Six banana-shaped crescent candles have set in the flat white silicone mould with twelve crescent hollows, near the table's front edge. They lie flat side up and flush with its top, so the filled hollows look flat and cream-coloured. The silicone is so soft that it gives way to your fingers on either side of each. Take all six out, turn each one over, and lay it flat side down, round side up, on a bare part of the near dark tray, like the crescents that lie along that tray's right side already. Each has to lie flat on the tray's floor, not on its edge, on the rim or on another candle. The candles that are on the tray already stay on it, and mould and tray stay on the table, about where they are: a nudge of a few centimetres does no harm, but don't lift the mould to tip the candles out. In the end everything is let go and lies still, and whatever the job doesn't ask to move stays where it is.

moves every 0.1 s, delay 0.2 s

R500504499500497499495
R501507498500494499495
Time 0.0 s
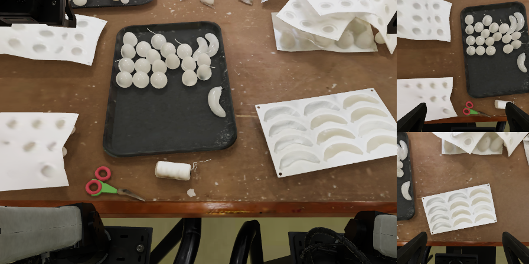C562 R579563325498590543600503499094 L439563330501589545600500498094

R502518495499485497490
R502525493500478495490
R501532490501469494490
R498534491503462493490
R498535492504458493490
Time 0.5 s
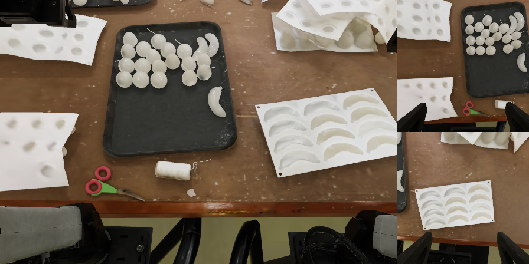C562 R581571323496593538599500510080 L439563330501589545600500498094

R497535494505455493490
R497536494505454493490
R496537494505453493490
R495537494505453493490
R495538494504454493490
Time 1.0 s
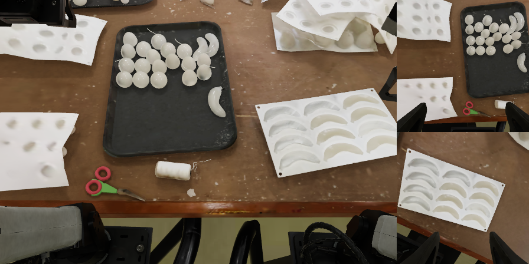C562 R583590318488595530584494554061 L439563330501589545600500498094

R495539494504454494490
R495542494502455494490
R494544495501456495490
R493545495501457495490
R493541496501462495492
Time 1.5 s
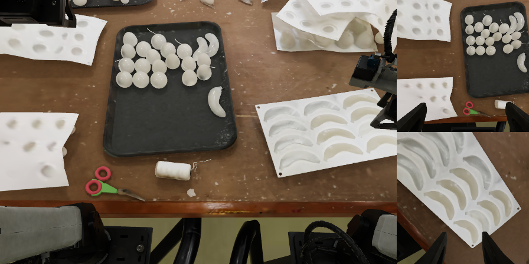C562 R583606315484596522544487589042 L439563330501589545600500498094

R493537496500467496500
R493528498500476497500
R493523497500485498500
R495514496499491499500
R496509495498495500500
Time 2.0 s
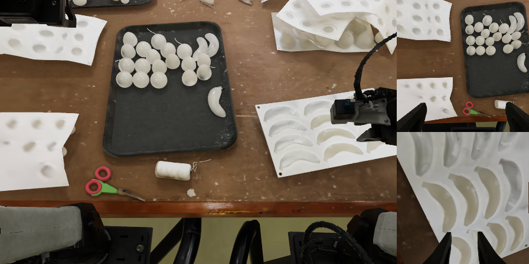C562 R582621314483597516507485599033 L439563330501589545600500498094

R496505495498496501500
R495505493497497502500
R494505492496497502500
R494505491496498502500
R494505491496498502500
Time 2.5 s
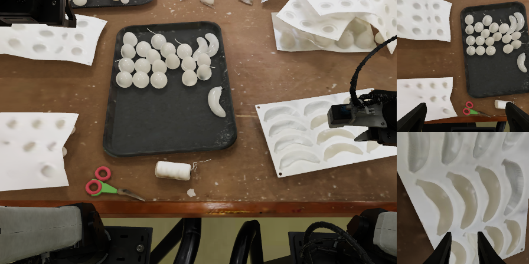C562 R582622315484597518502482598033 L439563330501589545600500498094

R495503493496499502500
R496502495497499502500
R497501495
R498499497
R498499498
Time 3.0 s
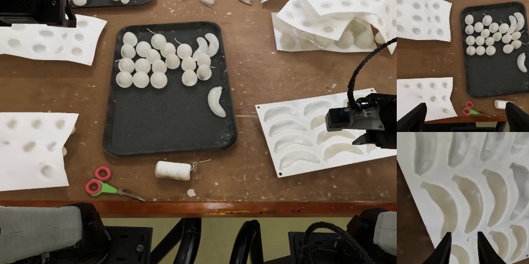C562 R581624314483597516501484599033 L439563330501589545600500498094

R499499499
hold
hold
hold
R500498502
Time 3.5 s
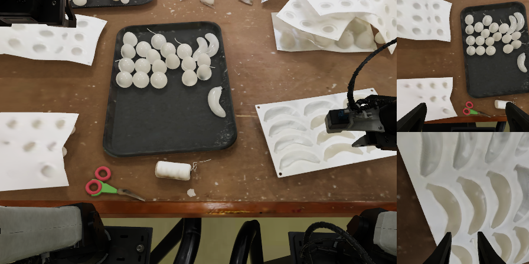C562 R580624313482597514500486599033 L439563330501589545600500498094

R500498502
R500499502
R500499502
R500499502
R498501495
R497503488
R495509488497499502500
R494513491494498503500
R494519496491498504500
R492524497487497505500
R493519501490497504500
R496512506494497503500
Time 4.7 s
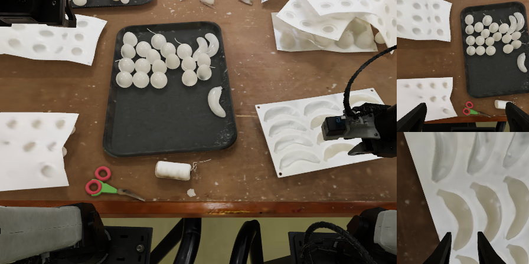C562 R579629309479598505499495600033 L439563330501589545600500498094

R498506505
R499503504
R499501504
R499501503
R499501503501499500495
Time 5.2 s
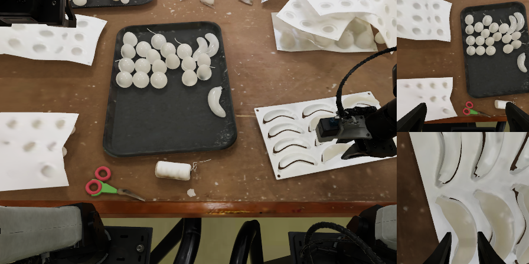C562 R577633309475597497497503600033 L439563330501589545600500498094

R499501503501499500495
R499501502500499500490
R500502502500500500490
R500502501500500500490
R500501500500500500490
R500502500500500500495
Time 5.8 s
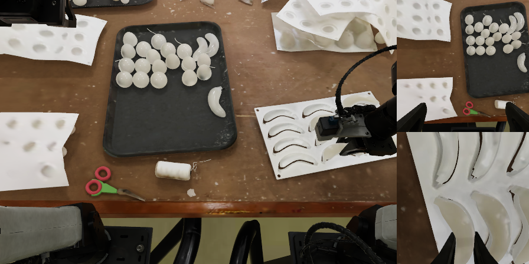C562 R577633310475597497497502600022 L439563330501589545600500498094

R500501500500500500495
R499495500500500500495 L502502500500500498495
R499489500500500500505 L504503501500500496495
R492477503495505502500 L511508502500501491490
R486465505490509505500 L518513503501501486490
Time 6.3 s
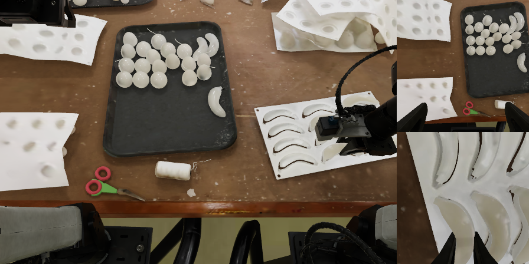C562 R577633310475597497497502600022 L439563330501589545600500498091

R476459506482516510500 L524517505502501481490
R469460504476522514500 L528515508504500477490
R462464499470526517500 L530510509507500475490
R458464496467528518500 L531507510508500474490
R455465496465529518500 L532505510509500474490
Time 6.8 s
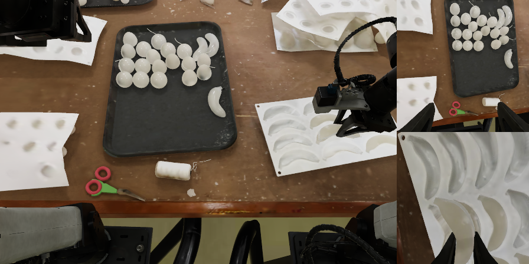C562 R572623318468594490505513599022 L446573330517590540598482497073

R453464498465530518500 L533505511509500473490
R452464499465530518500 L533504512509500473490
R452464501465530518500 L533503513509500472490
R452465504465529518500 L533502514509500472490
R452465506465529518500 L534501513509501472493
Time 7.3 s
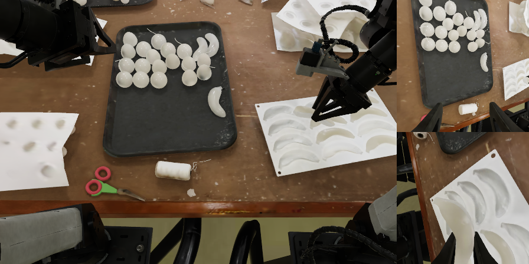C562 R556615322444579473526547584022 L456582332542581541589454498054

R452466508464529518500 L535499513509501473500
R452466510464529518500 L535497513510502473500
R452467513465529518500 L537496513510502472500
R452467515465529518500 L536495513510502472500
R453468517465529518500 L536493514510502472500
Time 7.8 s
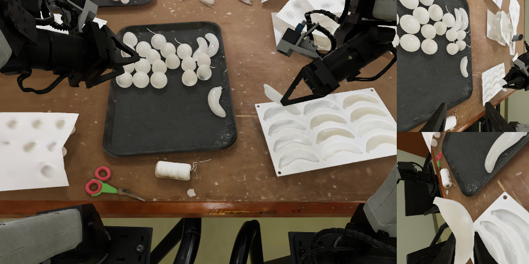C562 R539608326422554469534578552022 L467591335563564544571429501046

R454471520466529518500 L535491514511503472500
R455476521466529519500 L535489515512503472500
R455476522468529519500 L534490516511503472500
R456470525473528519500 L534490517510503472500
R455462530476529520500 L533488517510503473500
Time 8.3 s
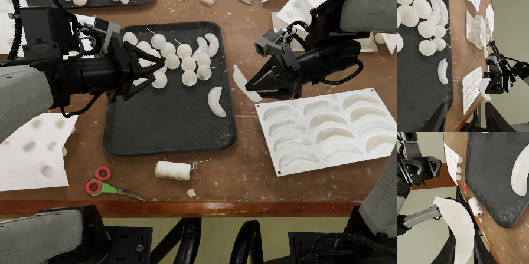C562 R521605330406529479529596504022 L479598337579541546546411500046

R454461530477528521500 L529481515512502476500
R450459527476527523500 L526476514513502478500
R453453521479525523500 L519473510514502483500
R456445517483523523500 L513472508513501487500
R464442514488521522500 L507474504512501492500
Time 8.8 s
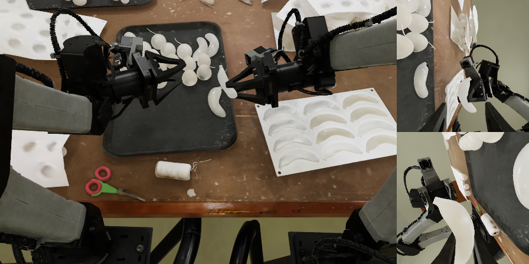C562 R512609335402521494522595477022 L490603343587518546520402501046

R472440511492519520500 L505480501509501495500
R480441508496516519500 L503487499506500497500
R487444508500513516500 L503492499505500498500
R494450509504510513500 L503495499504500499500
R499458511507508509500 L503496498503500499500
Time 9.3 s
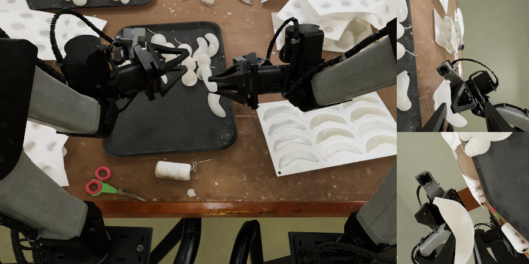C562 R503607337401512504509591459022 L492598345588507547512401493046

R502468509508507506500 L502498498
R503474507507506505500
R503477506507506504500
R503479506508506503500
R503481505508505502500
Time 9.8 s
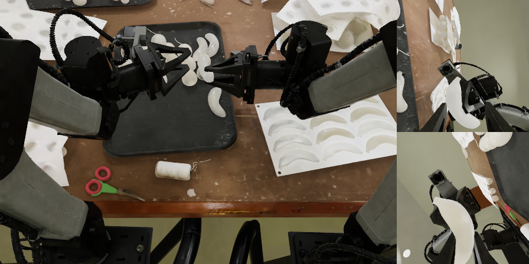C562 R501600337400505507501590457022 L493596344588505546510401490046

R502484504507503502500
R501491503504502501500
R501498502
hold
hold
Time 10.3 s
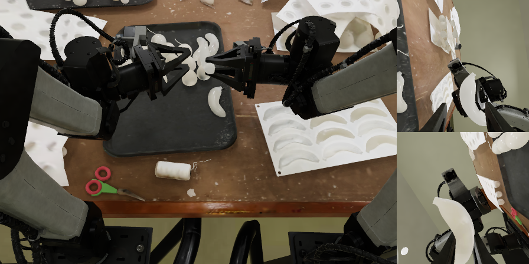C562 R502595339401502511497593463022 L493596344588505546510401490046

hold
L510499504502504501500
L521497507504507502500
L528495511506509502500
L529491515508509501500
L521493514507506501500
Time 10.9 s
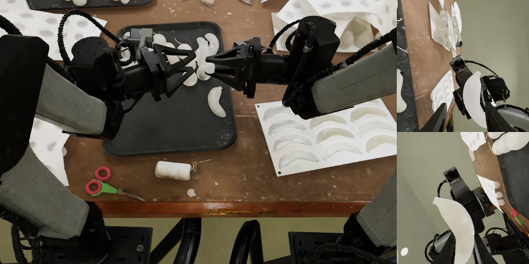C562 R502595339401502511497593463022 L497598344590505543510401491046

L514494511506504501500
L507492508506502501495
L504491506506502501495
L503492505505501501490
L502493505505501501490
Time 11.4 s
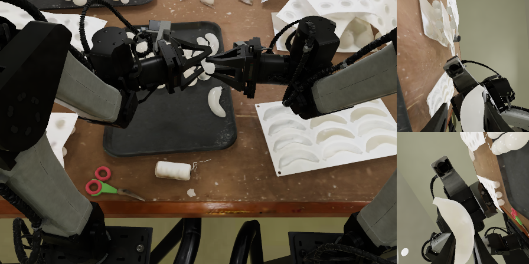C562 R502595339401502511497593463022 L504598347593505537510401488042

L502493505504501501490
L502494505504501501490
L502495504503501500490
L501498502501501500490
L501498501501501500490
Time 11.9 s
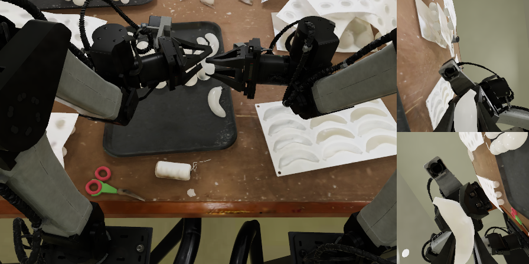C562 R502595339401502512498592462022 L504596348593504537510402484025

L501498501501501500495
L500499501501500500495
R500500499500499500514 L500499500501500500495
R500501499500499500511 L500500500500500500505
R500501499500499500507
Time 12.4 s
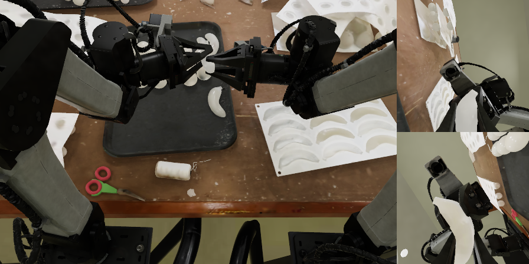C562 R502595339401502513497593463024 L504596348593504536510402484023

hold
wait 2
R506501498 L495501498
R512501498 L491501496
R527502495497504494500 L483503493497497506500
R540504493494509489500 L477505489495496512500
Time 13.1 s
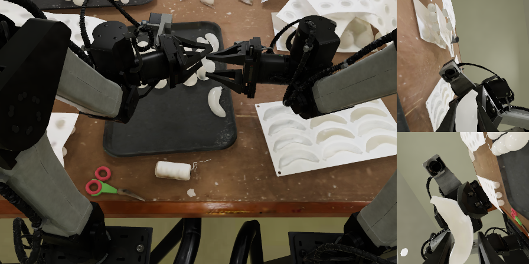C562 R502595339401502512498593463033 L504596348593504536511402483023

R551506488490514482500 L469506485493493518500
R554515485485516477500 L465509481492492522500
R557530482478518473500 L464520481488490524500
R559538481474521470500 L463527482485489526500
R563536480474522468500 L463528484485489527500
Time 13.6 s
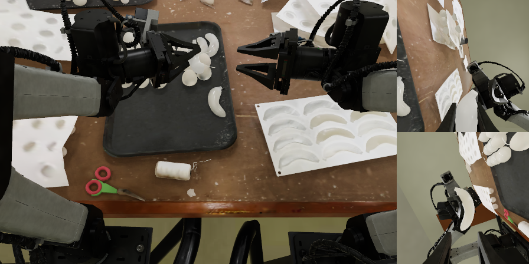C562 R518590337404515525505593464033 L496594345589518541526405486023

R565532476475522468500 L462525482486489527500
R563531474476521468500 L462523481487489528500
R562532472475520469500 L461522480487489527500
R562530471476520470500 L461521480488489527500
R563527471477520470500 L460520481489488527500
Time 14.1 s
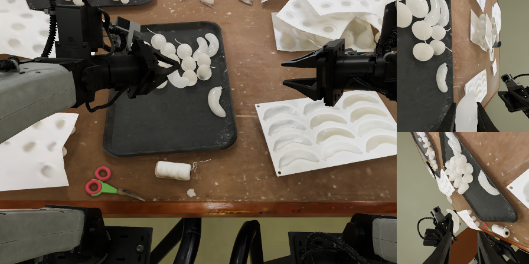C562 R542597333426551544521579442033 L485602341572551547556417504023

R563525471478521470500 L460520481489488528500
R564523472479521470500 L460518482490488528500
R565523472479521470500 L462518482490488527500
R566522473480522469500 L463518482491488527500
R566523473480522469500 L466518482491489527500
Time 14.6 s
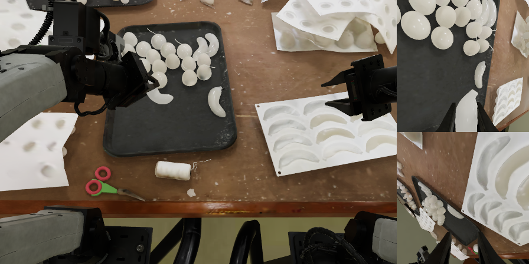C562 R564605327460580545526557422033 L472611336545577546578441522023

R566523473480523469500 L466518484491489528500
R566526473480524470500 L467520486492488527500
R564531472479525470500 L468523487491487527500
R556535474481524474500 L472526488491487524500
R548536476483522476500 L475528488492487520500
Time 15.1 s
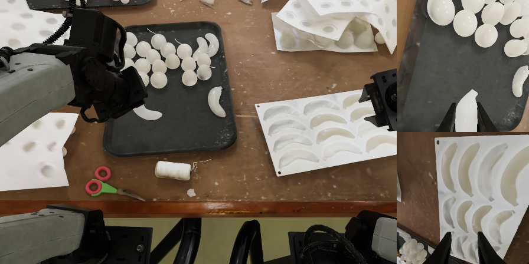C562 R584611322500593536522535409033 L463618332515590540589470533023

R537529481488517482500 L479522489494489514500
R529523485491513487500 L483519490496491509500
R521515488494510491500 L486514490498493506500
R516511488494508494500 L490511491499494504500
R511509487494507495500 L492508493499495503500
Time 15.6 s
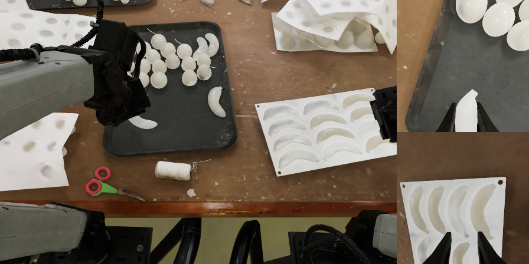C562 R596621318523595523513520403033 L458625330495594534591490541023

R509509486494506496500 L493506493499495502500
R508510485493506497500 L493506493499495502500
R507510485493506497500 L493507493499495502500
R506508487494505498500 L494506493499496502500
R504505490495504498500 L496503496499497501500
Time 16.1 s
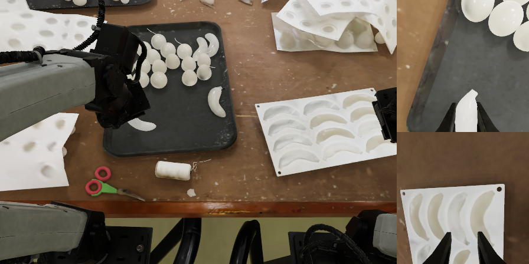C562 R598622318527594522511520403033 L457627330493594534590491543023

R502502493497502499500 L498500499
R500501495
R499501497
R499501497
R498501497
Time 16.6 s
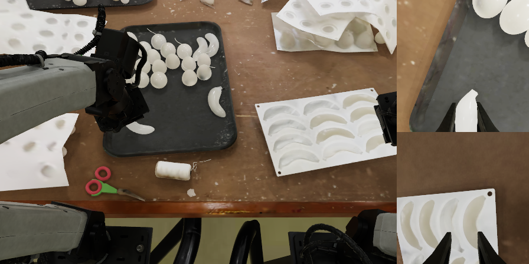C562 R600623316530594518508517402033 L456628328491594533589493546023

R498501498
hold
hold
hold
hold
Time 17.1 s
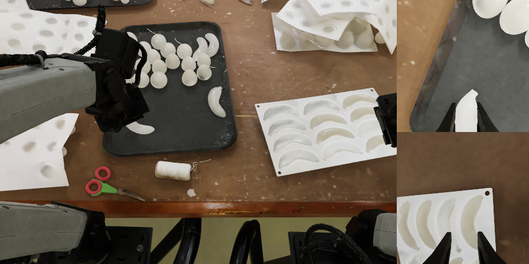C562 R600624316530594517507515401033 L456628328491594533589493546023

R504508501496502502500 L499506501497501501500
R508517501492505504500 L498513503494501502500
R510523501490506505500 L498518503491501502500
R511520505492505504500 L499517504492501502500
R509511508496504502500 L501510507495501501500
R506511504496503502500 L501506507497501501500
R504507504498502501500 L501504507497501501500
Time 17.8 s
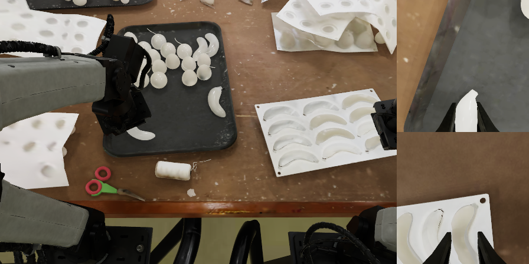C562 R602631314526596504503504400033 L455634327488597523589499546022

R504502505 L501504506
R504501504 L500502506
R504501504 L499502504
R504501505500502500495 L499502503499501500514
R503501504500502500495 L500502503499501500512
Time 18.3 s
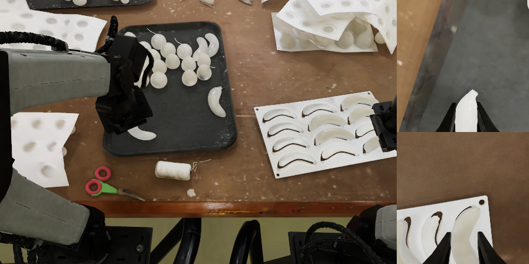C562 R602633314525597501501501400033 L456636328488597521589501546022

R502501503500501500490 L500502503499502500507
R501501501500500500490 L500502503
R500501500500500500490 L500502502
R500501499500500500490 L500502501
R500501498500500500495
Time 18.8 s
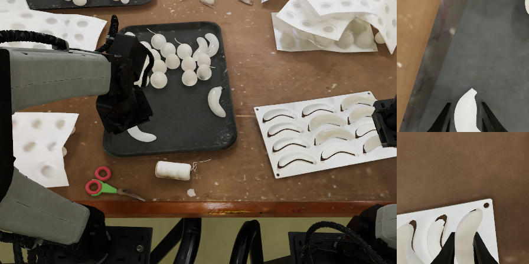C562 R603633316525597501500501400022 L456636328488597521589501545034

R499501499500500500495
R498495499500500500495 L500497499
R497488499500500501505 L500492499
R486475503503496506500 L504480499501500496500
R475462507506493511500 L507469499502501493500
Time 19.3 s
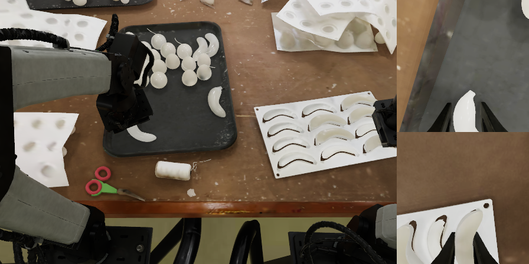C562 R603633316525597501500501400022 L456636329488597521590502544034

R458453512511487518500 L512462498506503486500
R445449518516483524500 L516458497510505479500
R434452521518478528500 L520459495511506475500
R427456522519476531500 L524464493511508473500
R423460522520475532500 L528470489509509473500
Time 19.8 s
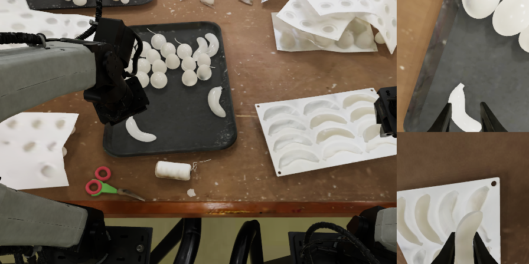C562 R596623318511599510505510401022 L457626331500596529589487543034

R422459523521475532500 L531473488509510472500
R421458525523475532500 L533472491511510471500
R420456526524476532500 L534470494513510470500
R420455527526476533500 L535468497516510470506
R421454528528476533500 L536465499517510470506
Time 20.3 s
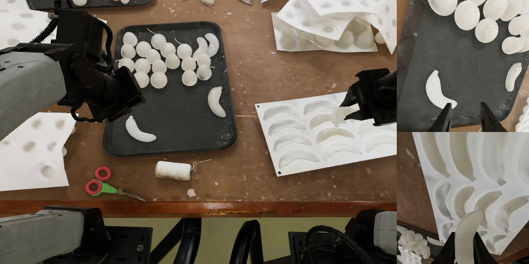C562 R572615324473593524521530407022 L464617330530587538582456536034

R421454529529477534500 L537463500518510469506
R420457527528477534500 L537462501518509468500
R420460524527477535500 L537461501518508468500
R421461523526478536500 L537460502518508468500
R422462522525478536500 L537457503519508468500
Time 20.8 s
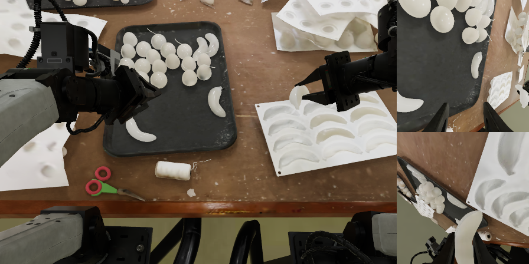C562 R547607333438571532526558423022 L475610329559567545566428521042

R423459522526477536500 L538455502520509468500
R424456521527477536500 L538455501520509468500
R426454518528477536500 L539454501521510469500
R435453512526478533500 L535458502519509472500
R442452508526479530500 L530459501518509475500
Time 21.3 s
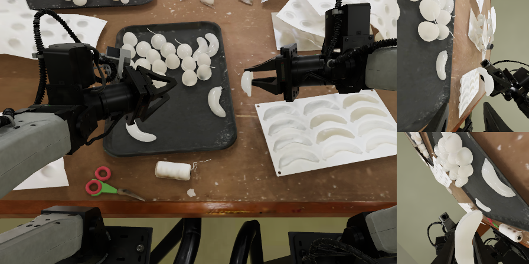C562 R521605341412538527515578439022 L485604331578536551538408508042

R455454502524482524500 L523459499517507480500
R466457496522485519500 L518462496516506484500
R479457493519488514500 L513467493514505489500
R486461492517490510500 L509475491511505493500
R489467490515491507500 L507481490508504495500
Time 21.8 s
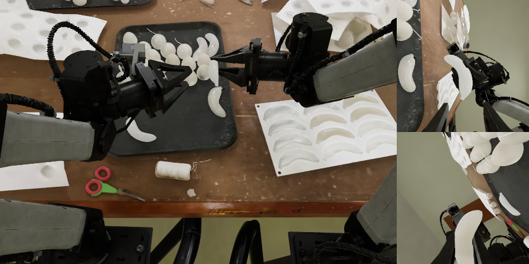C562 R505602347403511520500587451022 L493599335585512550517401496042

R490473490513491505500 L506486489506504496500
R490476489511491504500 L506489488504505497500
R490478489510491503500 L506492488503505497500
R491480491509493503500 L506492490503504498500
R495484494508495502500 L504493493503503499500
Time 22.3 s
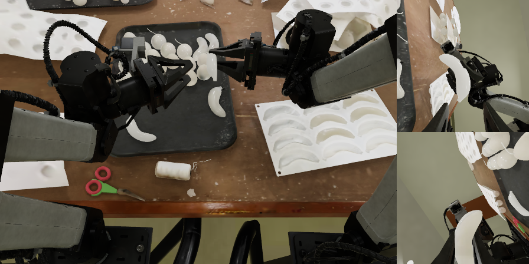C562 R503598347402505517497590456022 L494595335586506550513401490042

R498488497506498501500 L502494497
R500492499504499501500 L500495499
R500494500 L499496499
R500494500 L499496500
R501496501
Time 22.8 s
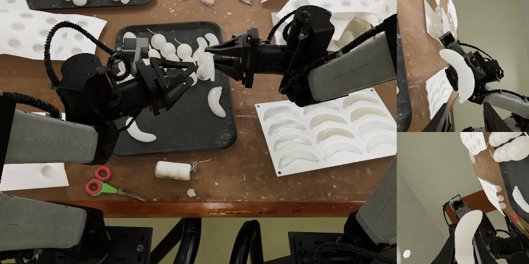C562 R501595345401502512497592461022 L495594333588504547511401488042

R501497501
R501497501
R501498501
hold
hold
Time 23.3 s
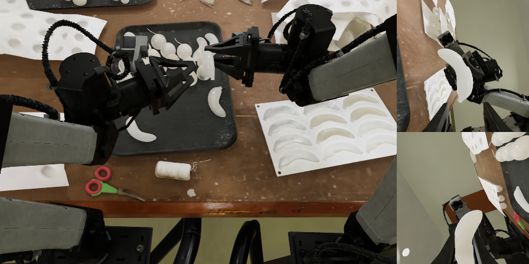C562 R501594345401501511497593463022 L495593332588503547511401487042

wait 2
L508501505499502500500
L515500509499504500500
L523500513499506500500
L528501516499508501500
L523502514499506501500
L517503512499504501500
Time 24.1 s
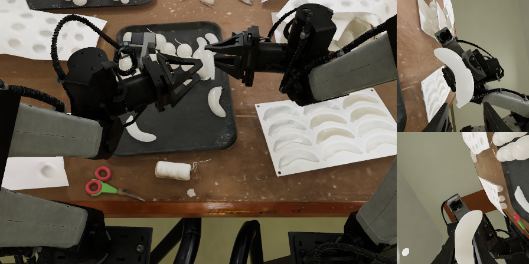C562 R501593345401501511497593463022 L500592334590503542510401486042

L509505508499502501495
L506506506498501501495
L504506505498500501490
L504505505499500501490
L504505505499500501490
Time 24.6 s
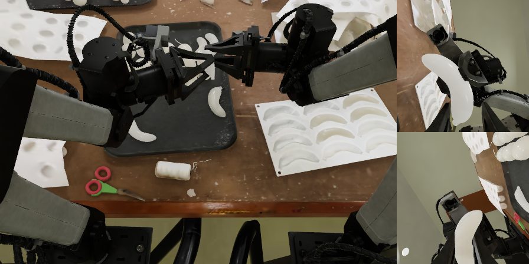C562 R501593345401501511497593463022 L504592336592503538509401486036

L504504505499500501490
L503503505500500500490
L502501504500500500490
L501501503500500500490
R498501499 L500501502500500500495
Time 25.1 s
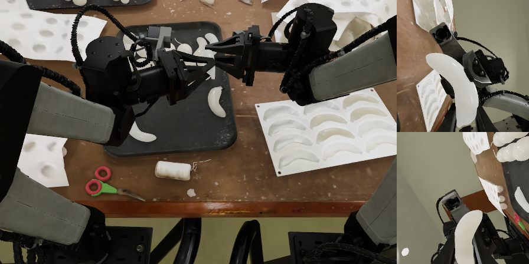C562 R502593345401501512497593464022 L505593336593504537510401487022

R498501499 L500501501500499500495
R498501499499500499514 L500501501500499500495
R498501498499500499511 L500501501500499500505
R498501499499500500507
L499498501
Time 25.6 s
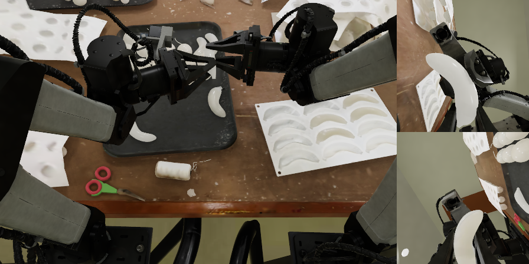C562 R502593345401501512497593463030 L506593336593504537510401488022

L499497500
L499497500
R508500499 L494498498
R514500498 L489498497501500501500
R527502495496505494500 L482501496499498507500
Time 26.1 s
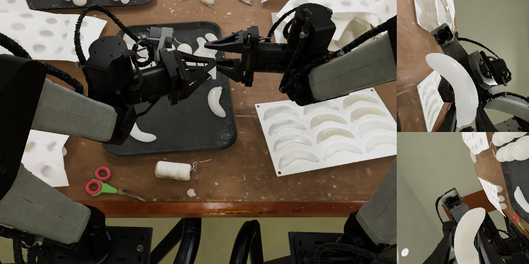C562 R501593345401502511497593463033 L506594337593505538510401488022

R539505491492509488500 L475503494497497513500
R548510485488514480500 L470508493494496520500
R550522483483518475500 L469515494491496525500
R551538480476521471500 L469525495487496528500
R553548479472522469500 L467534493484495530500
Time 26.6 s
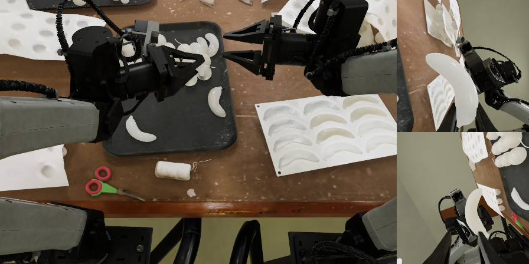C562 R512586344403510522502593465033 L498591338589515543522403487022

R554547478472523468500 L465539491482494531500
R555541477474523468500 L464538490483493531500
R555537476476523468500 L464534490485493531500
R556536475476523468500 L464532491486493531500
R557536475477523468500 L464532493486492530500
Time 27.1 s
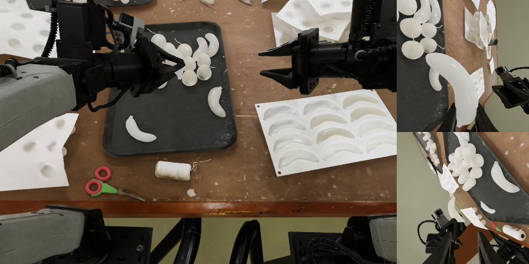C562 R530595338423549541518579441033 L487599340574549546555417500022

R558535474477524469500 L464533495486492530500
R559534474477524469500 L466537495485492530500
R560532474478525469500 L466536494485491531500
R559532475478526469500 L470535494486492531500
R559533474479527469500 L471533494487492530500
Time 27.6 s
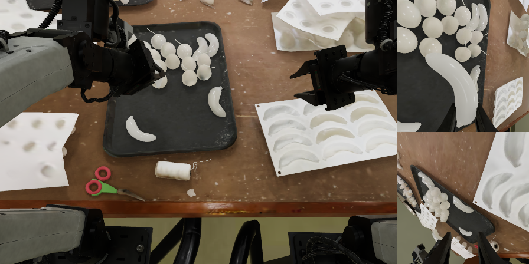C562 R548604331458580543525556421033 L475608341545577546581443516022

R556534475479527469500 L472533495488491530500
R554537475479527469500 L472533495488491530500
R545540477479525472500 L476531494490491526500
R539539478481522475500 L478528494491491523500
R531535480485517481500 L482522493493492516500
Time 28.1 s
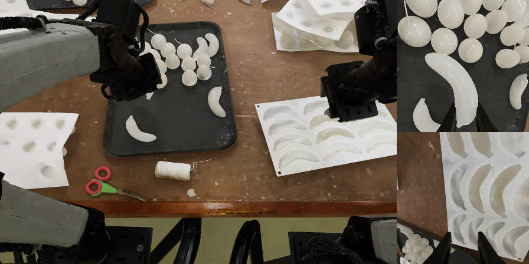C562 R565613326500594533515533407033 L468620342512592538594477525022

R525531480489512486500 L486518494495493510500
R517524482491508491500 L489510494497494505500
R513519484492506493500 L493507494497495503500
R510515488493505495500 L495506494497495502500
R509515487493504496500 L495506494497496501500
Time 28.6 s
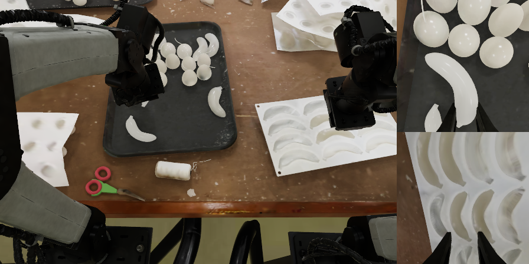C562 R572620324519595523506522403033 L464627342496594534595494529022

R508515487493504496500 L496506494497496501500
R508515486493504496500 L496506494497496501500
R507513487493503497500 L496506494497497501500
R505507491496502498500 L497505494497498501500
R503503496 L498503494
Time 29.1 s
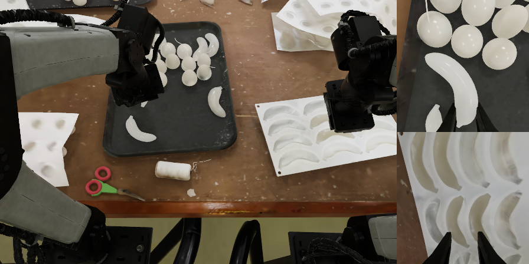C562 R574623323522596520505519402033 L464627342495594533595494532022

R501501497 L498503494
R500501498 L498503494
L499503495
L499503495
L499502496
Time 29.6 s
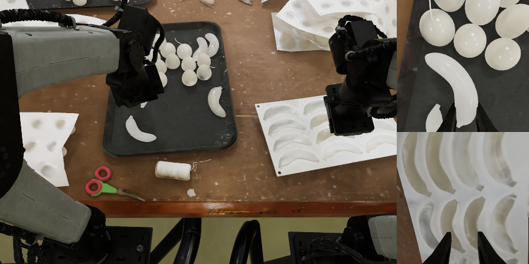C562 R574624322524595518504518402033 L463627342494594533594495533022

L499501497
L500501498
hold
hold
hold
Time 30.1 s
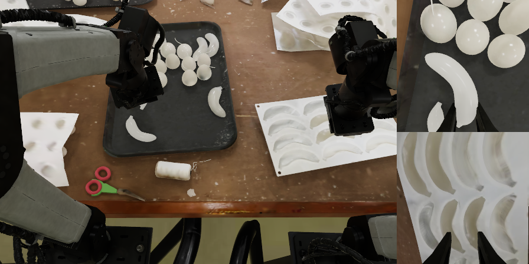C562 R574624322524595518504518402033 L463628341493595531594496533022

R502508496495500500500 L502507499498500500500
R504515493491500499500 L504512498496500500500
R506522493488501499500 L503517499495500501500
R508522496488501499500 L502516500495499501500
R507516500491502500500 L501512502497499500500
R505509506495501500500 L501508505498499500500
R503502507 L501504506
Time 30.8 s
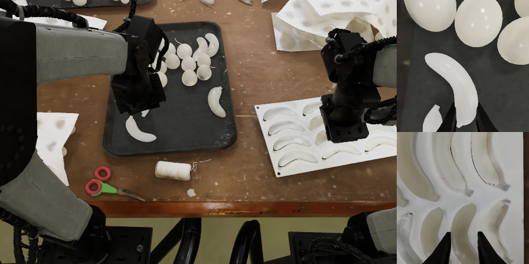C562 R576632319525597505502504400033 L463634338492597524594500533022

R503500507 L502502507
R503500507 L502501508
R503500507 L502501508
R503500507501500500495 L502501508501499499514
R503500507501500500495 L502501508501499499513
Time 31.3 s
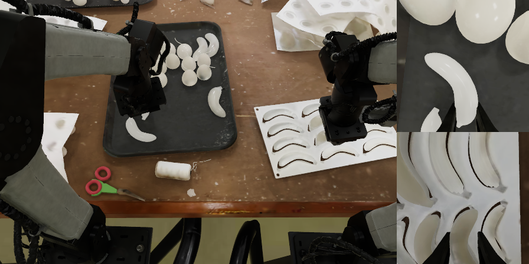C562 R576633319525597501501500400033 L463636338491597522594502533022

R502500506501500500490 L502501507501499499508
R501500505501499500490 L504501507
R500501504500499500490 L503501506
R500501502500499500490 L503501506
R500501502500499500495 L503501505
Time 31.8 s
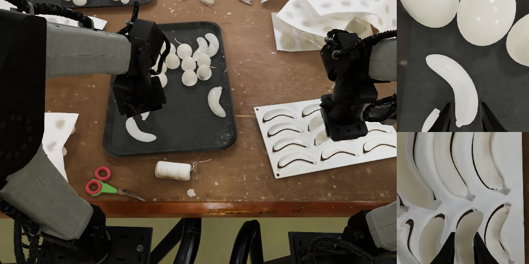C562 R577633320525597501501501400023 L463636338490597522594502533034

R500500502501499500495 L503501504
R499493502501500501495 L503496504
R498487503501500501505 L503490503
R490473506504496506500 L505479501502501494500
R482461508508492512500 L508467499503501490500
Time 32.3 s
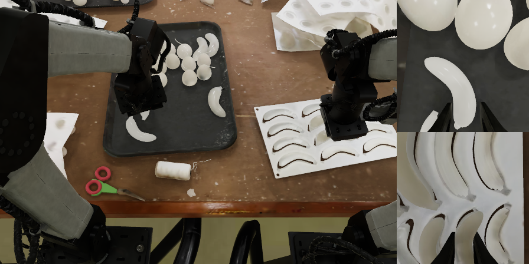C562 R577633320525597501501500400022 L463636339490597522594502534034

R468453512514486521500 L511458499507503482500
R457448516518483529500 L514450499512504475500
R449451515518479532500 L515449498514505471500
R443456513517477534500 L518456492513507470500
R438460514518476535500 L523462491513509469500
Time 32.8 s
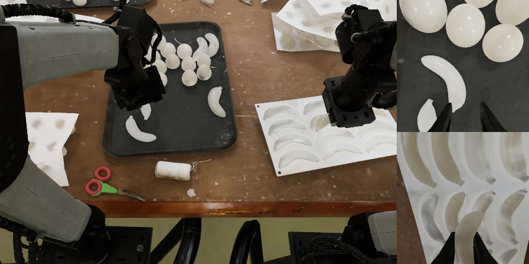C562 R571622325509598515512514402022 L466627339505596527593486534034

R436458517520476537500 L526462493515509468500
R434457521522476537500 L527459495517509467500
R433455523525476538500 L529456497519509467500
R431454524526476538500 L530455497520509466507
R429454522527476539500 L531454497521509466507
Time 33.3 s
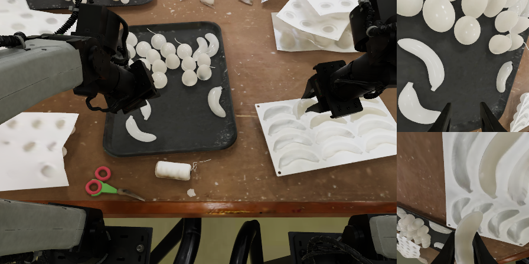C562 R553614329468591526526535410022 L472618335538585536583451529034

R428457519526475539500 L530452497521508466508
R427460516525474539500 L531450498521507465500
R427461516525473539500 L531448498522507465500
R428460515525474540500 L530447498523507465500
R430457514525474540500 L530446499523507466500
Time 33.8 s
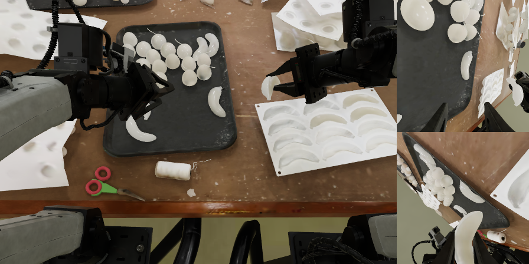C562 R533606338430563534525566429022 L481611332567560544559421517044

R432454512525474539500 L530444499525507467500
R440453507524476536500 L529445500525507470500
R448454501524478532500 L526450499523507473500
R462456494520482525500 L519455500521506479500
R472459490518484519500 L514456499520505484500
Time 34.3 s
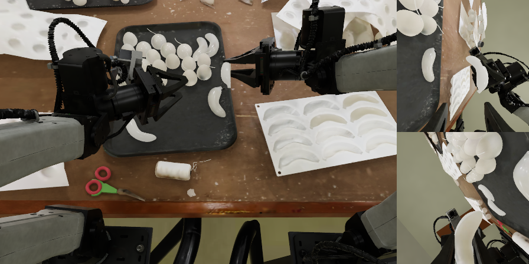C562 R510604347406525525509585447022 L491604332583527549527404506044

R482462487514487514500 L509460497519504490500
R487469486511489509500 L506467494516504493500
R490475486508491506500 L503475493512503496500
R491479486507491505500 L502482492510503498500
R491481486506491504500 L502485491508503499500
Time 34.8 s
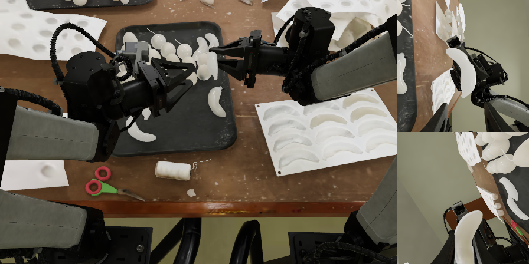C562 R504598349402507520498591458022 L495597335586509550513401496044

R491483485505491504500 L502486491508503499500
R493486488504493503500 L502486492508503499500
R496489492503495502500 L502486495508502499500
R499492496503498501500 L501489497506502499500
R500494499 L500494498503501500500
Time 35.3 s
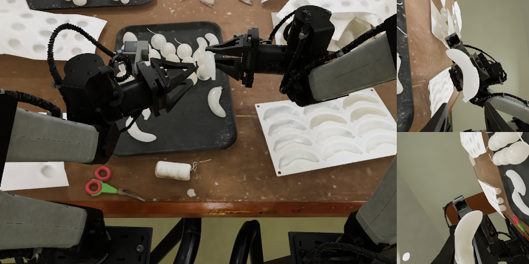C562 R502595346401503513497592461022 L495595333587506548511401492044

R500495500
R500495500
R500496501 L499503501
R500496501 L499505502
R500496501 L499505502
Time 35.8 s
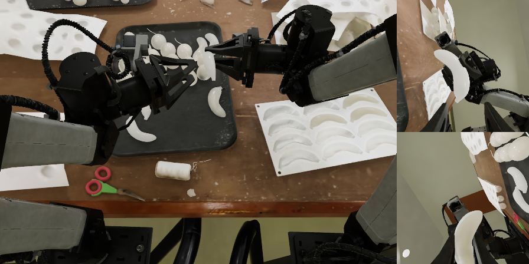C562 R501595345401502512497592462022 L496592332588503547510401486044

R500496501 L499504502
R500497501 L499504502
L499504502
L500503501
L500502501
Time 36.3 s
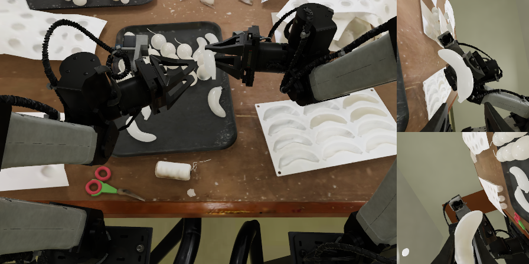C562 R501593345401501512497593463022 L496592332588503547510401487044

L500502501
hold
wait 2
L508499505500502500500
L517498510500505500500
L525497513500507499500
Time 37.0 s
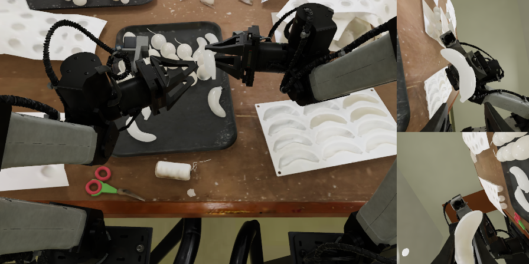C562 R501593345401501512497593463022 L496593332588504547511401488044

L529494515501508499500
L523493511502506499500
L516492509502504499500
L509492506502502499495
L506493505502501499495
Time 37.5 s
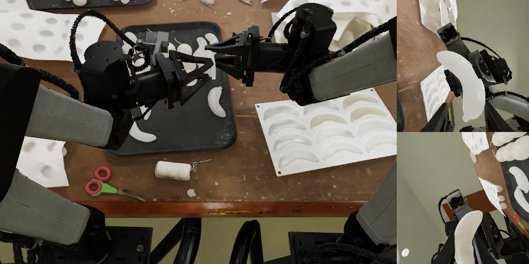C562 R501593345401502512497593463022 L504595336592506539511401490044

L504495504501501499490
L504495504501500499490
L504495504501500499490
L504495504501500499490
L503496503501501499490
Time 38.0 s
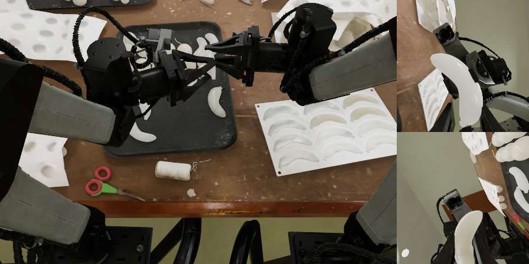C562 R501593345401502512497593463022 L505594336592505538510401489030

L502498502500500499490
L501499501500500499490
L500499500500500499495
L500499500500500499495
R500499499500499500514 L500499500499500500495
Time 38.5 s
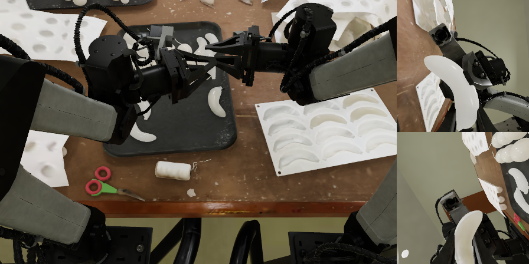C562 R502594345401502513497593463022 L506593337593504537510401487022

R500499499500499500511 L500499500500500500505
R500500499500499500506
hold
hold
hold
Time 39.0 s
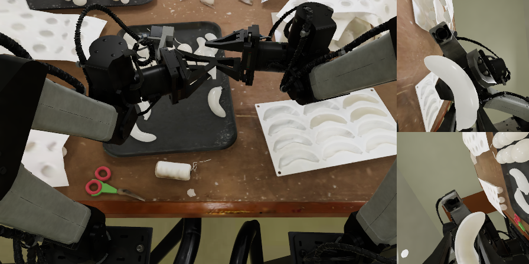C562 R501593345401502513497593463033 L506593337593504537509401488022

R507501497 L495500499
R513501497 L490500498500500501500
R526503495496505494500 L484503497498498507500
R538505494492510487500 L480505496496496513500
R548510491487516480500 L477509495494495521500
R551520490483520474500 L475517497492494526500
R551537489477522470500 L475527498489493529500
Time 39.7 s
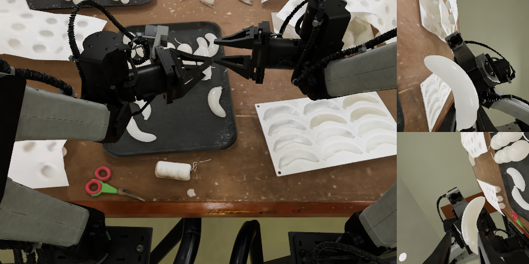C562 R508589344401507516500593464033 L503593337591510539515402490022

R553546489473524467500 L473537498487492531500
R555547487473524466500 L473541497486491533500
R557545484474524466500 L473539497487491533500
R558542482475524466500 L474534497489492533500
R559540481475524466500 L475532497490493533500
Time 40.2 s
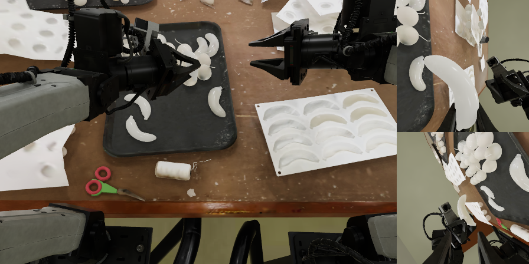C562 R525592342416540537516583447033 L496598339579543544546411503022

R560539481475524466500 L479534496489493533500
R561537480476524466500 L479537496488493533500
R562538479476525465500 L478539496487492533500
R562537478477526465500 L477537497488492533500
R562536478477527465500 L477534498489492533500
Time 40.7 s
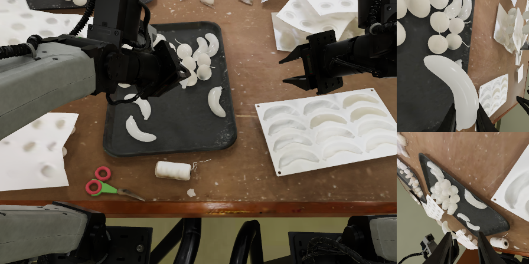C562 R542601338448575542525560425033 L490607340554572544574435518022

R561537478477527466500 L478532498490492533500
R558540478477527466500 L478531497490491533500
R555544478476527466500 L478531496489490532500
R548542479478524469500 L478528495490490528500
R543537481481522472500 L478526495491490525500
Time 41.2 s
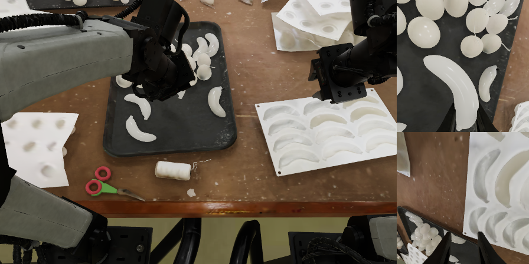C562 R560611335490593535519536409033 L487619341521591537590468528022

R535530483485517478500 L479522493494492519500
R528525484489512484500 L482518493496494513500
R521517485491508488500 L485512492497496509500
R517513486492506491500 L487509492497497507500
R515514485492505492500 L488508491496498506500
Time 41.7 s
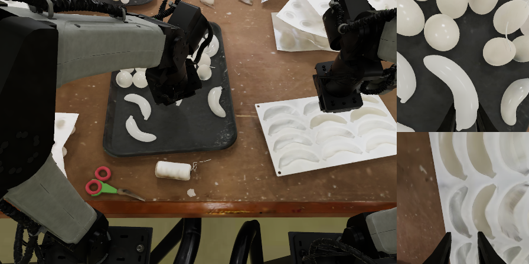C562 R569621334515596522508521403033 L484626342499595532593488536022

R513514485492504493500 L489509491496498505500
R513514485491504493500 L490508491496498505500
R513514484491504493500 L490508490496498505500
R511512486492503494500 L490508491496499505500
R508508487494502496500 L492507491496499504500
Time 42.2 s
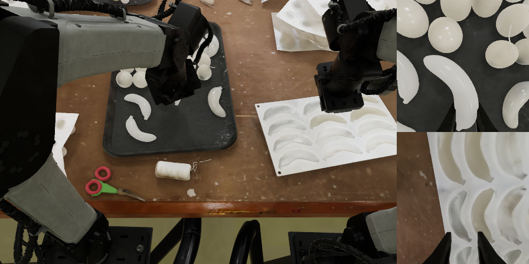C562 R570621333519596521507520402033 L483626342497595532592490537022

R505506489495502497500 L494506492497500503500
R503504491496501499500 L496505494
R501503494 L498503496
R500501496 L499501498
R500500498
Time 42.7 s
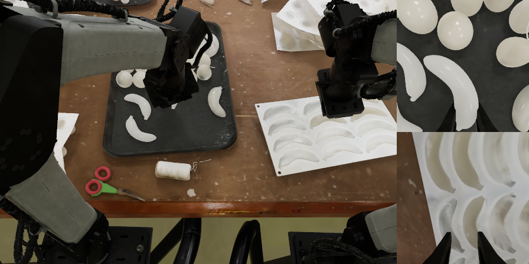C562 R572624331524596516505515401033 L481628341494595530592494538022

hold
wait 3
R502507501497500500500 L501506500498501501500
R504515501494501500500 L502513500497502502500
R506522501491502500500 L502517500495502503500
R507523503491502500500 L502517501495502503500
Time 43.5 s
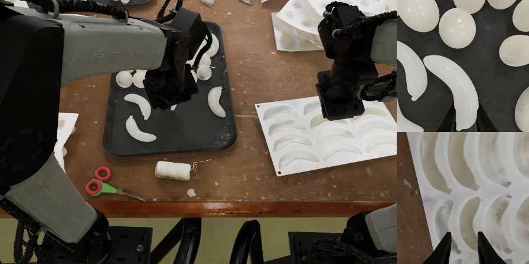C562 R573625330524596513505512401033 L481629340493596528592496538022

R504514506495502500500 L502512503497501502500
R503509506497501500500 L503506505
R501504506 L504502508501501500500
R501501507 L504502507
R501500507 L504502507
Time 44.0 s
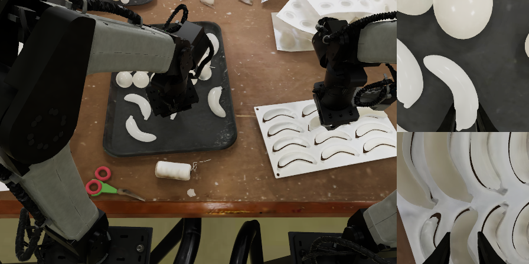C562 R575633328525597501502501400033 L480636338489597521592502538022

R501500507 L504502507
R501500507501500500495 L504502507500501500514
R501500507501500500495 L504502506500501499513
R501500506501500500490 L504502506500501499508
R500500505501500500490 L505503506
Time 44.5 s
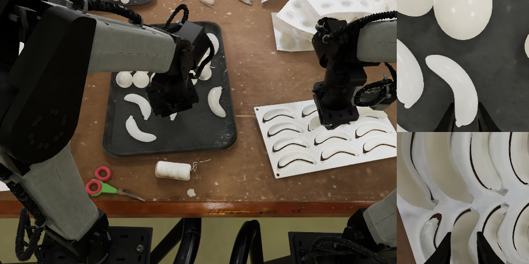C562 R575633329525597501502500400030 L480635338488597522592503538029

R500500503501500500490 L505503505
R500500502500500500490 L504503505
R500500501500500500495 L504503504
R500500501501500500495 L504503503
R499493502501500500495 L503497503
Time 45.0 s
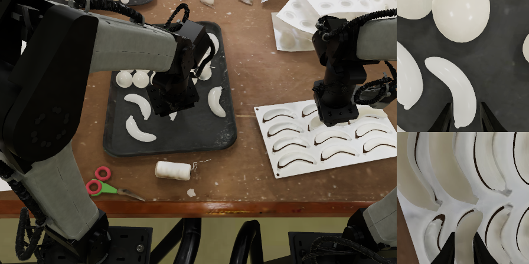C562 R575633330525597501502500400022 L480635339488597522592503538034

R498486502501500501505 L503492502
R490473504504496506500 L504481500501502494500
R483462504508492512500 L504470499503502490500
R470454505513486521500 L506461499507503481500
R460449507516481528500 L506454498511504474500
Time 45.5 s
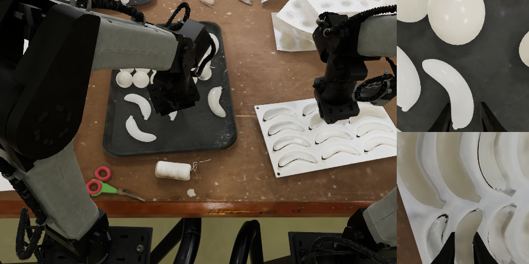C562 R575631331524597502503501400022 L481635339489597522593502537034

R451452508518478532500 L504453496514505470500
R445458507517476534500 L509456498515506468500
R440461508519475535500 L514458500516507467500
R437462510520475535500 L517458501517508466500
R435463511522475536500 L517455501519508465500
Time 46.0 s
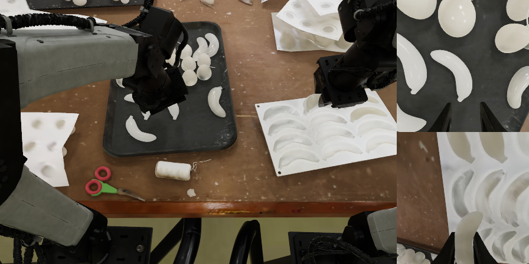C562 R563617334493598521518522404022 L481625336515594529591475534034

R434463512523475537500 L518452502520508465500
R432463513525474537500 L519450502521508465507
R431460514527474538500 L520448501522508465507
R430457514528474538500 L520447500522508464508
R428456513529473538500 L519445499522508464500
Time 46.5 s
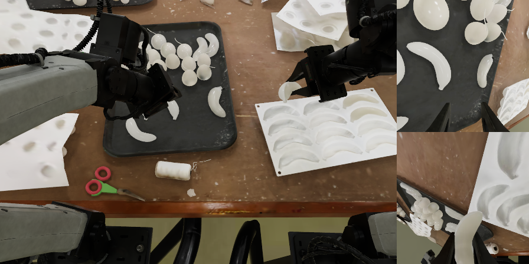C562 R545610337452582530525546415022 L484618334549578539576440525038

R427456512529473539500 L519442499522508463500
R429460510528473539500 L519440498523508463500
R432461508526474539500 L520439497523508464500
R434458507527474539500 L520438497524508465500
R442456504526476536500 L518440499524507468500
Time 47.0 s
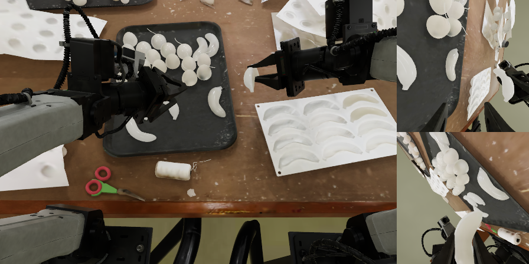C562 R523605343418549531520574436022 L489610332574548546548413513044

R449456500525478532500 L516445500522506472500
R461457494523481526500 L514453499519506478500
R470461489520484520500 L511456499518505483500
R482464486517487514500 L509460496517505488500
R489469485513489509500 L506466493514504492500
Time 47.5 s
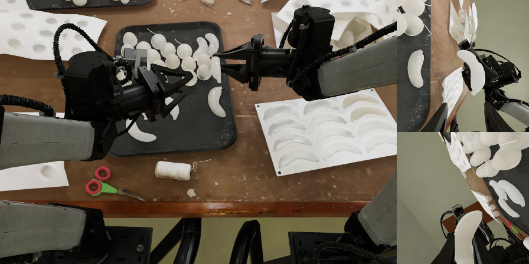C562 R505602349403514521502587451022 L494602334585518550520402502044

R492476485510491506500 L504472491511504495500
R493482485508492504500 L503478491509504496500
R493484486507492504500 L503480491508504497500
R493485485507492503500 L503480491508503497500
R494487487506493503500 L502483492507503497500
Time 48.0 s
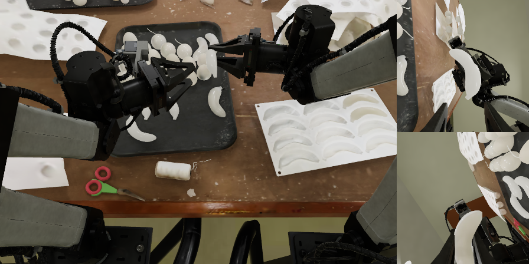C562 R503597348402505518497591458022 L495598335586509549514401495044

R496491490505495502500 L501485494506502498500
R498493494504498501500 L501490497505501499500
R500496497 L500495499
R500498499
R501497500
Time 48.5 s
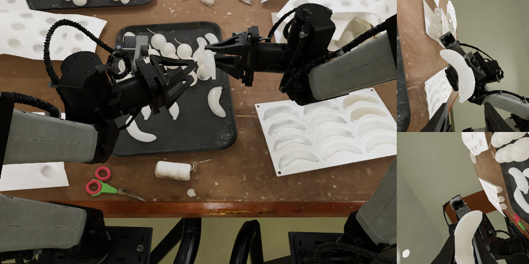C562 R501594345401502512497593462022 L496593333588504547511401488044

R501496501
R500496501
R501496501
R500498501
hold
hold
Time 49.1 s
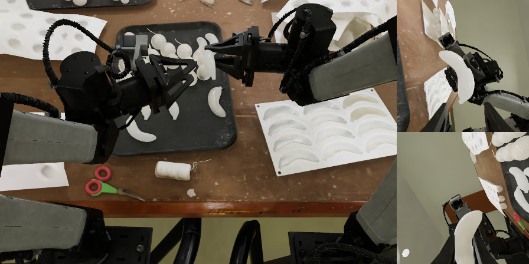C562 R501593345401502512497593463022 L496593333588503547511401487044

hold
hold
hold
hold
L508500504499502500500
L517500507499505500500
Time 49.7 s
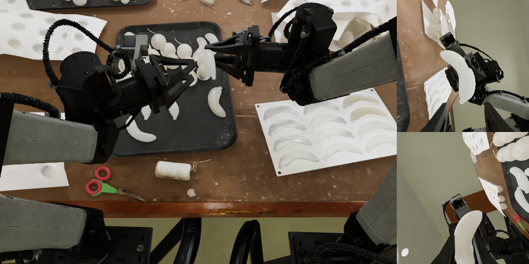C562 R501593345401502512497593464022 L496593333588503547511401487044

L524500512499507500500
L526499518500508500500
L521496517501505500500
L515496514501504500500
L508496510501502500495
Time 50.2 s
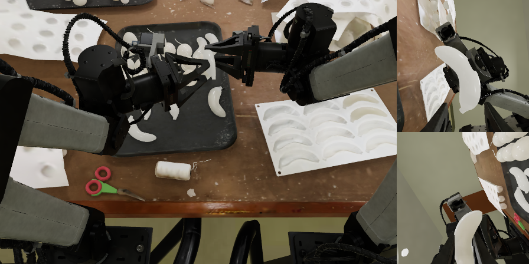C562 R501593345401502512497593463022 L503594334592505540510401488044

L504498510501500500495
L502500508500500500490
L502500508500500500490
L502500508500500500490
L502500508500500500490
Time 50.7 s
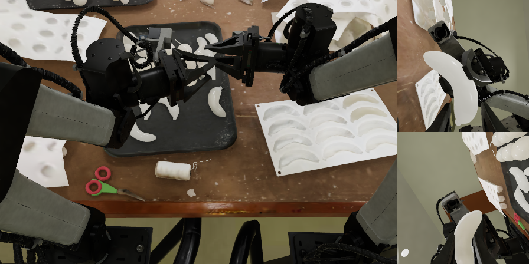C562 R501593345401502512497593463022 L505593335593504538509401487034

L502499506501500500490
L501499504501500500490
L500499502500500500490
L500499502500500500495
L500499501500500500495
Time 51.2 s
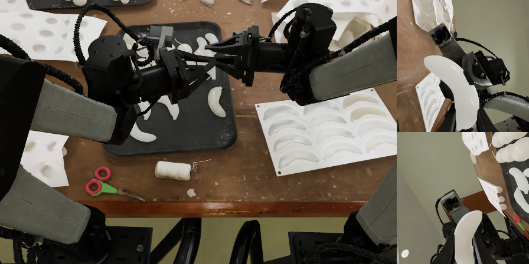C562 R501593345401502513497593463022 L506593337593504537509401487022

R500499499500499500514 L500499502500500500495
R500499499500499500511 L500500501500500500505
R500499499500499500506
hold
L499501499
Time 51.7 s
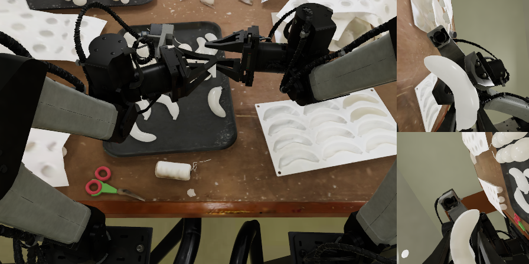C562 R501593345401502513497593463033 L506593337593504537509401487022

L499501499
R507499499 L495502497
R513499498 L491502496
R527501497497504495500 L487505495498498507500
R541502496494508489500 L483508494496497512500
R553505493490513482500 L482512495495496519500
R557513491486516477500 L483516498494495523500
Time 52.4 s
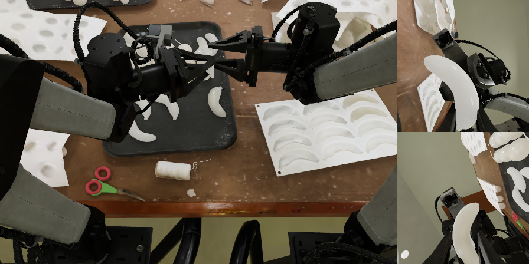C562 R505593345401504514499593462033 L504593337592507538512401488022

R558525490481518473500 L485523504491494526500
R559531492479520471500 L484530505489493528500
R561532490478520470500 L485533504488492529500
R562531487478520470500 L486532502489492529500
R563528486479520469500 L488530501490493529500
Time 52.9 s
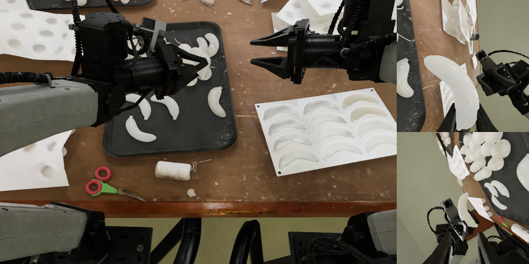C562 R526592344411532532513586451033 L500597339585532542538407495022

R564526486480520469500 L490528501491494529500
R565525486480520469500 L490529502491493530500
R566524486480520470500 L489532503490492530500
R566523486481521470500 L488533502489492530500
R567523486481521469500 L487531503490491530500
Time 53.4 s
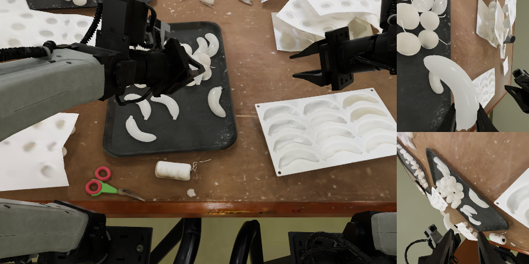C562 R548600341438567541525566429033 L498605341566562543566425507022

R568523486481521469500 L487529503490491530500
R569523487481522469500 L486528502491491530500
R570527488481523469500 L485528501491491530500
R570531487480525470500 L484528500491491530500
R568534487480526470500 L483526498490490530500
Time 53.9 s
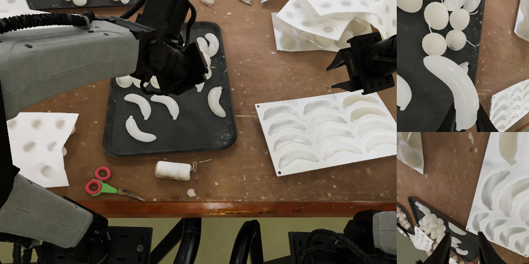C562 R569606339474589538526545414033 L498614344539583539586451518022

R567533488481526470500 L483525498491489530500
R559531490483524472500 L482524496492489527500
R553529491486522475500 L481523494493490524500
R542523494491517481500 L481520493494491517500
R533518497496513486500 L483516494496493512500
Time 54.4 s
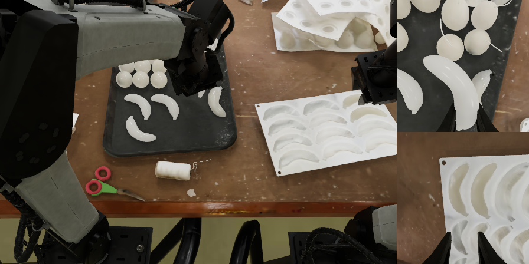C562 R588618335511598520516518403033 L498623346510594533595482525022

R525512497498510490500 L485510495497494508500
R519511495497508493500 L488506495498495506500
R515512492495507495500 L489505495498496506500
R513513490495507496500 L490505494498496506500
R512512490495507496500 L490505494498496505500
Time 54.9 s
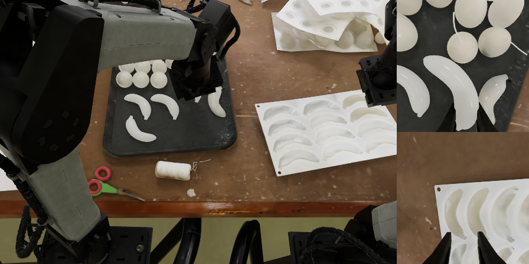C562 R594621337522596517510515402033 L496627345501595531595490529022

R512511491495507496500 L490505494497496505500
R510510491495505497500 L491505494497497505500
R506507493497503498500 L494504495498498504500
R503503495 L497502497
R501501498
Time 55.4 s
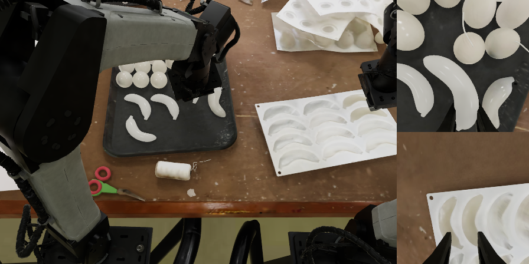C562 R597623335526596513506512401033 L494628345497595530595493532022

hold
hold
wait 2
R501508503497501501500 L501506501498501500500
R503516505495501501500 L501513501497502502500
R505523505493502502500 L501517501496502503500
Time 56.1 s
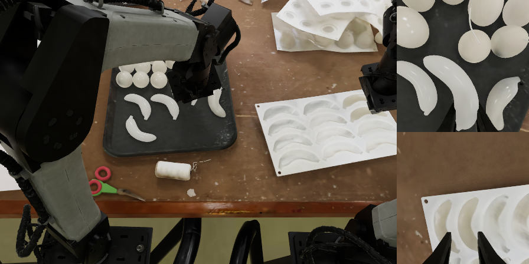C562 R597624334527596512505511401033 L493628344495595529594495533022

R508521507494503502500 L500518500495502503500
R508511508497503501500 L501513501497502502500
R506508506498502501500 L501509502498502501500
R503504504 L501506501
R502502504 L501505502499502500500
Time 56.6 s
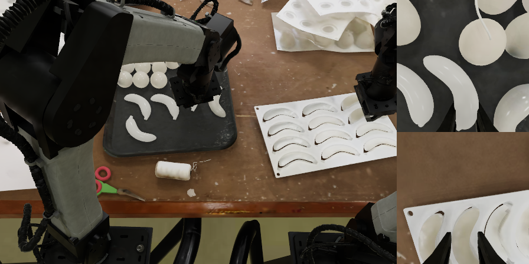C562 R599633334525597502502501400033 L493635344491597524595501533022

R502500505 L502503502
R502500505 L502503502
R502500505500500500495 L501503502499502500514
R501500503500500500495 L501503501499502500513
R499500502500500500490 L501503501499502500508
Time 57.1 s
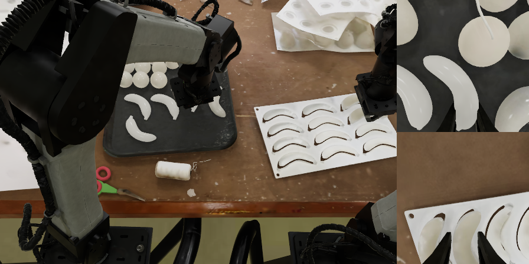C562 R600633334525597501502501400032 L493636344491597523595501533024

R499500501500500500490 L500503500
R499500501500500501490 L500503500
R499500500500500501490 L500503499
R498500500500500501495 L500503499
R498500500500500501495 L500503499
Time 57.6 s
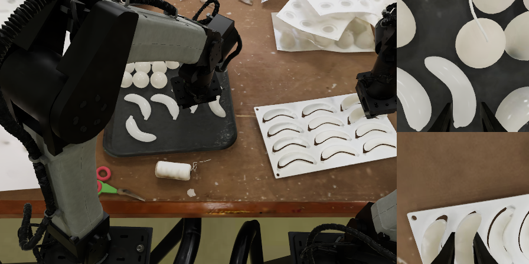C562 R600633335525597501502501400022 L494635344491597524595502531034

R497494500500500501495 L500498498
R496487500500500501505 L500494498
R486475501503496506500 L500483497500500496500
R476464501506493511500 L500472496502501492500
R460456502511487519500 L501465494505502484500
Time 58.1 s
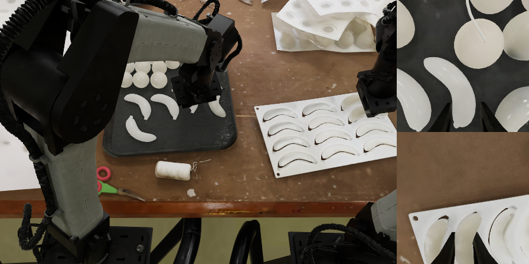C562 R600632335525597501501501400022 L494635344491597523595502531034

R448450504515483524500 L499458494508502478500
R438451506517479528500 L498456495511502473500
R431457506518477530500 L504457500514503470500
R426462505518476531500 L509460500515505468500
R424464504518475531500 L511460501516505467500
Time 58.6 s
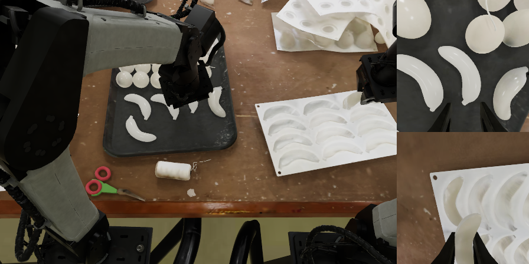C562 R589620337504599516510516402022 L491628340507597525594486530034

R422467501519475532500 L512458501517505467500
R422470500519475532500 L512455502518506466500
R422470501520475532500 L513453502519506466506
R423466506523476532500 L513452501519506466506
R423464508525476533500 L513451500520507466506
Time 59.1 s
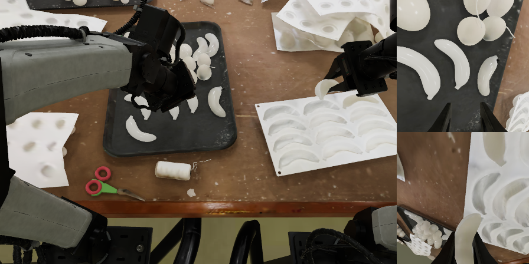C562 R565611339465589528523537410022 L490621338537586534585453526035

R423462508526477533500 L512450499520507466500
R424461508527477534500 L511448498520506465500
R424459508527478535500 L511446496520506465500
R426459507527478535500 L511444495520506465500
R427459507527478536500 L510442494521507465500
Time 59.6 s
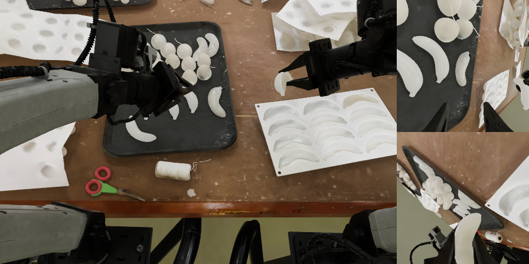C562 R540607341431565531525562426022 L490614335564564543564425516042

R429462506526478535500 L510441494522507466500
R431464505525478535500 L510440492522507466500
R440463503524480531500 L511442493522506470500
R448461500524481529500 L511446494520506473500
R461462496522484523500 L510455496517505480500
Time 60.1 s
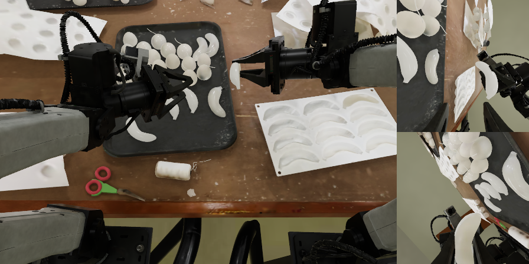C562 R514603345408530525512582444022 L492605334582531548533406505042

R471466491519486518500 L509461496516505484500
R483469488516489512500 L506465495514504489500
R490473487513492508500 L504471492512503492500
R494478487511493505500 L503475490510503494500
R495483487509493504500 L503479490509503496500
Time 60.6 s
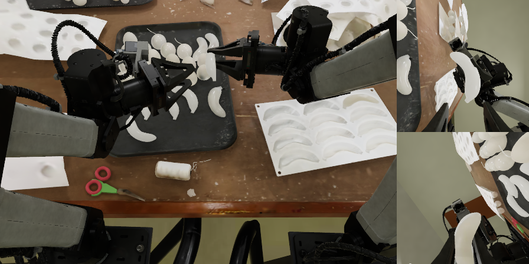C562 R503598348402507518498589455022 L494598336586511550515401496042

R495486487508493503500 L503482490508504497500
R495487487508494503500 L503484491507503497500
R495489489507495502500 L502485493507502498500
R497492491505496501500 L502487496505501499500
R499495494503498501500 L501492499504501499500
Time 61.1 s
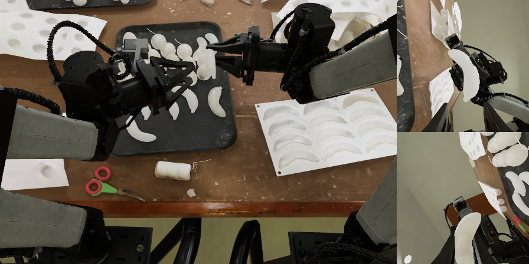C562 R502595347401503515497591460022 L495595334587507548512401492042

R501496497 L500497500
R501496499
R501497500 L499504502
R501497501 L499505502
R501497500 L499505502
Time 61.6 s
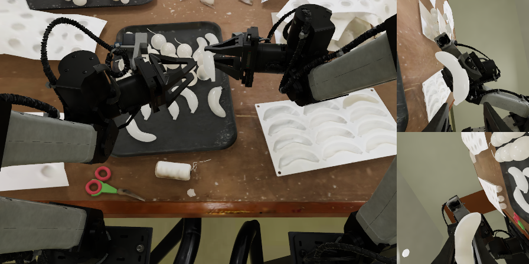C562 R501594345401502512497593462022 L496591333588502547510402486042

R501497501 L499505502
R500497501 L499504502
R500499501 L499502502
hold
hold
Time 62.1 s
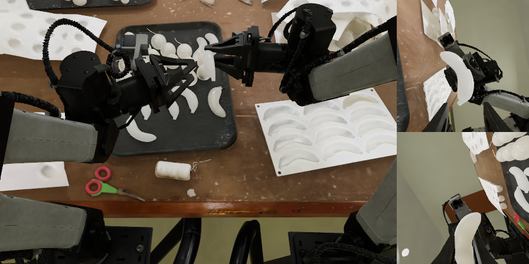C562 R501593345401502512497593463022 L496593333588503547510401487042

hold
L509501503501502501500
L517502505502505503500
L525500509503507503500
L528494513506508502500
L522496512505506502500
L516498509504504502500
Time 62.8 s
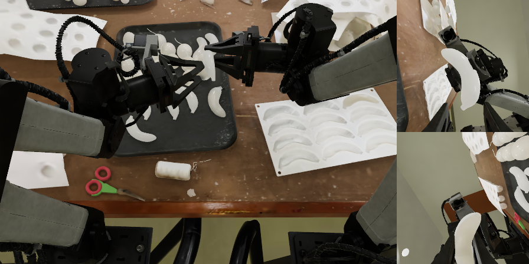C562 R501593345401502512497593463022 L501594334591505542511401488042

L509496506504502501495
L506495504504501501495
L504495504503500501490
L504495503503500501490
L503495503503500501490
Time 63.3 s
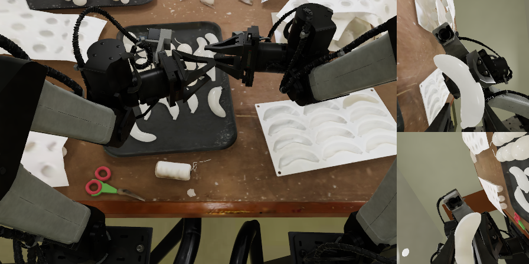C562 R501593345401502512497593463022 L505595336593505538511402486036

L503497502502500501490
L502499502502500501490
L501500501500500501490
L501500501500500501490
L501500501500500501495
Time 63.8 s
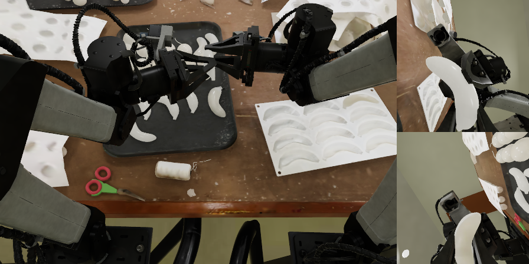C562 R501594345401502513497593463022 L505593337593504537511402484022

L501501500500500501495
R499499499500499500514 L501500500500500501495
R499499499500499500511 L500500500500500501505
R499499499500499500506
L498496501
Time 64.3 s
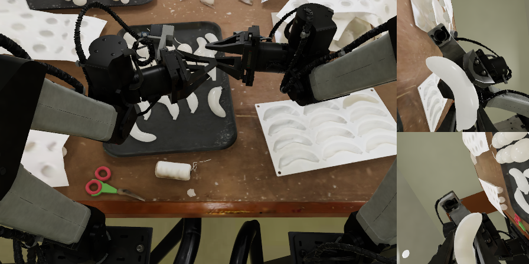C562 R502594345401502513497593463030 L506594337593505537512402484022

L498496501
L498496501
R506499498 L494497499
R513499498 L490497497
R527501498497504494500 L486500494497497504500
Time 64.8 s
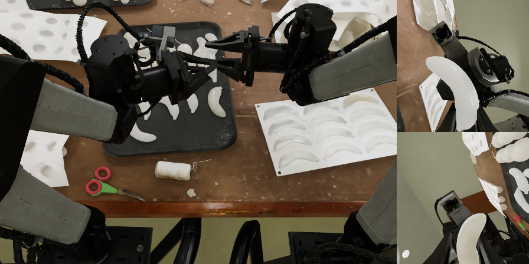C562 R501593345401502512497593463033 L506594336593506536513402484022

R541505498493509488500 L481504492494494510500
R553512499489514481500 L479512489490491516500
R558522498485517476500 L477522489486489520500
R559534498479519472500 L476533492482486523500
R561537499478521470500 L476537495480485525500
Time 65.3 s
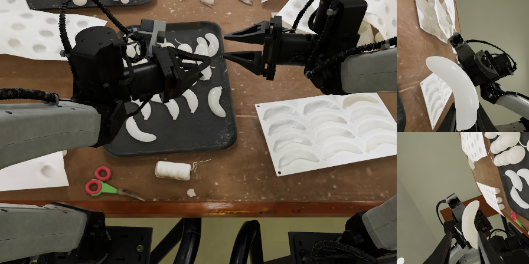C562 R513588344402510519502593462033 L502590333590513541520403485022

R563538497477521468500 L476537495481485526500
R564537494477520468500 L477537493481486526500
R564536492478520468500 L479536491482486526500
R565534491478520468500 L480534490483487525500
R566532490478520468500 L480531491484486525500
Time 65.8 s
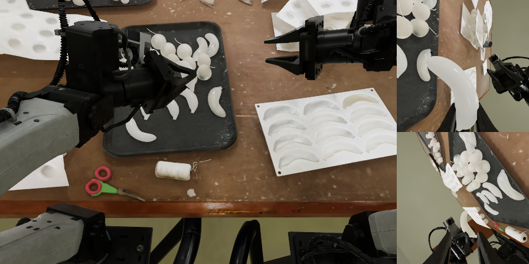C562 R534594346419545538517580442033 L494598331574545550547412509022

R567529492479520468500 L479529492485486525500
R568529492479520467500 L480528493486485525500
R569531491479520468500 L480530495485484525500
R570534491478521468500 L480533496484483525500
R572539491476522468500 L479534496483482525500
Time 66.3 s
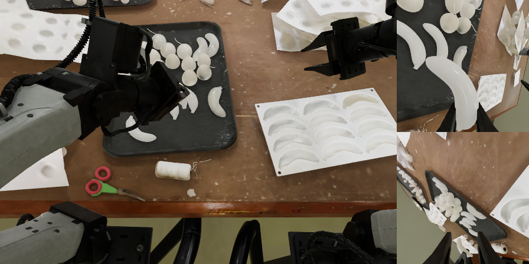C562 R555600346451576543524559423033 L489606327550572548568433529022

R572541490475523468500 L480533495484481525500
R572540490475524469500 L481532495485481525500
R570540489476524469500 L481531496485481525500
R569540488477525469500 L481531496486481525500
R561539487479522471500 L482529496488483523500
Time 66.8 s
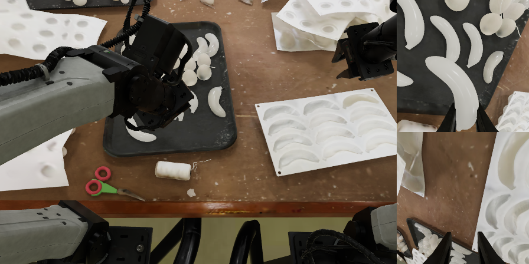C562 R575609347489593534521536409033 L486616325520590539578462549022

R554537487482520474500 L483528494489485521500
R543530488486515480500 L484525494492488515500
R534525490490511485500 L485522495495491511500
R527517492493508490500 L487516494497493507500
R522514492494506492500 L489513494497495506500
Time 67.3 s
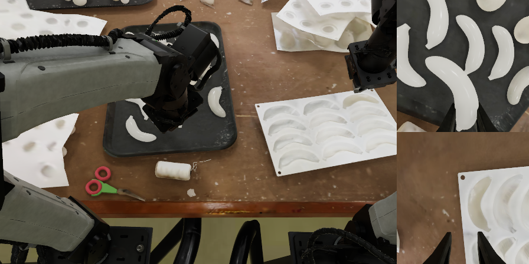C562 R589621346518597517509516402033 L484624326496595529576484563022

R519514490493505494500 L490513493496495506500
R516514489492505494500 L490514493496496506500
R516515488492505495500 L490513493496496506500
R515515488492505495500 L490513493496497506500
R513512489493504495500 L491512493497497505500
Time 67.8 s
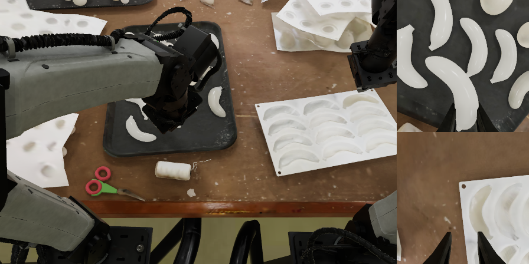C562 R592621347521596517507516402033 L483625326494595530575484564022

R508506492495502496500 L493509494497498504500
R504502495497501498500 L494506494498499503500
R502501496 L496504495
R500502497 L497503496
R499501497 L499501498
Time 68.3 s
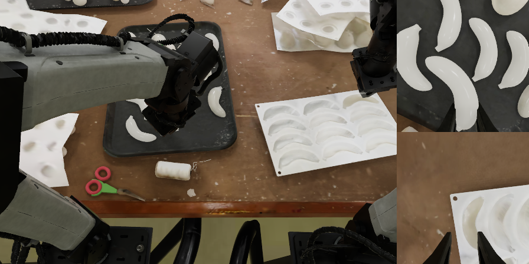C562 R596624346527596512504511401033 L482627325490596528574489567022

R499501498
R499500498
hold
hold
hold
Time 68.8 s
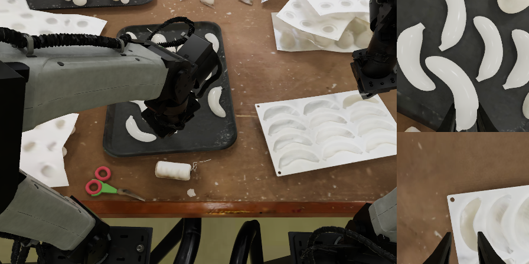C562 R596625345527596511504510401033 L481628324489596527574490567022

hold
R499499502
R499499502
R499499502
R501507501498500501500 L499506500497500501500
R503514501496501501500 L499513499495500503500
R504522500494501502500 L499518499493500504500
R505524499493502502500 L500518501494500504500
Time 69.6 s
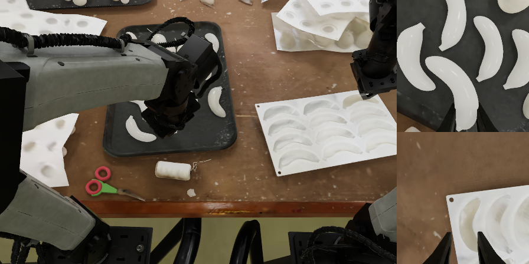C562 R596625345526596509504508400033 L481629324488596526574491567022

R504518499495501501500 L502512503496500503500
R503512499497501501500 L503507505497500501500
R501508498 L505503507
R501506498 L506501508500500500500
R501505498 L505501507
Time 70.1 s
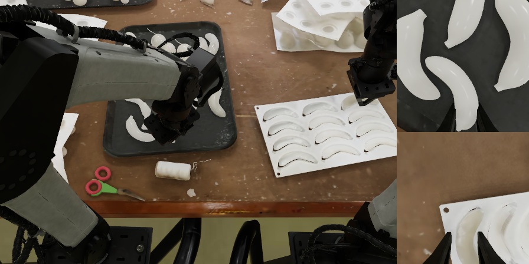C562 R598632345525597502502501400033 L479636322482597517574502567022

R500505499 L505501507
R500505499499500501495 L504501506500501499514
R500504499499500501495 L504501506500501499512
R500503499500500500490 L504501505500500499508
R499501500500500500490 L504501504
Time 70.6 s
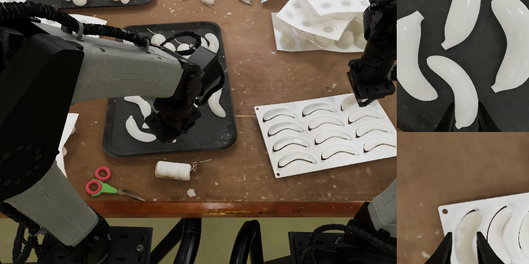C562 R598633344525597501502500400030 L480636323481597517574503567029

R499501500500500500490 L503501503
R499501500500500500490 L503501503
R499501499500500500495 L502501502
R499501500500500500495 L502501502
R498495500500500500495 L502496501
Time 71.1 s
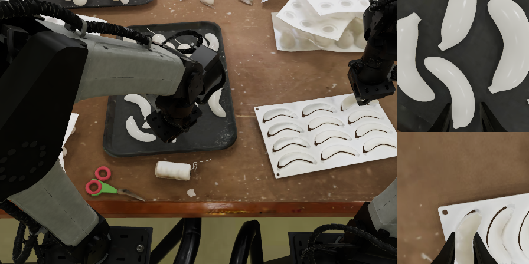C562 R598633344525597501501501400022 L480635324481597517574503567033

R497488499500500500505 L502491500
R487475500503496506500 L503480501502502495500
R477462500506493511500 L504470502504504492500
R461452500511488519500 L504463501509506485500
R450445502516483524500 L503458502513508480500
R441446502519480527500 L502462501515509477500
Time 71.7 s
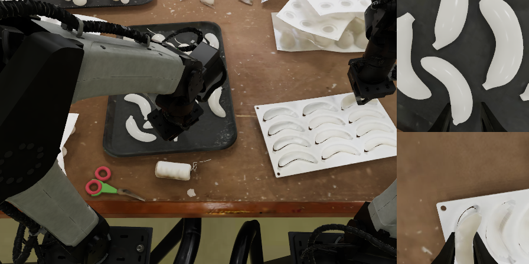C562 R596631344520598502503502400022 L482633324485597519576499565033

R435454498518478529500 L504469500515511476500
R429463496517476530500 L509472503516512474500
R426465497518475531500 L512470505517513473500
R424465499520475532500 L515466507519513472500
R424461503522476532500 L517464508520514472500
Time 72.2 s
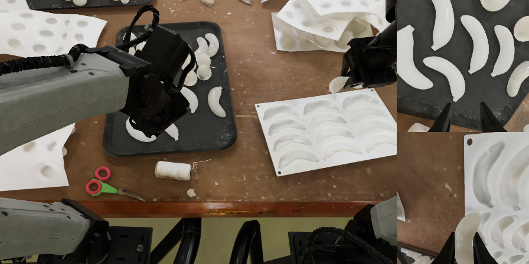C562 R579616344489597522516524404022 L481622324512594533576470557033

R424460505524476532500 L518463508521514471506
R424458507526476532500 L518462508522514471506
R425458506527477532500 L519460508523514471506
R425456507529477533500 L520457508524515471500
R425455507529478533500 L521454509525515470505
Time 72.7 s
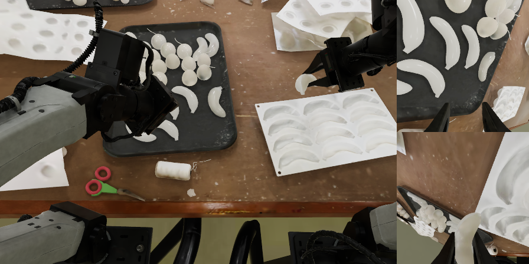C562 R554611342450582528525545414022 L483615326542578545567439543039

R426452507530478534500 L521452509526516470500
R427451507530479535500 L522451508527516470500
R428449506530479536500 L522448507528515470500
R430450506529479536500 L522449507527515470500
R431453505528478535500 L521452506525514471500
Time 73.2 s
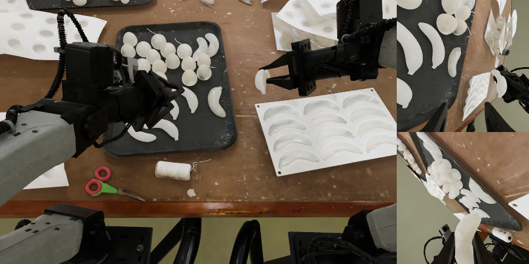C562 R529606343420552529522570432022 L487607329569551552547414522044

R441458503525480531500 L518454505524512474500
R449457500524481528500 L516454503524511476500
R462457498523485523500 L513456501522509481500
R472460495521487518500 L510460499520507485500
R484463492517490512500 L506464495517505490500
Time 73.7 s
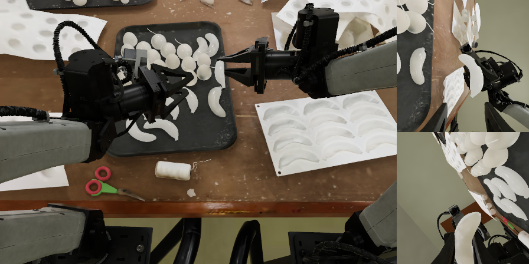C562 R507603347404518520505585448022 L494602333584521550522403504044

R490469490514492508500 L504471492514504493500
R493474490512493506500 L502478491510504495500
R493478490511494504500 L502483491508504497500
R493481490510494504500 L502486491506503497500
R494483490509494503500 L502489492505502498500
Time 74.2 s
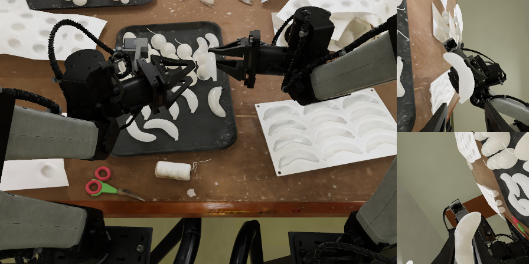C562 R503598348402506517498590456022 L495596335587508549513401493044

R495485491508495503500 L501490495505501499500
R497489494505497502500 L500490497504501499500
R499492497504498501500 L500491499503501499500
R500495498 L500495499
R500496499
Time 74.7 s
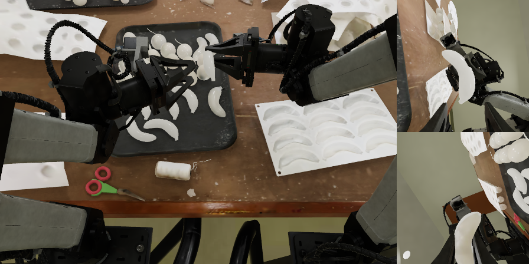C562 R502594345401502512497592461022 L495593333588504547511401489044

R500496500
R500496501
R500496501
R500496501
R500497501
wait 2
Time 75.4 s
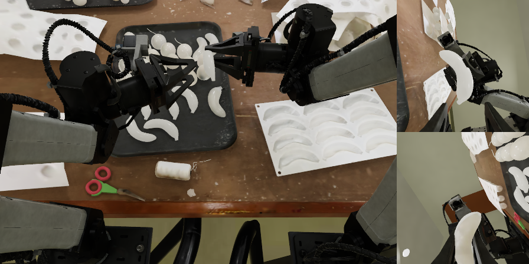C562 R501594345401502511497593462022 L496592333588503547510401488044

hold
hold
L508501504501502501500
L517501507502505502500
L524501511503507503500
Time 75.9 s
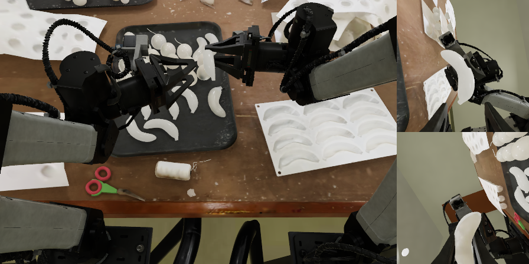C562 R501593345401502511497593463022 L496592333588503547510401488044

L529502515503508503500
L523505513502506503500
L517507510501504503500
L509507507501502502495
L506507506500501502495
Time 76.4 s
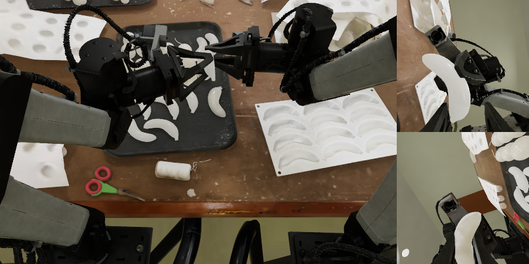C562 R501594345401502511497593463022 L504591335592503539510402484044

L504507506500501502490
L504505505501500502490
L504506505501500502490
L504505505501501502490
L504504505501501501490
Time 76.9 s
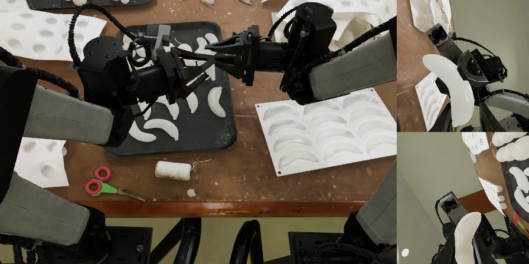C562 R501593345401502511497593463022 L505592336592504538510402484031

L502502503500500501490
L501501501500500500490
L501501500500500500495
L501501500500500500495
R500501499499500500514 L501500500500500500495
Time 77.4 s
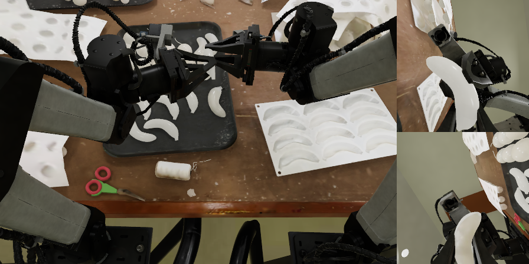C562 R502593345401502512497593463022 L505593337593504538511402484022

R500501499499500500511 L501500500500500500505
R500501499499500500507
L498500501
L498500501
L498500501
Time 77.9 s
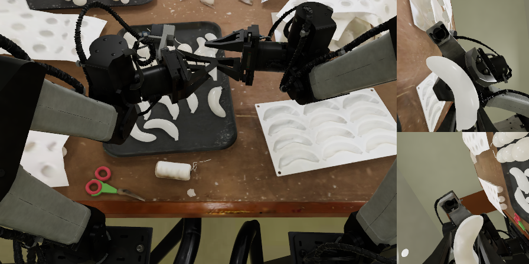C562 R501593345401502512497593463033 L506593336593504537511402484022

R507501498 L493500499499499501500
R514500498 L488501496499498502500
R526500495503499493500 L486506491494495509500
R536501492507498486500 L484509488491491515500
R544502489512496477500 L487518484485487523500
R545505487515493471500 L490532485480483528500
R548513482514491466500 L495545487475480533500
R555518476513491461500 L495550488473479535500
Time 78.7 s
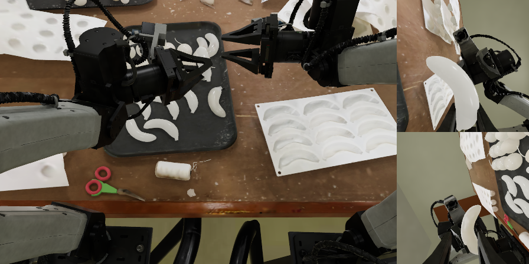C562 R511589346402512515508596474033 L503592334589517543524404489022

R563515472516491457500 L491550490473477537500
R568510469519490453500 L487546491475476537500
R568507466519489453500 L485544493476475537500
R563508464516488455500 L483546493476473537500
R550512467510489463500 L480547492476472537500
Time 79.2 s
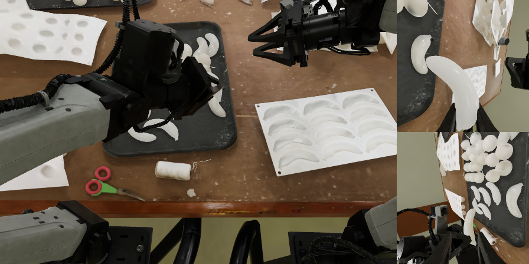C562 R527590347413545519545589494033 L508603329565560547558421520022

R541514474507491469500 L479543491477472537500
R531511482504493477500 L477538491478473536500
R524505488503496484500 L476535490479474536500
R516502492502497490500 L473531488482477533500
R511500494500499494500 L472528486484479531500
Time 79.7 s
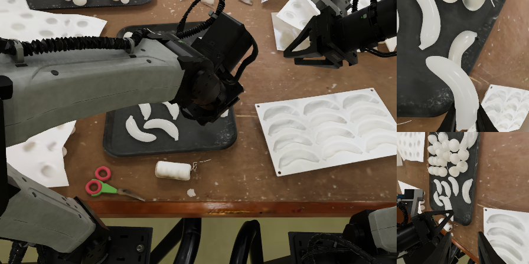C562 R542591339436573522576563514033 L510617329523590537575460552022

R508500495499499497500 L471524484488484524500
R506499496 L473520485492488518500
R505498496 L474513486495492513500
R505498497 L478507489496494510500
R504499497 L480505489497495509500
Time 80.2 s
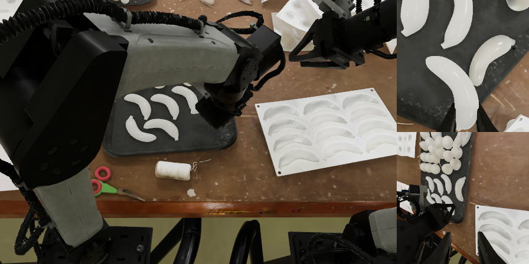C562 R545592338440577522580558516033 L509626328497597525572485568022

R502500498 L480505489497496509500
L481505489497496509500
L481505489496496509500
L483505489496497508500
L486505491497498506500
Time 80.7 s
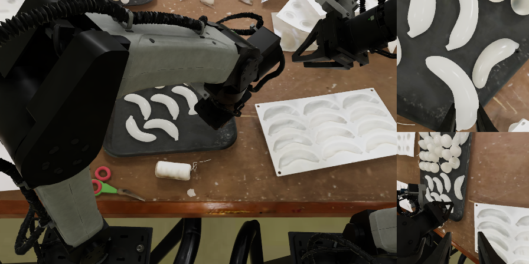C562 R546591337440577522580557516033 L508627328494597525570486570022

L490504493498499505500
L494504495498500503500
L496504496
L498503498
L499502499
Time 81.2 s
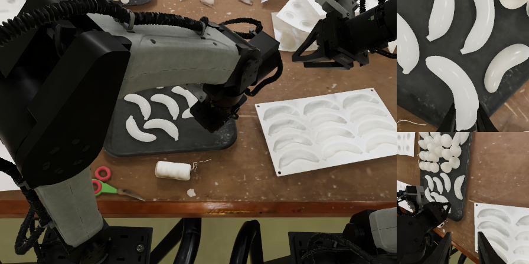C562 R546591337440577521580557516033 L504627326488597523569492572022

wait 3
L501506500499501501500
L500513500497501503500
L500517500496501504500
L501517501496501504500
L503511503
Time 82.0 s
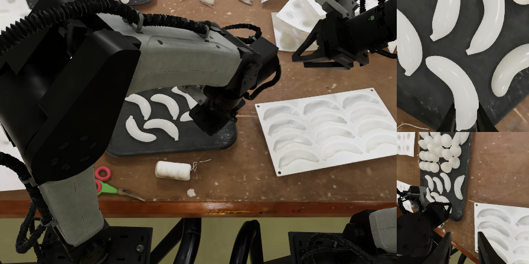C562 R546591337440577521580557516033 L503631325485597520569496572022

L505506504499501500500
L506502506
L507502506500501499500
L507502506
L507501506
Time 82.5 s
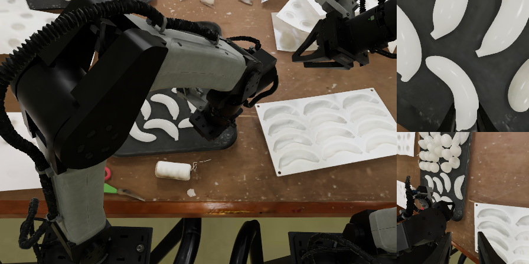C562 R546591337440577521580557516033 L502635324480597516569503572022

L507502506501501499514
L507502506501501499513
L506502506501501498508
L507502505
L506502505
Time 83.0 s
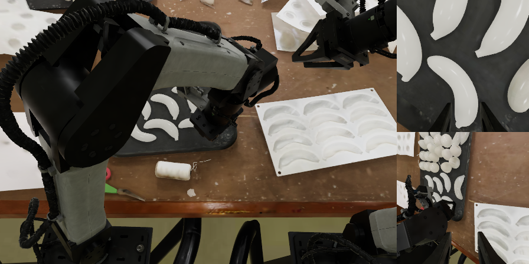C562 R546591337440577521580557516033 L502635324479597515569504572034

L506502504
L505496503
L504491502
L505475501
L505459499
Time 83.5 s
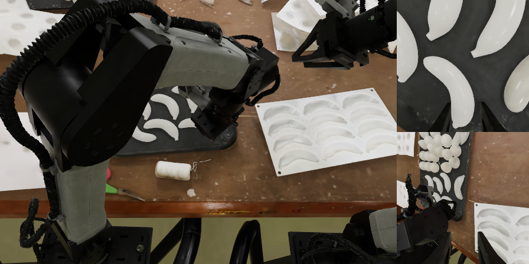C562 R546591337440577521580557516033 L502635325479597516570503572034

L505441495
L502429488
L500429482
L497431479
L493444479
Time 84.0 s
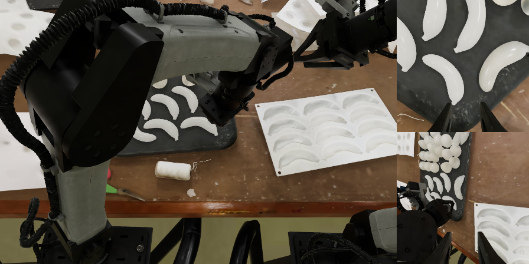C562 R546591337440577521580557516033 L507624328481597518571501571034

L490456480498497501500
L488467483498497501500
L489473485
L491476488
L493477489500498498500
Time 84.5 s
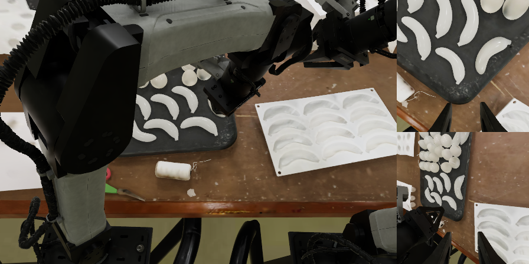C562 R546591337440577521580557516033 L509613325480597516572503570034

L494477490501498497500
L494476490501498497500
L495478492501498497500
L497483494
L499492497
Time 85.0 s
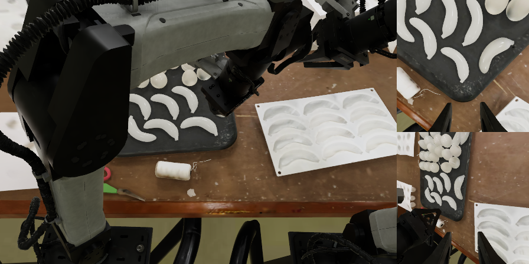C562 R546591337440577521580557516033 L507610324479597516571504570034

L499499498
L500502499
L500502500
L500502500
L500502500
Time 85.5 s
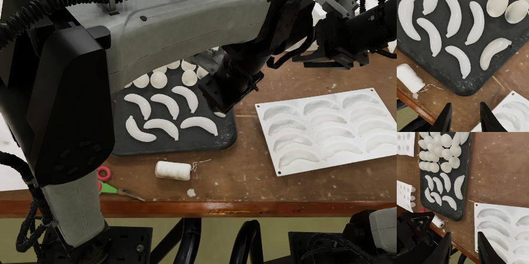C562 R546591337440577521580557516033 L507606322481597516570502571034

L500502500
L500502500
L500502500
L500502500
L500502500
L500502500
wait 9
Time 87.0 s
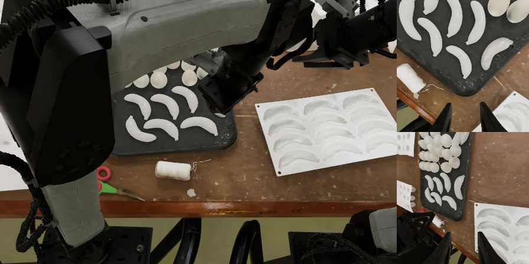C562 R546591337440577521580557516033 L506607322480597516570503571034

done
